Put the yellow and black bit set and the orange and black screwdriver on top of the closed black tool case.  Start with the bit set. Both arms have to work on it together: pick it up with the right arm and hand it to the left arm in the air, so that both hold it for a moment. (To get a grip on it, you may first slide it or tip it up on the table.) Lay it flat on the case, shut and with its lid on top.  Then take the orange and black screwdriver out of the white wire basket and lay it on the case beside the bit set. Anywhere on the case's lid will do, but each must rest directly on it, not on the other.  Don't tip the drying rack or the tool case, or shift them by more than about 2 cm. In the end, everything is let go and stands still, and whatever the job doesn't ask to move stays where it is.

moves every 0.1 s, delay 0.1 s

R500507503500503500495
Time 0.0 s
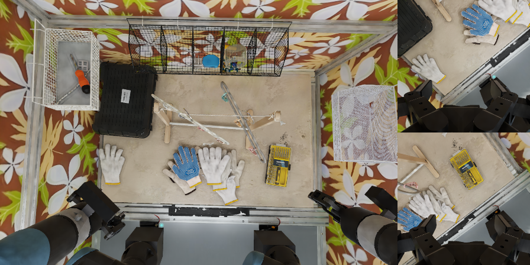C586 R586642207499600503575503433085 L438643209502600500573499432085

R500514505500505500495
R501531512499511500495
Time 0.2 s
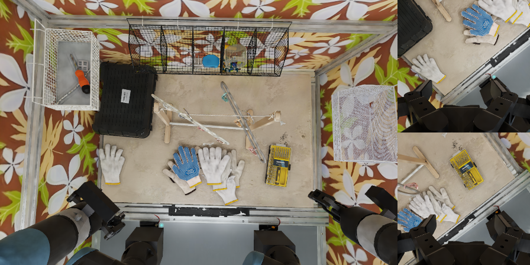C586 R587643208500600504573503431080 L438643209502600500573499432085

R501543515499515500500
R501559521499521501500
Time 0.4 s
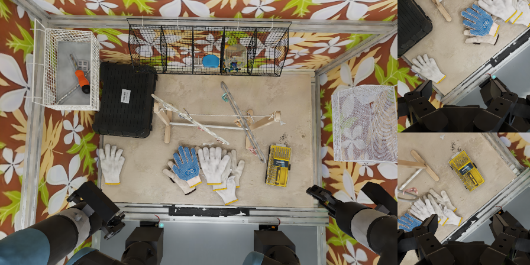C586 R587650211500600504566503425080 L438643209502600500573499432085

R501565523499524501500
R501571525498526501500
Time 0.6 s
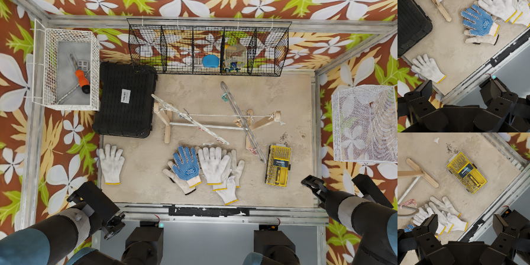C586 R587658214500600504558503419080 L438643209502600500573499432085

R501571525498526501500
R501572525498525501500
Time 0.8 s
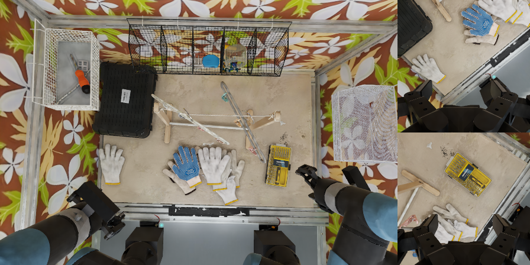C586 R588673221500600503540503408080 L438643209502600500573499432085

R501571525499525501500
R501571524499526500500
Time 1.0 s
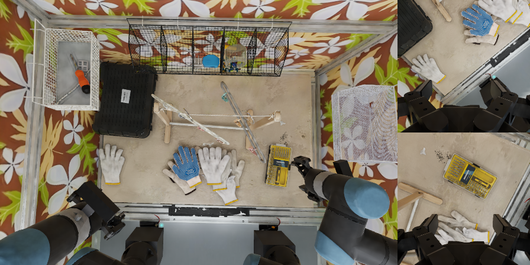C586 R588686226500600503525503403080 L438643209502600500573499432085

R501571523498526500500
R501572523498526501500
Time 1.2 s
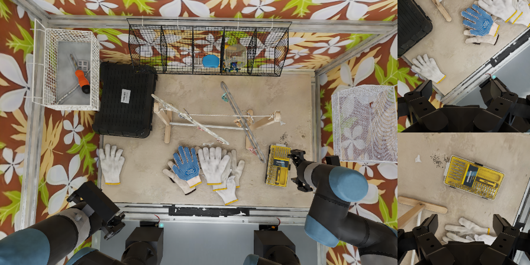C586 R589698231501600503508502400080 L438643209502600500573499432085

R500572524498525501500
R500571524499526501500
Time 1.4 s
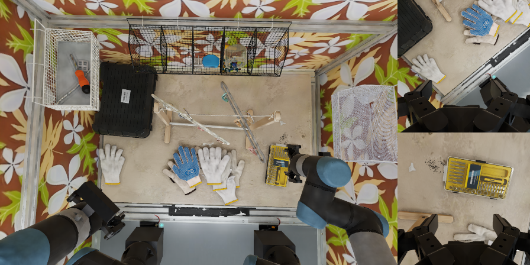C586 R589707234501600502496502400080 L438643209502600500573499432085

R500571524498525501500
R501563521499523501500
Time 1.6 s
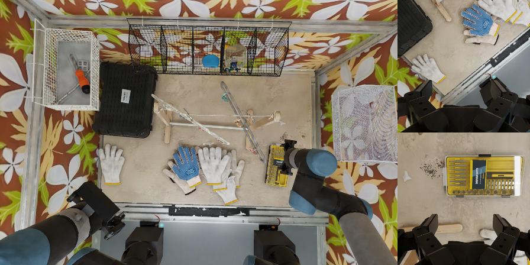C586 R590723240500600501476501403080 L438643209502600500573499432085

R500556519499520500500
R500539513499515500500
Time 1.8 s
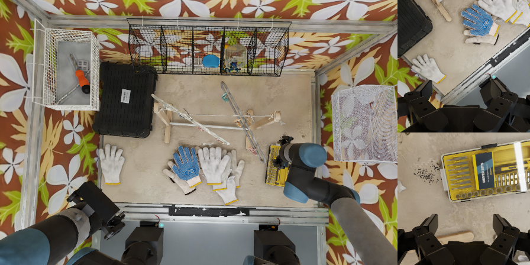C586 R590733244500600501463501407080 L438643209502600500573499432085

R499529509499510500500
R500513503499504501500
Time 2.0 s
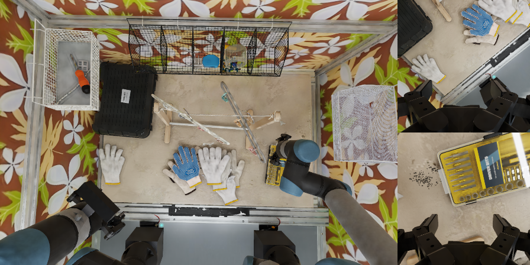C586 R590739246500600500457500410080 L438643209502600500573499432085

R499507500
hold
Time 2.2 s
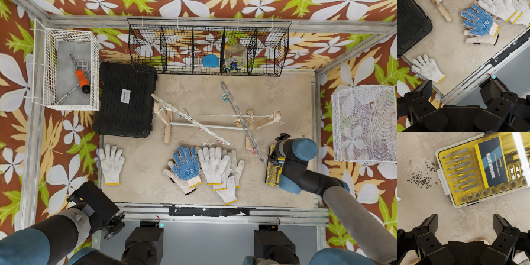C586 R590740247500600500456500410080 L438643209502600500573499432085

hold
hold
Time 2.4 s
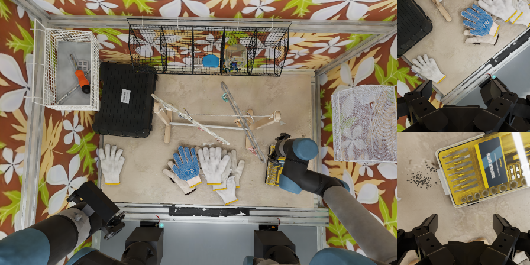C586 R590741247500600500456500410080 L438643209502600500573499432085

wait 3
R499504499
R499508499
R499515499
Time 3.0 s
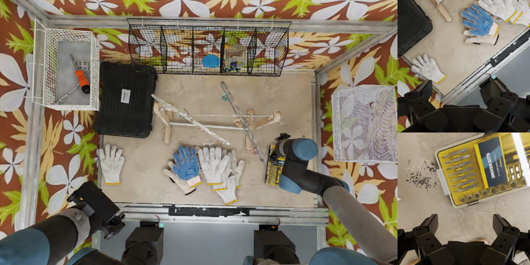C586 R590742246500600500456500410080 L438643209502600500573499432085

R500520499
R500524498
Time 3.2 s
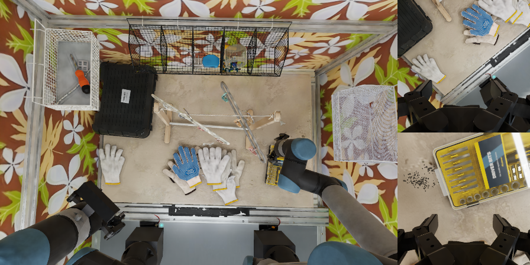C586 R590745246500600500456500410080 L438643209502600500573499432085

R500526498
R501523498
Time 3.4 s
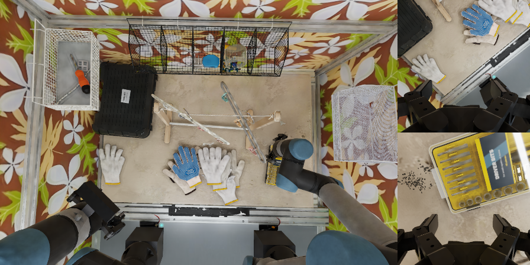C586 R590749246500600500456500410080 L438643209502600500573499432085

R502520498
R503513499
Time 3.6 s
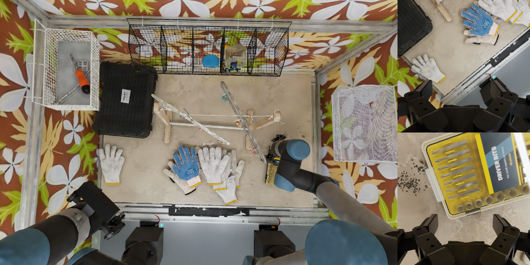C586 R590753246500600500456499410080 L438643209502600500573499432085

R504510499
R504506500
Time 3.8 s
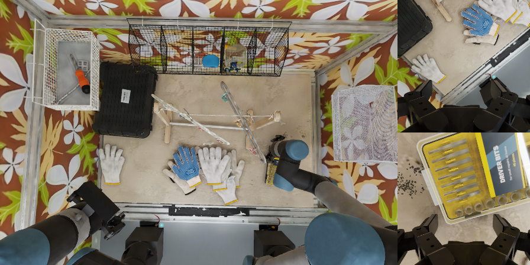C586 R590755245499600499456499410080 L438643209502600500573499432085

R504504500
R502501500500500499460
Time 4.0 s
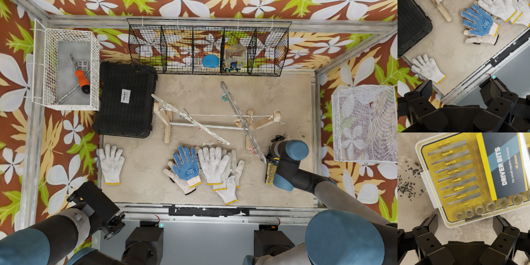C586 R591756245499600499456499410080 L438643209502600500573499432085

R502500500500500499460
R501499500500500500460
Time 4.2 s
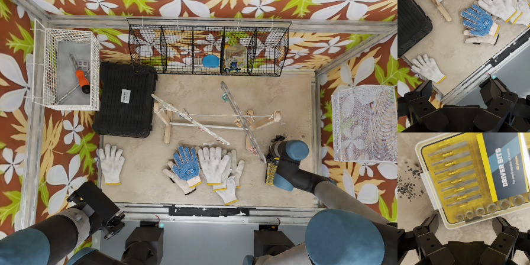C586 R591756245500600499456499410063 L438643209502600500573499432085

R501498501501501500460
R501497501501501500460
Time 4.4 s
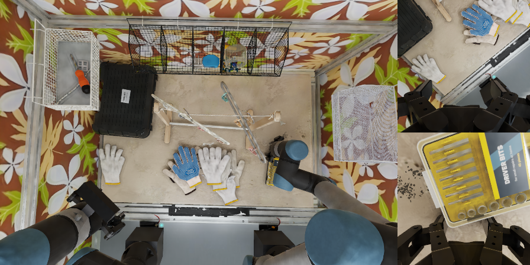C586 R591756245500600499456499410049 L438643209502600500573499432085

R501497501500500500460
R501498500500500500460
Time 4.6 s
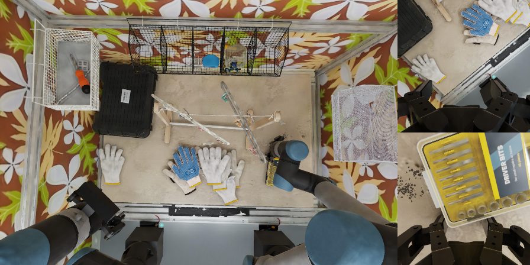C586 R591756245500600500455500411049 L438643209502600500573499432085

R501498500
R501498501
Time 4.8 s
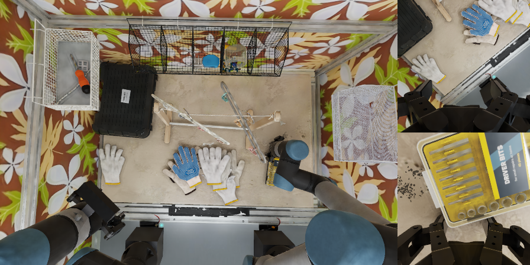C586 R591756245500600499455499411049 L438643209502600500573499432085

hold
hold
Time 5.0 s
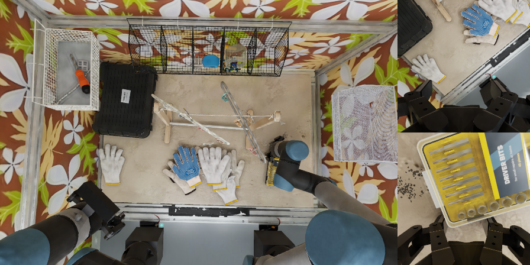C586 R591755245500600500455500411049 L438643209502600500573499432085

R501498501
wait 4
R500497500 L504499500499499498490
R500495500 L507498500498498496490
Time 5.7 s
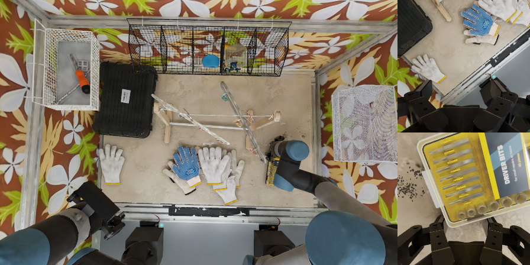C586 R591755245500600500455500411049 L438643209502600500573499432084

R501487497 L511497501497497495491
R501481494 L511496501497497494500
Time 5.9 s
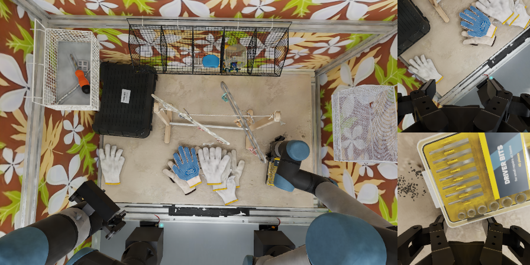C586 R591754245500600500455500411049 L440642209506600498574495433075

R501471486500502500490 L517495502495496492500
R501467481500504500490 L522493502493494489500
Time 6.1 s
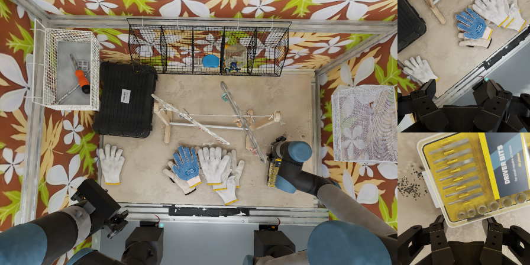C586 R591749243500600500455500411049 L443642210510599496575490435075

R502462469500510500490 L527492503492493487500
R503461462500515500490 L528491503492493486500
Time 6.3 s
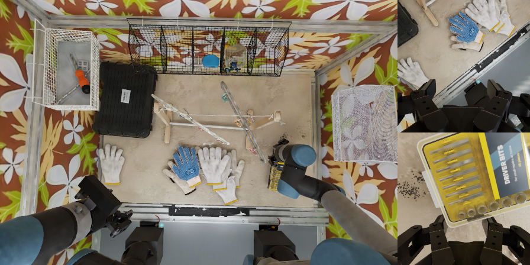C586 R592742239500600500451500413049 L448640210518598491577481439075

R501460454499523501490 L531490503491492484500
R498460452499527502490 L534489503490491483500
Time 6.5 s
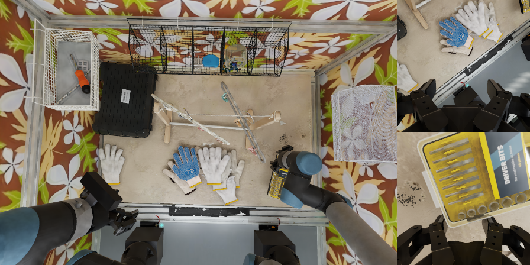C586 R592735231500600500440500420049 L453639210528595487577470443075

R489461455498531504490 L536488504489490482500
R483461459497533506490 L536488504490491483500
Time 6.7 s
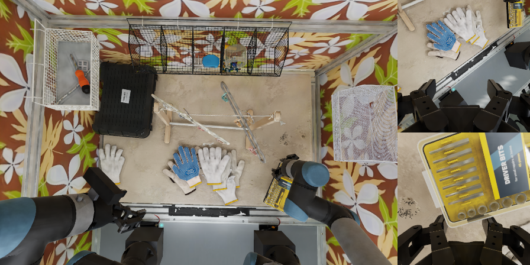C586 R591729224498600499429498429049 L458637211536592484576461449075

R472458471496534509490 L535488505490491483500
R466455477495534511490 L535489504490491483500
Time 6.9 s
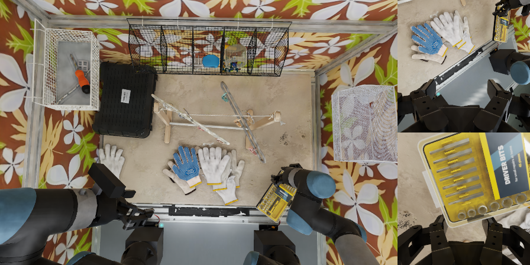C586 R587720216492600498413492451049 L466634211549585480574447458075

R457450489495533514490 L534491504490491483500
R453447494495532516490 L534493502491492484500
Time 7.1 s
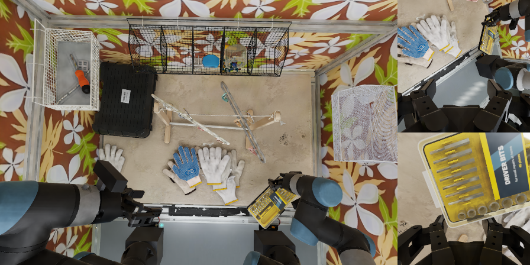C586 R580712212484599497406484470049 L472633212560577478569437466075

R449444500495531516490 L532496501492493486500
R448443500495531516490 L532498501492493487500
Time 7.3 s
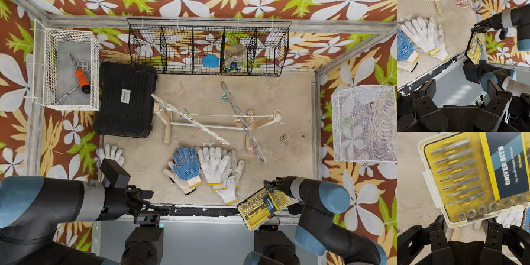C586 R571702212473596498404473490049 L478631212568570477564429472075

R447443501495531516490 L529501500493495490500
R447443501496531517490 L526502499494496492500
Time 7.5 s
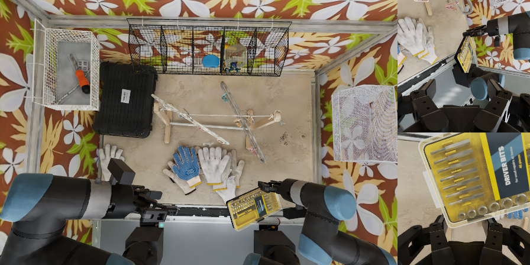C586 R563694212466594500406466505049 L482631213572565477561424477075

R451447502496528516490 L522505498496497494500
R456451502496526514490 L521506497497497495500
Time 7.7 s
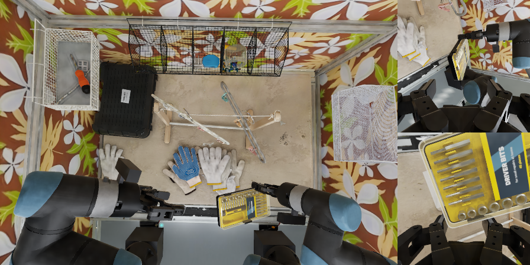C586 R552682212455589507415455528049 L488631212576560476557420481075

R464460501496521511490 L517507497498498497500
R469466501497517510490 L513506497
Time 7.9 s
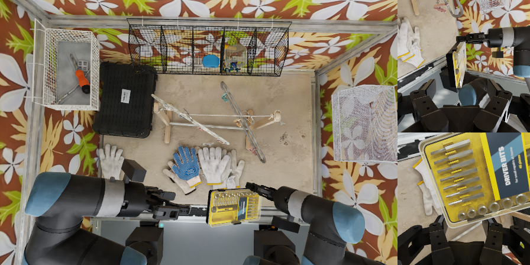C586 R545674212449586511424450542049 L491632212578558477555418483075

R479477501498511507490 L508506498
R484482501499508505490 L507506498
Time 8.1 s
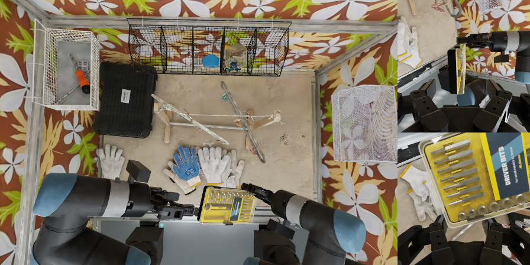C586 R542670212447584514429447547049 L493633212578558477555418483075

R492491501500504502490 L504505498
R496495501 L502503499
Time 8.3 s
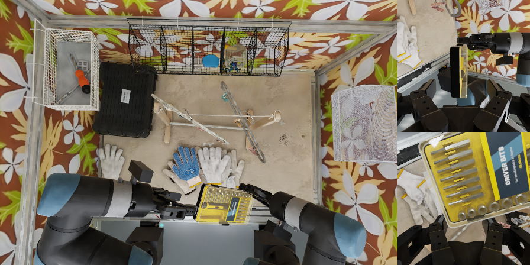C586 R539667212445582516433446551049 L494634211578558477555418483075

R499498502 L500502499
hold
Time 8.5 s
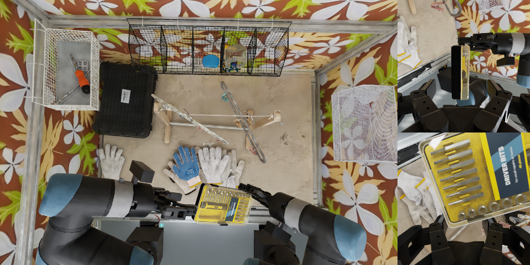C586 R539667212445582516433446551049 L494634211578558477555418484075

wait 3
L503502499
L505504499
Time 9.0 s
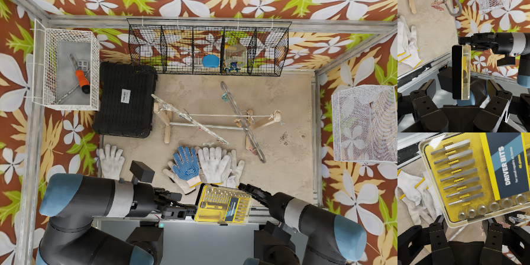C586 R539667212445582516433445551049 L494634211578558477555418484075

L510507498
L512510497500500499500
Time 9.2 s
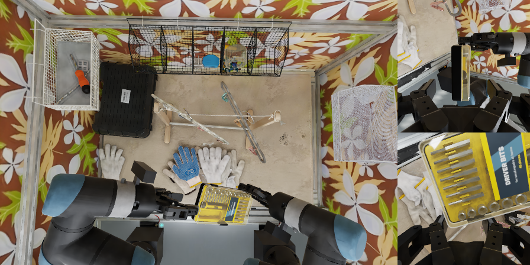C586 R539667212445582516433445551049 L495635211578558477555418484075

L517514495
L519516494
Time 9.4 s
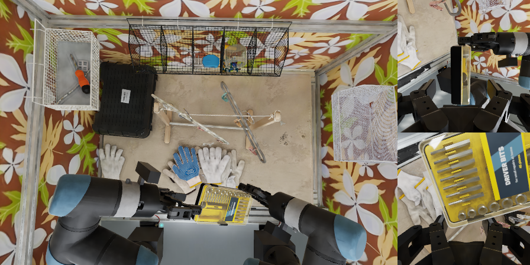C586 R539667212445582516433445551049 L497637210579557477555418483075

L519515495499501500500
L517513496
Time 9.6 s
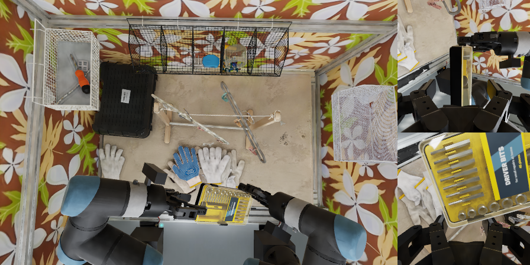C586 R539667212445582516433445551049 L502640209579557477554418483075

L512510497499501499485
L509507497500500499485
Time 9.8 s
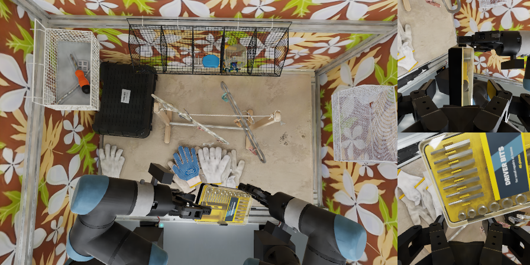C586 R539667212445582516433445551049 L504641209579557476554418483074

L504504499500500500460
L502502499500500500460
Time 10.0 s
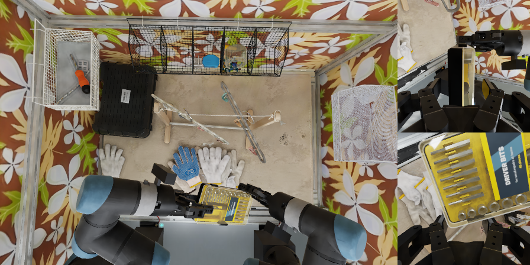C586 R539667212445582516433445551049 L505643208579556476554417483059

L500501500500500500460
L500500500500500500460
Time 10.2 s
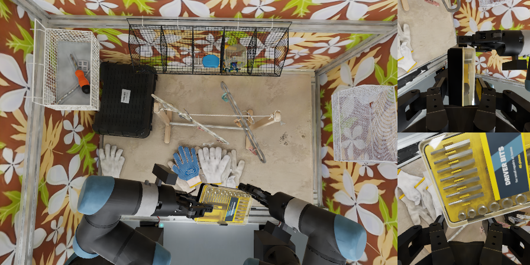C586 R539667212445582516433445551049 L505643208579556476554417483038

L500500500500500500469
L500500500500500500469
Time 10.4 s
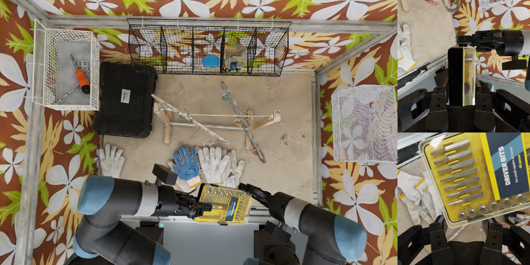C586 R539667212445582516433445551049 L505643208579556476554417483031

L500500500500500500469
hold
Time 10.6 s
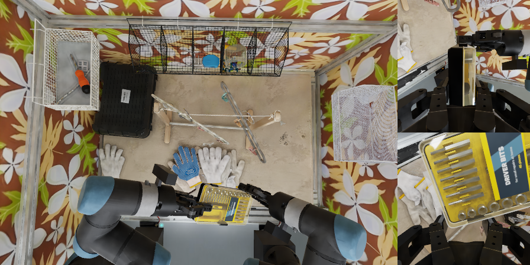C586 R539667212445582516433445551049 L505643208579556476554417483031

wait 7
R500500500500500500531
R500500500500500500531
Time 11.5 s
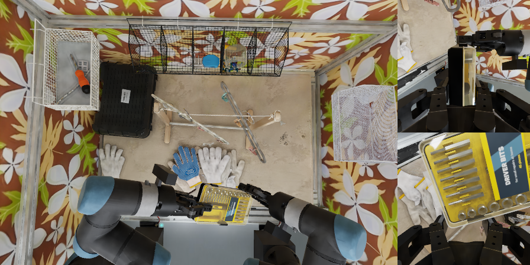C586 R539667212445582516433445551049 L505643208579556476554417483031

R500500500500500500531
R500500499500500500524
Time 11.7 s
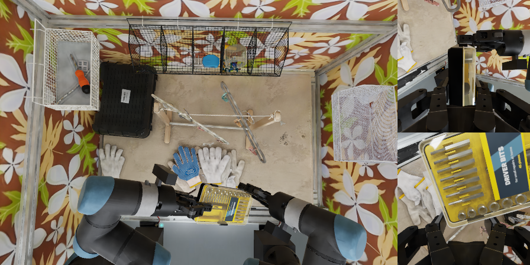C586 R539667212445582516433445551062 L505643208579556476554417483031

R500501499500500500511
hold
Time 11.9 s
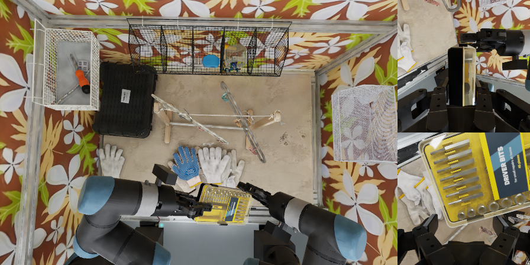C586 R539667212445582516433445551080 L505643208579556476554417483031

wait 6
R502500500
R503499501
R507493501
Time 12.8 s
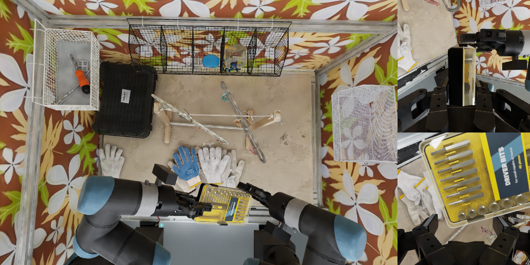C586 R539667212445582516433445551080 L505643208579556476554417483031

R510488502
R517479500 L495502501500498500490
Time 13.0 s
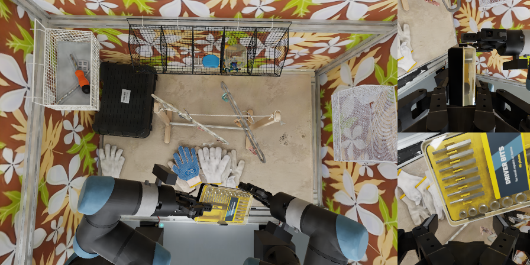C586 R540666212445582516433445551080 L505643208579556476554417483031

R520473499 L490505503500495500490
R522469497 L479510505500490500490
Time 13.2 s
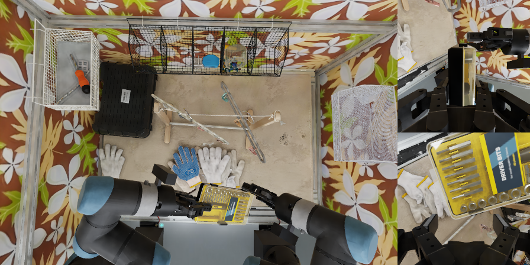C586 R543663212445582516434445551080 L505643208579556477554417484031

R520470497 L472514507500487500490
R515478498 L459520509500481501490
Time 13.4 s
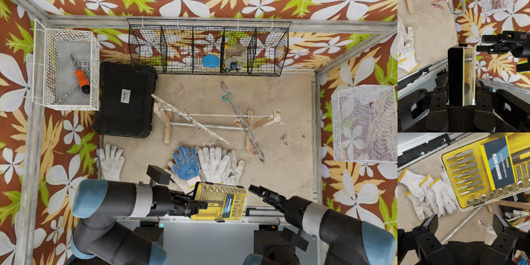C586 R546657211445582516434445551080 L501645209581556482555417487031

R511484499 L451524511500478501490
R506492500 L440529512500473501490
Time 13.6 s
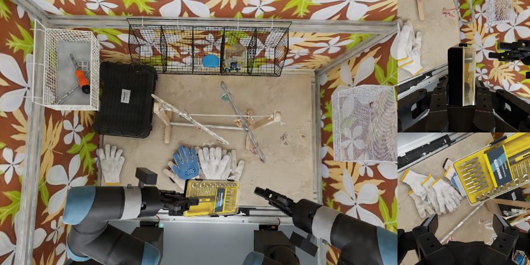C586 R549653211445582516434445551080 L491649211582557495557418496031

R503495501 L435532514500471500490
R501497501 L432533514499468500490
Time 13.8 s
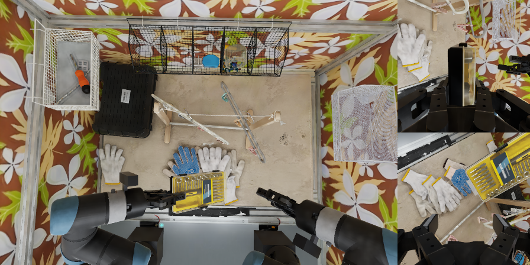C586 R550653211445582516434445551080 L483653213582557505557418503031

R501497501 L432533515499468500490
R501498501 L433533517500469500490
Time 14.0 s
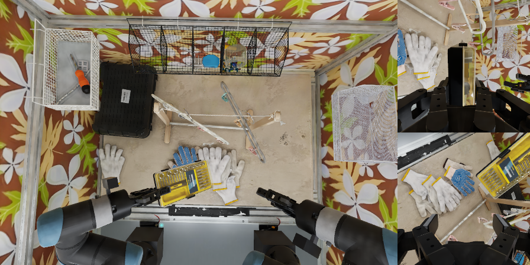C586 R550653211445582516434445551080 L471659216580557521555418515031

R501498501 L433534519500470500490
R501498501 L436533524501472500490
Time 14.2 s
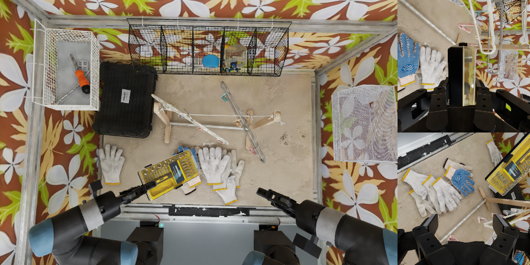C586 R550652211445582516434445551080 L456666221572556540550417527031

L437533527501473499490
L440532533502474499490
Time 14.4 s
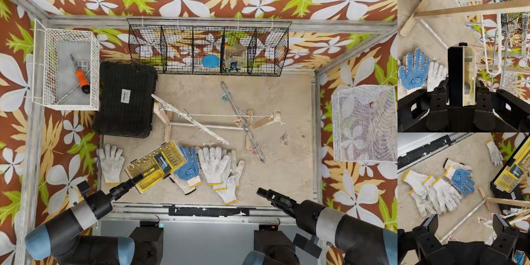C586 R550652211445582516434445551080 L447670224567556549546417533031

L442532536502475498490
L445531542502476498490
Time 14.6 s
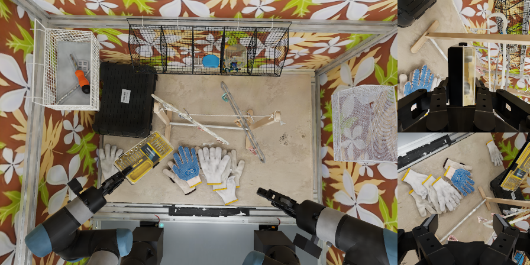C586 R550652211445582516433445551080 L434677232556554562538416539031

L445531545503477498490
L446530547503478498490
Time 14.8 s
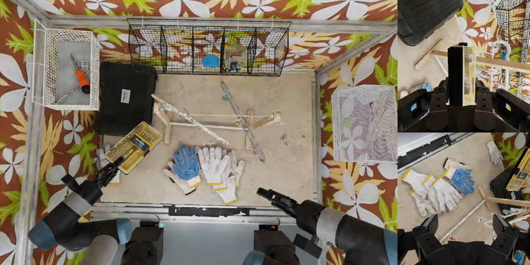C586 R550652211445582516433445551080 L425683241547553571530415543031

L446530546504478498490
L449529546504479498490
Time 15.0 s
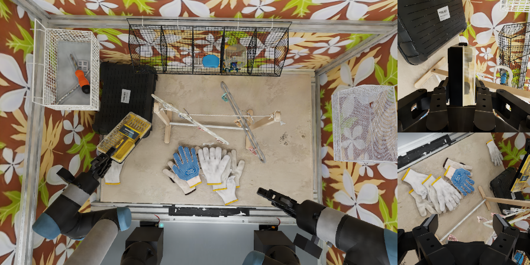C586 R550652211445582516433445551080 L415688249538550578524414545031

L451529546504479498490
L459528546504481498490
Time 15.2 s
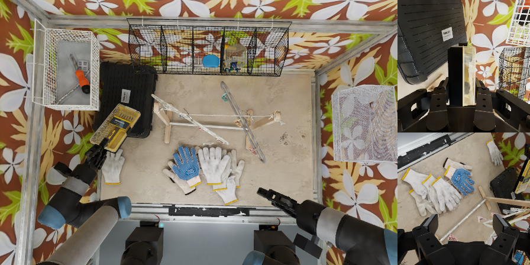C586 R550652211445582516433445551080 L406693258528548583517412545031

L466528546504483498490
L476526542504487498490
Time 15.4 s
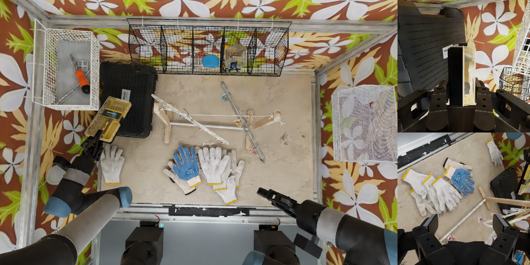C586 R550652211445582516433445551080 L400698266519545587510411544031

L483524539503489499490
L492519531503492499490
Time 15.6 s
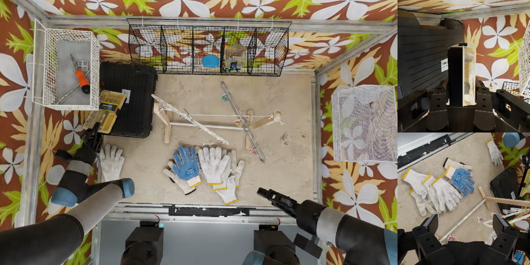C586 R550652211445582516433445551080 L397702272515544589507410543031

L497516526503494500490
L500511517502497500490
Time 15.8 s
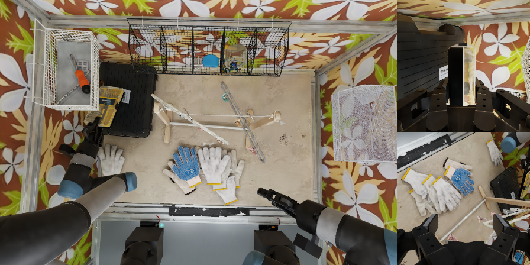C586 R550652211445582516433445551080 L396706279510542590505409542031

L500508513
L500503506
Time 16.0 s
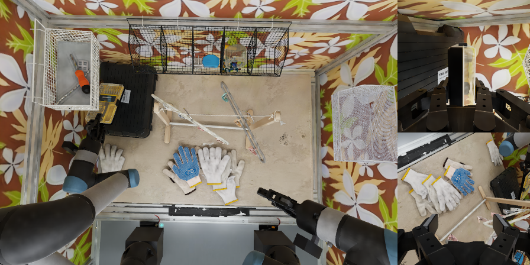C586 R550652211445582516433445551080 L396707281509541591504409541031

L500502502
hold
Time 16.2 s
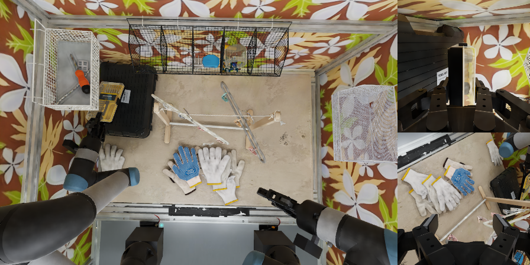C586 R550652211445582516433445551080 L396708282509541591504409541031

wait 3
L499502500
L500504501
L500507504
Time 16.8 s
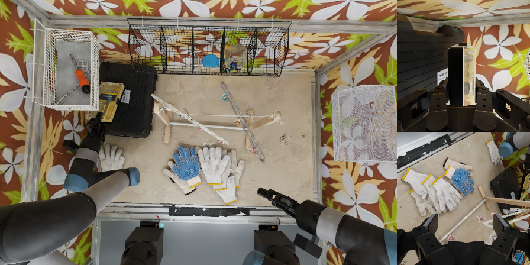C586 R550652211445582516433445551080 L396708282509541591504409541031

L500509506
L500510507
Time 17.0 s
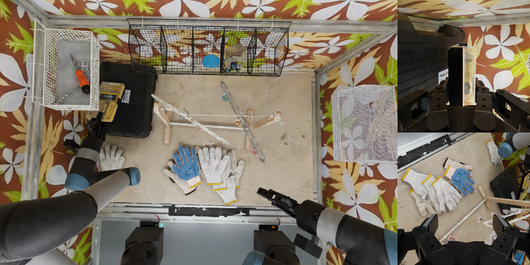C586 R550652211445582516433445551080 L396710283509542591504409541031

L501510507
L501508506
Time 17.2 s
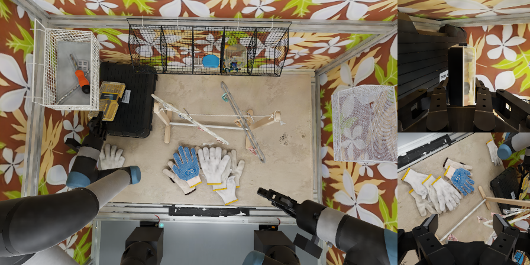C586 R550652211445582516433445551080 L396712284509542591504409541031

L500505505501501500490
L500503503500501500517
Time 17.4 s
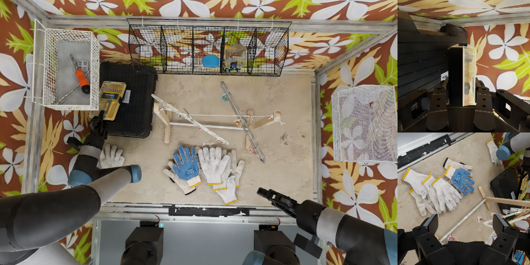C586 R550652211445582516433445551080 L396713285509542591504409541031

L500503503499500500517
L500504501496500500529
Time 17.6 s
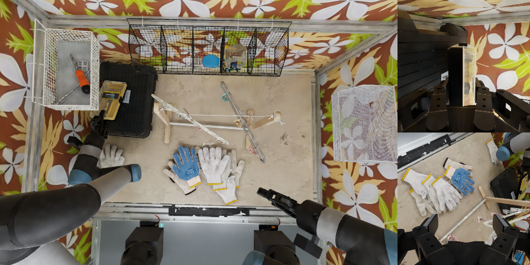C586 R550652211445582516433445551080 L396714285510542590505409542037

L499503500494500501523
L499505499490500501523
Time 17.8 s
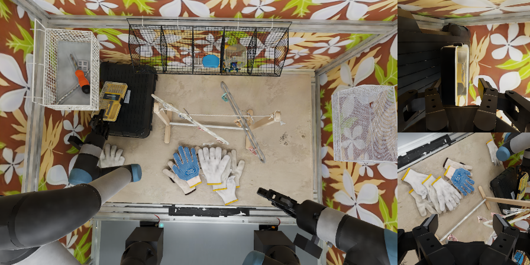C586 R550652211445582516433445551080 L396715285509544589504410544054

L499508499489500501512
L499511498488500501515
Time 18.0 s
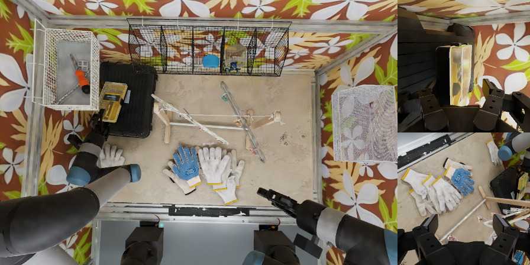C586 R550652211445582516433445551080 L396716285509550586505413549066

L499513498488500502505
L499514497488500502500
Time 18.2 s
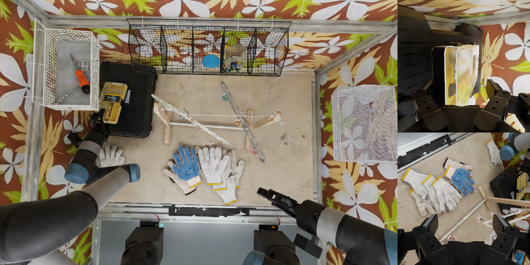C586 R550652211445582516433445551080 L396719285509556582506417556074

L500516497489500501500
L500515496490500501500
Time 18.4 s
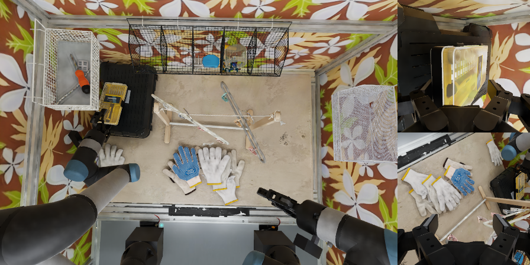C586 R550652211445582516433445551080 L396723284508564577507423563076

L499513496491500501500
L499509496493500501500
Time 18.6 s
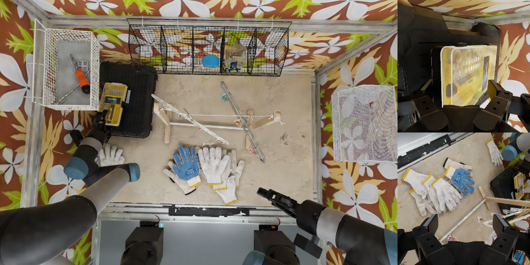C586 R550652211445582516433445551080 L396725283508567573507426567076

L499507495494500501500
L499503495496500501500
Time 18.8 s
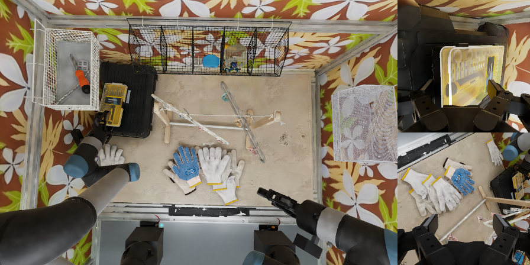C586 R550652211445582516433445551080 L396727282507571570507430571076

L499501494497500501500
L499499492
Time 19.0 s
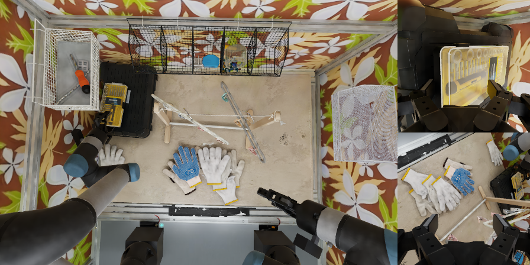C586 R550652211445582516433445551080 L396728281507573568508431572076

L498499490
L498497488
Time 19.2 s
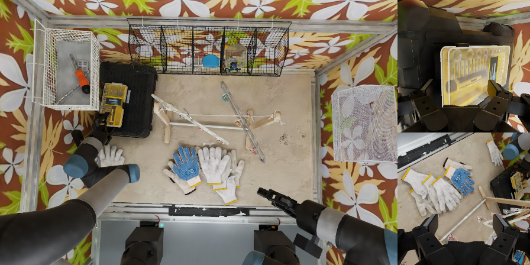C586 R550652211445582516433445551080 L396728280507573568508432573076

L498497486
L498497490
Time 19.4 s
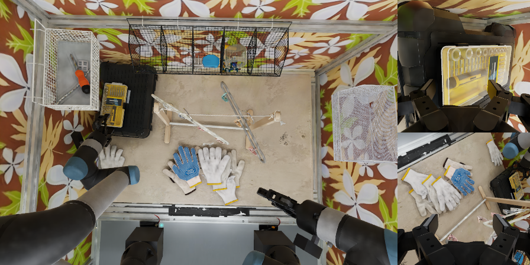C586 R550652211445582516433445551080 L396728277507573568508432573076

L498498495
L499498500
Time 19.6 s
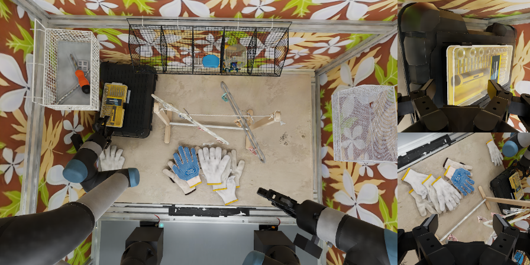C586 R550652211445582516433445551080 L395728276507573568508432573076

L499498500
L499498500
L499498500
L499498500
hold
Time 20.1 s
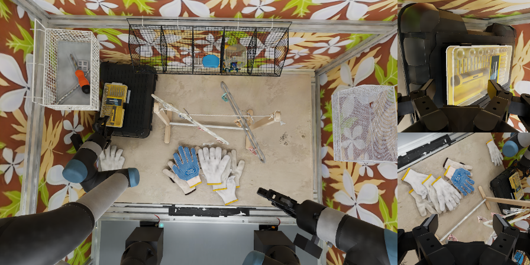C586 R550652211445582516433445551080 L395727276507573568508432573076

hold
hold
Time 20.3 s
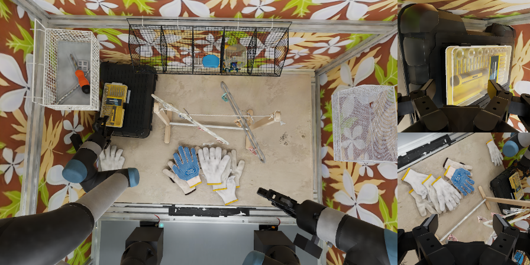C586 R550652211445582516433445551080 L395727276507573568508432573076

hold
L500496496
L500491492
L506478486498504503472
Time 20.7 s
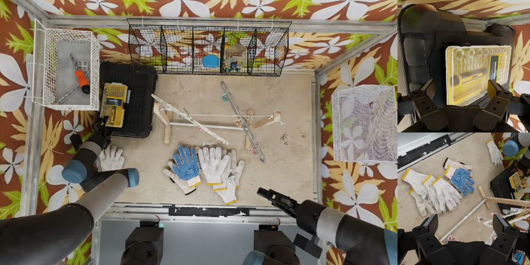C586 R550652211445582516433445551080 L395727276507573568508432573076

L512469483497506505472
L525455481495512510473
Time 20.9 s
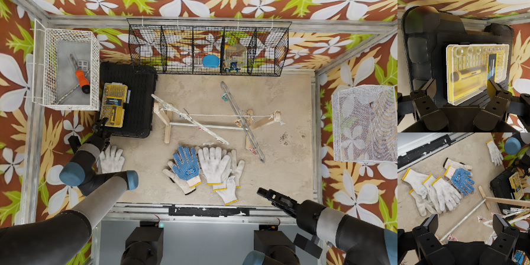C586 R550652211445582516433445551080 L397721272507575566512433574060

L532448481495514512488
L540440482494519516500
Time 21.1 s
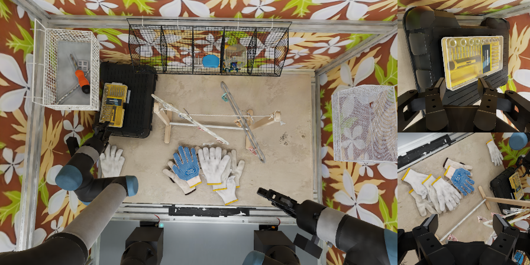C586 R550652211445582516433445551080 L401714270507577564520436574048

L542438483493519516500
L538434487492520517500
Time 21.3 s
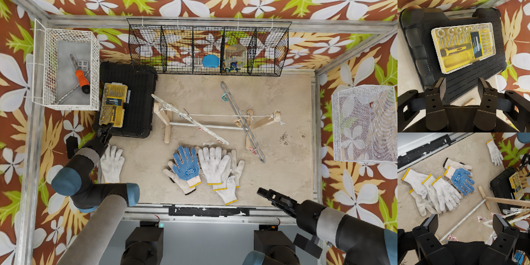C586 R550652211445582516433445551080 L408704266507580560534442574048

L531432491492519517500
L518428498493519516500
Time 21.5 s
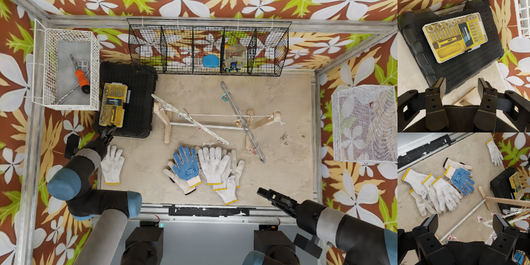C586 R550652211445582516433445551080 L414692264505583555549450571048

L511426502494519516500
L500427512494519515500
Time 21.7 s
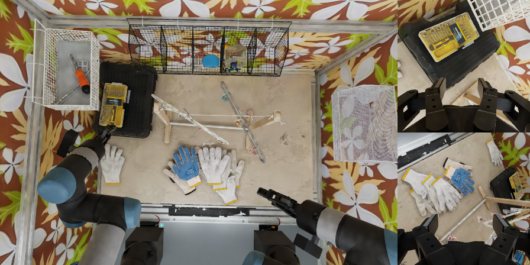C586 R550652211445582516433445551080 L418675263502587550565461565048

L494429518494519515500
L484438532494517514500
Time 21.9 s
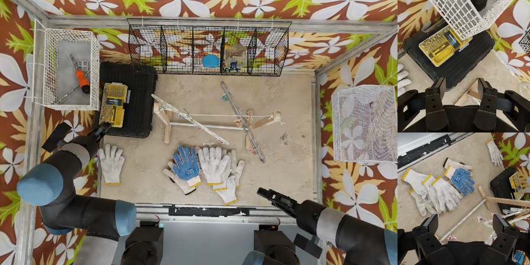C586 R550652211445582516433445551080 L417666265500588547573468560048

L477446539494516514500
L470465551495513512500
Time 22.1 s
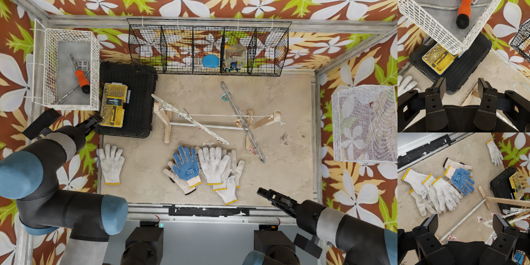C586 R550652211445582516433445551080 L413652273497590543583479551048

L466477557496511510500
L467494558497507506500
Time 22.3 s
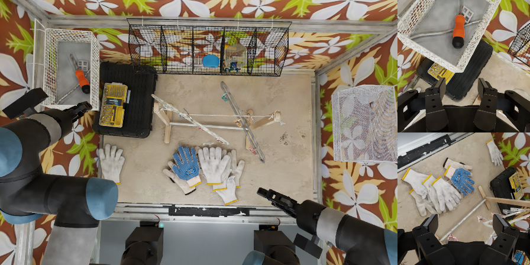C586 R550652211445582516433445551080 L409648280494591541587485546048

L470501554498505505500
L479507539499503502500
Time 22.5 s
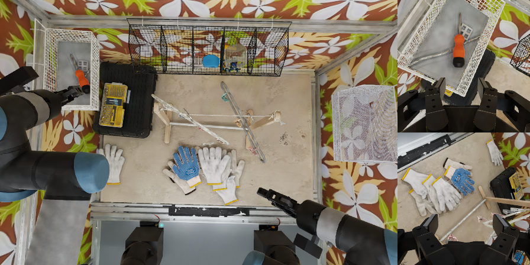C586 R550652211445582516433445551080 L402646292492592540590489542048

L486506528
L494505513
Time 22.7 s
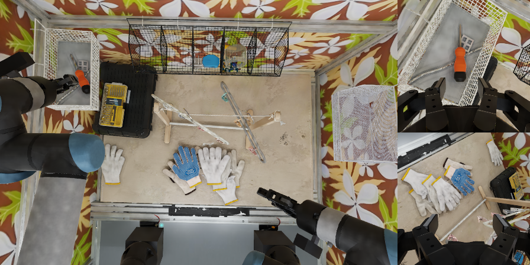C586 R550652211445582516433445551080 L399647298492591540591490541048

L497503507
L500502502
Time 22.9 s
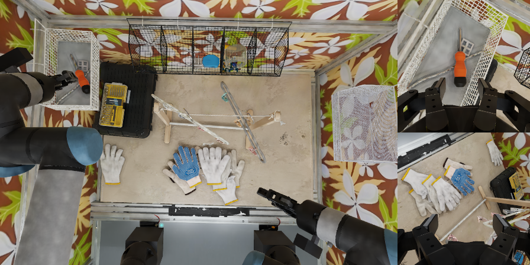C586 R550652211445582516433445551080 L398648299492591540591490541048

L500502501
L500502501
L500502501
L500502502
L500502502
hold
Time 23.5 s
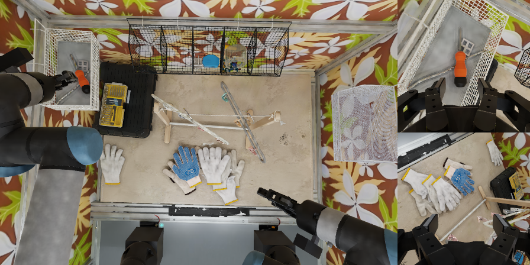C586 R550652211445582516433445551080 L398648299492592540591490541048

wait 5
L499503502500500500491
L498506505500500500491
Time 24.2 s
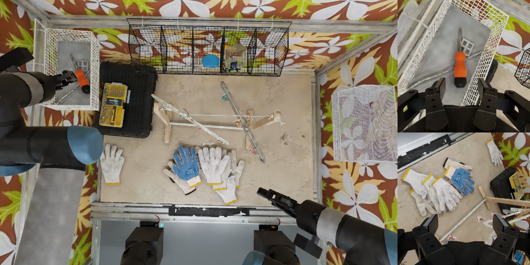C586 R550652211445582516433445551080 L398648299492592539591490541048

L497514510501500499491
L495520513502499498500
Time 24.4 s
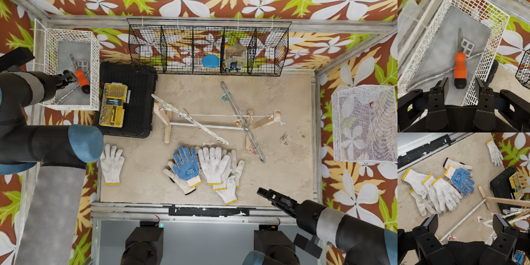C586 R550652211445582516433445551080 L398650301492591540591490541039

L494527517502499497500
L493531518501499497500
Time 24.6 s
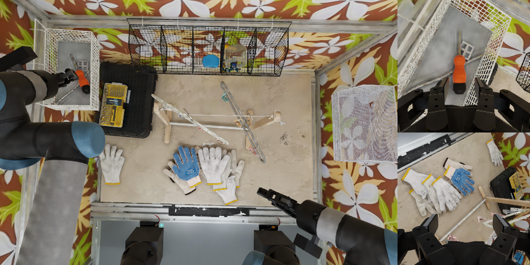C586 R550652211445582516433445551080 L397653303493591541590488541038

L493532518
L493530518
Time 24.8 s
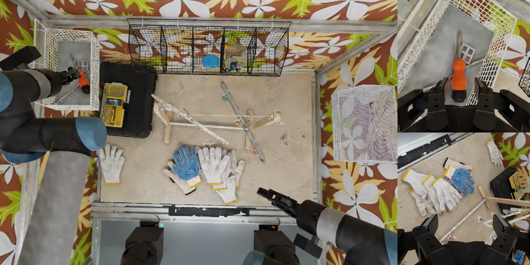C586 R550652211445582516433445551080 L396660307495591542590486541038

L493526516
L494524515
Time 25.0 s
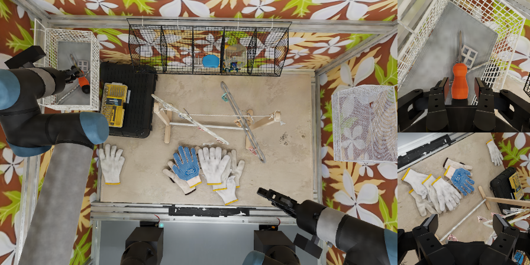C586 R550652211445582516433445551080 L394665310495591541590486541038

L495519512
L496516511
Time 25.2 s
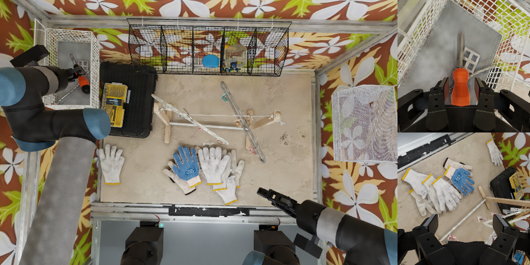C586 R550652211445582516433445551080 L394668312495591541590486541038

L497512508
L498510506
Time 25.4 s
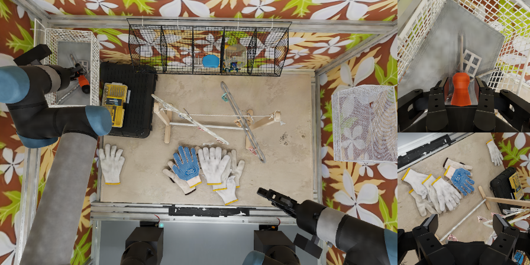C586 R550652211445582516433445551080 L393671314495591541590486541038

L499506504
L499505503
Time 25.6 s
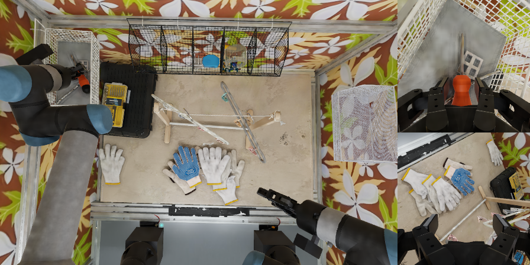C586 R550652211445582516433445551080 L393672315495591542590486541038

L499504501500500500461
L499503500500500500461
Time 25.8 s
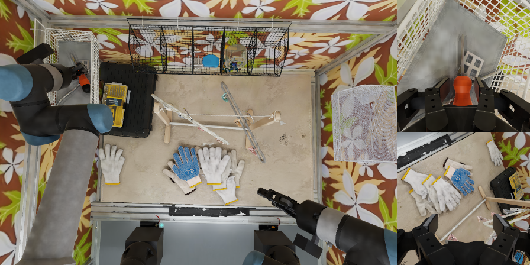C586 R550652211445582516433445551080 L392673316495591542590486541037

L500502500500500500463
L500500498500500500471
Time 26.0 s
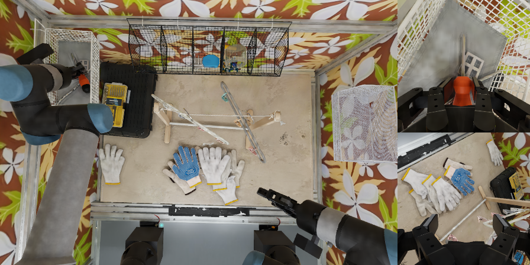C586 R550652211445582516433445551080 L392673316495591542590486541028

L500501498499500500472
L501501495499500500473
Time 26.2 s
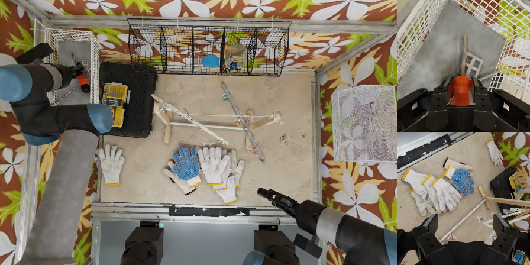C586 R550652211445582516433445551080 L393672316495590542590486541027

L501503496
L501500497
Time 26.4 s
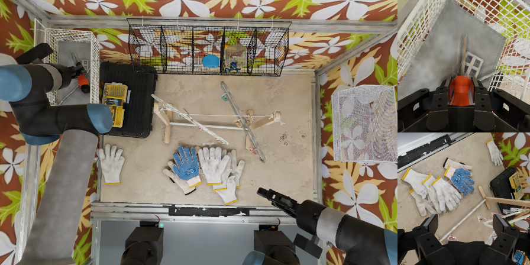C586 R550652211445582516433445551080 L393672315495591542590486541027

hold
hold
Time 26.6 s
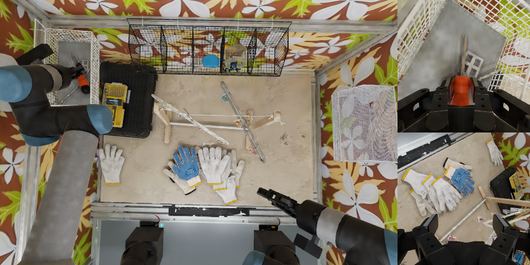C586 R550652211445582516433445551080 L393672315495591542590486541027

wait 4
L501497498
L502494496
L503485493
L504479491
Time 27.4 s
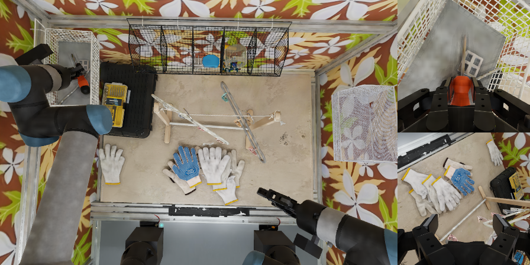C586 R550652211445582516433445551080 L393670314495591542590486541027

L503483494
L502492497
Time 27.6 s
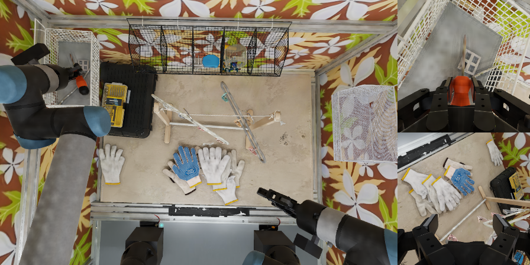C586 R550652211445582516433445551080 L394666313495591542590486541027

hold
hold
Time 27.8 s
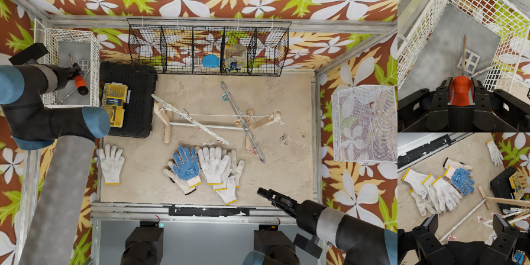C586 R550652211445582516433445551080 L394666312495591542590486541027

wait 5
L503481494
L507463488
L513449479
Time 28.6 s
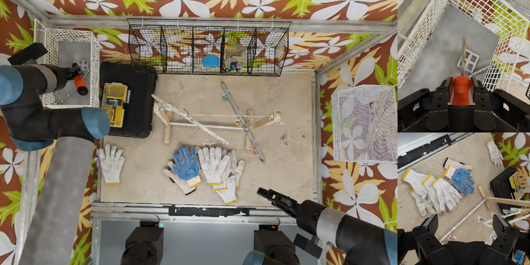C586 R550652211445582516433445551080 L395661310495591541590486541027

L517448475500501501490
L527457468500504502490
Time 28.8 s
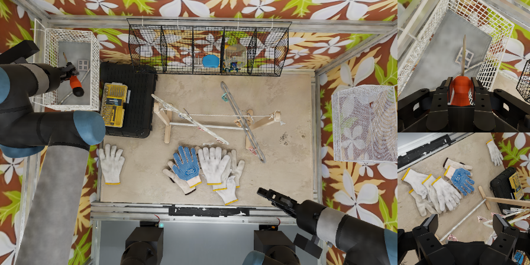C586 R550652211445582516433445551080 L397654307495591541590486541027

L536468464499506503490
L548488459498508504490
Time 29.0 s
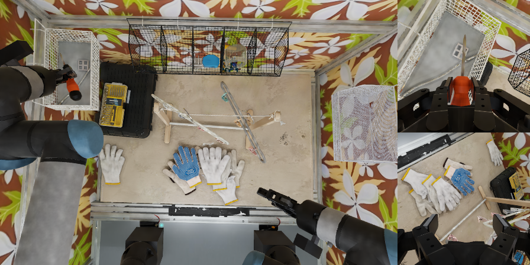C586 R550652211445582516433445551080 L404645300495591542592488538027

L554499456498509505490
L557510455498510506490
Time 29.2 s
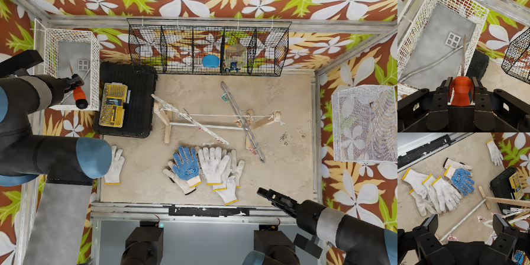C586 R550652211445582516433445551080 L411644294494591541593490535027

L555512455498510506490
L545524462498511507490
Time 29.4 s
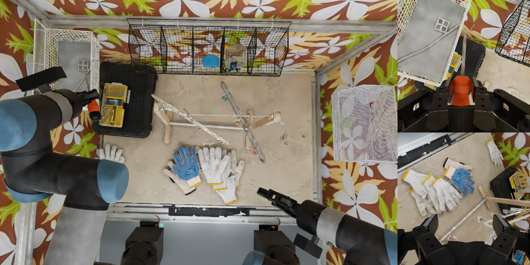C586 R550652211445582516433445551080 L421646286494591540596494529027

L534534467498512507490
L517552477497514508490
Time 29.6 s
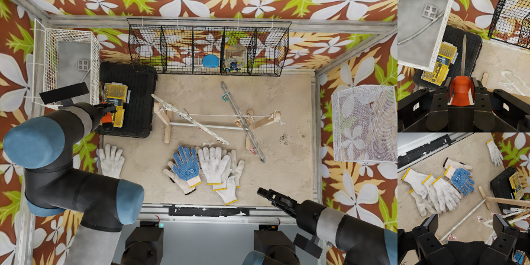C586 R550652211445582516433445551080 L430652277492592539598500520027

L507562482497514508490
L497572487497515508490
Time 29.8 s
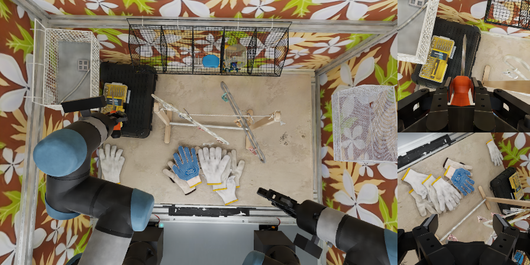C586 R550652211445582516433445551080 L432662274491592538599505511027

L495575489497514508490
L492575496497513508490
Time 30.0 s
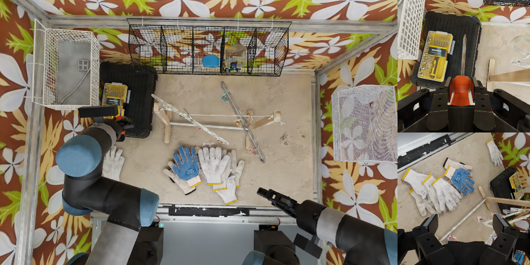C586 R550652211445582516433445551080 L432672272490592538600509504027

L490574503497511507490
L487569517498508505490
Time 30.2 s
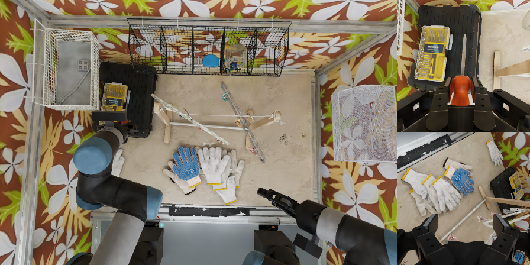C586 R550652211445582516433445551080 L430688272488592537599515494027

L484566527498505503490
L483562537
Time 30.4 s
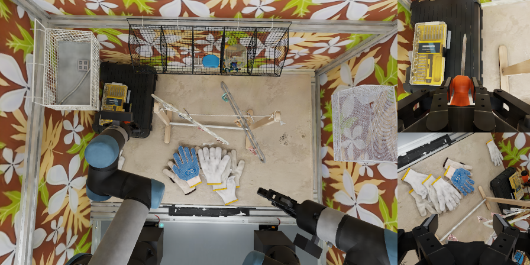C586 R550652211445582516433445551080 L428700276488592537598517490027

L483560541
L485555536
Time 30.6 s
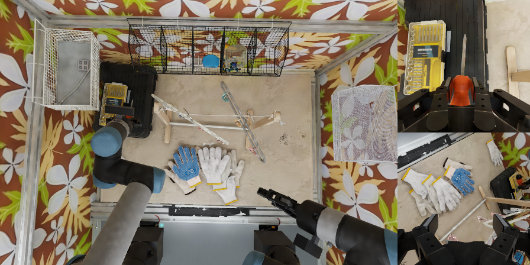C586 R550652211445582516433445551080 L425708281488592537598517490027

L488551530
L492541517
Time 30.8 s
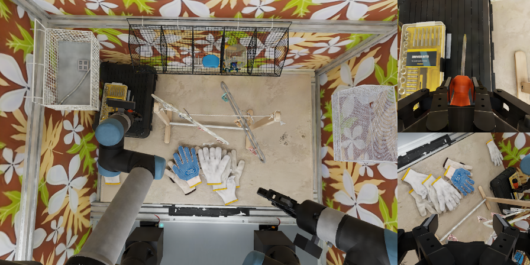C586 R550652211445582516433445551080 L423718288487592536598517490027

L496535510
L498524503
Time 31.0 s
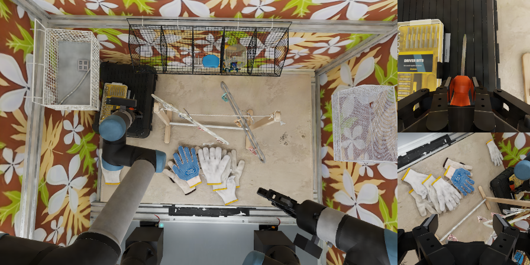C586 R550652211445582516433445551080 L422725291487592536598517490027

L499518502
L499510501
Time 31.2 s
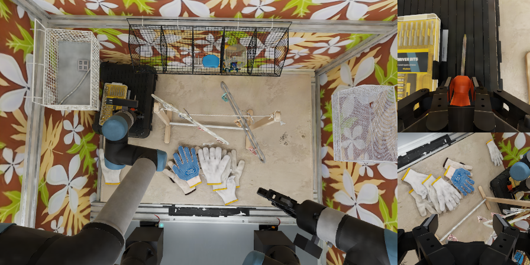C586 R550652211445582516433445551080 L422729291487592536598517490027

L499507501
L499504501
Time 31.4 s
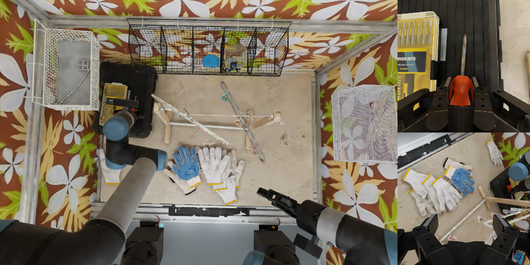C586 R550652211445582516433445551080 L422730291487592536598517490027

L499503501
L499503501
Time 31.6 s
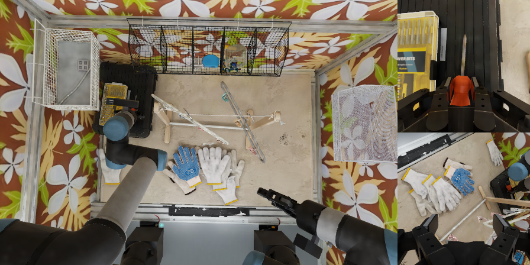C586 R550652211445582516433445551080 L422731291487592536598517490027

L499503501
L499502500
hold
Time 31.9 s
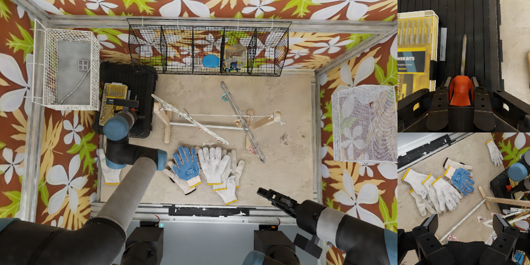C586 R550652211445582516433445551080 L422731291488592536598517490027

hold
L499501500500500500519
L499501500500500500519
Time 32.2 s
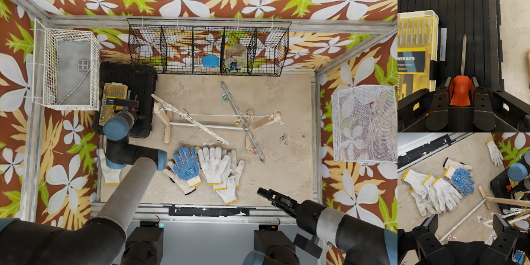C586 R550652211445582516433445551080 L421731291488592536598517490027

L499501500500500500519
L500501500500500500513
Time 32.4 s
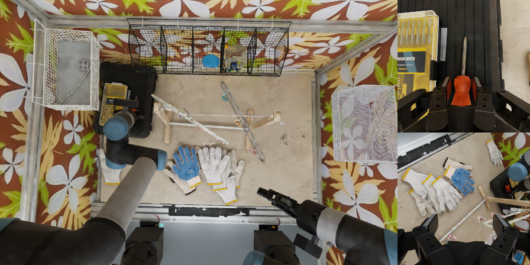C586 R550652211445582516433445551080 L421731291488592536598517490038

hold
hold
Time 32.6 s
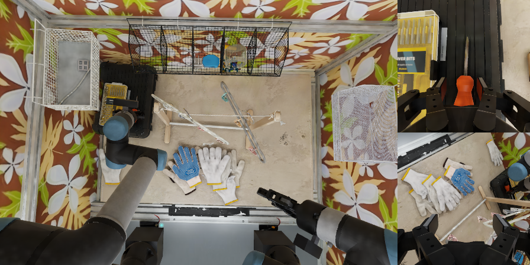C586 R550652211445582516433445551080 L421731291488592537598517490046

hold
hold
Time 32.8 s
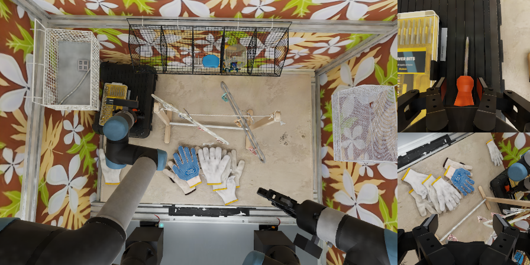C586 R550652211445582516433445551080 L421731291488592536598517490046

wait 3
L500497499
L501494498
L502486493
L503479488
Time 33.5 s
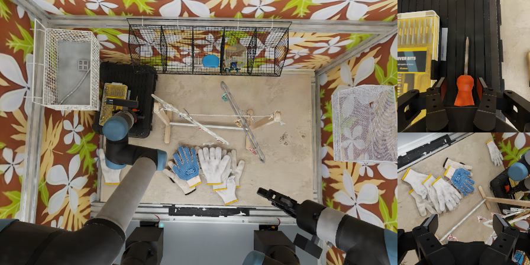C586 R550652211445582516433445551080 L421730291488592536598517490046

L503467477
L504460469
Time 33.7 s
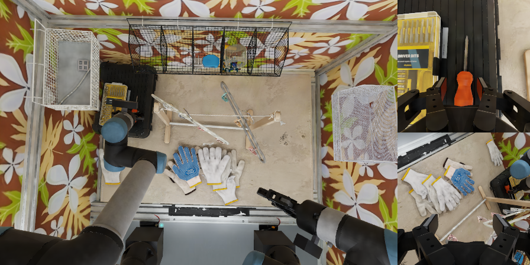C586 R550652211445582516433445551080 L422726288488592536598517490046

L504457463
L503459463
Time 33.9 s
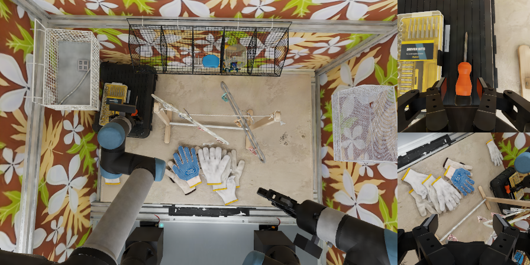C586 R550652211445582516433445551080 L423717281488592536598517490046

L502469471
L501477479
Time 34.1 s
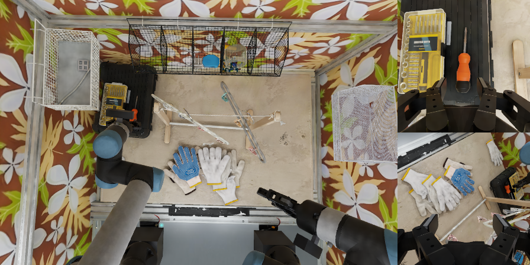C586 R550652211445582516433445551080 L423712276488592536598517490046

L501489490
L500495495
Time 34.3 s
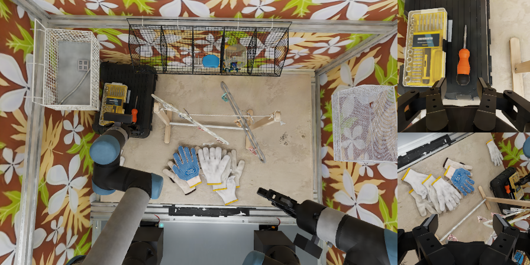C586 R550652211445582516433445551080 L423708272488592537598517490046

hold
hold
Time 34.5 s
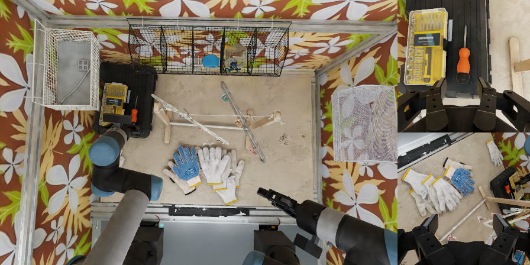C586 R550652211445582516433445551080 L423708272488592537598517490046

hold
hold
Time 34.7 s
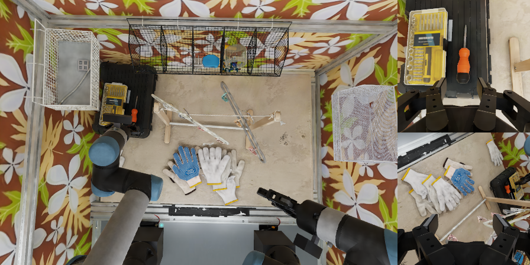C586 R550652211445582516433445551080 L423708272488592537598517490046

hold
hold
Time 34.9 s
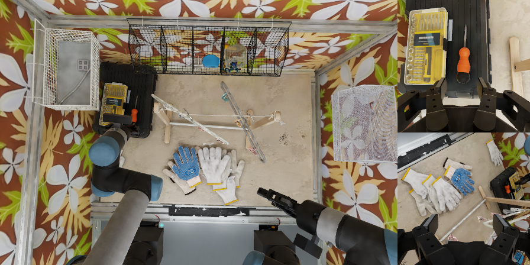C586 R550652211445582516433445551080 L423708272488592536598517490046

hold
hold
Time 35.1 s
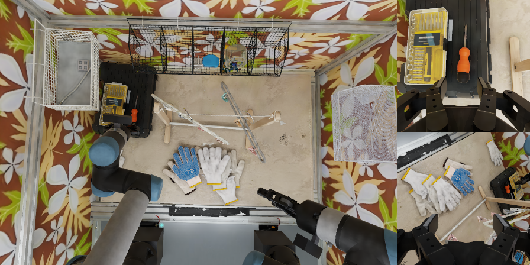C586 R550652211445582516433445551080 L423708272488592536598517490046

hold
hold
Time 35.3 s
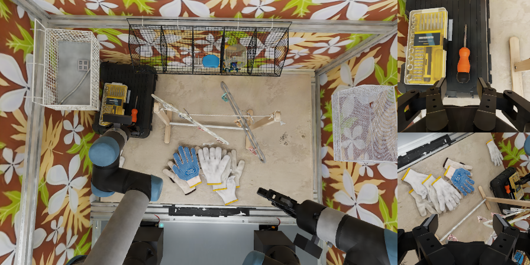C586 R550652211445582516433445551080 L423708272488592536598517490046

hold
hold
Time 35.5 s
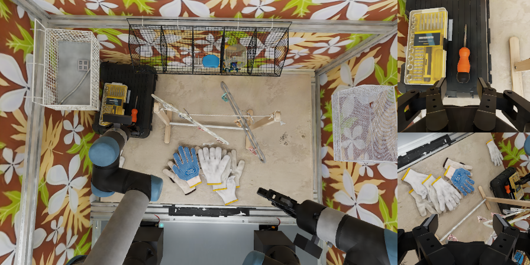C586 R550652211445582516433445551080 L423708272488592536598517490046

done
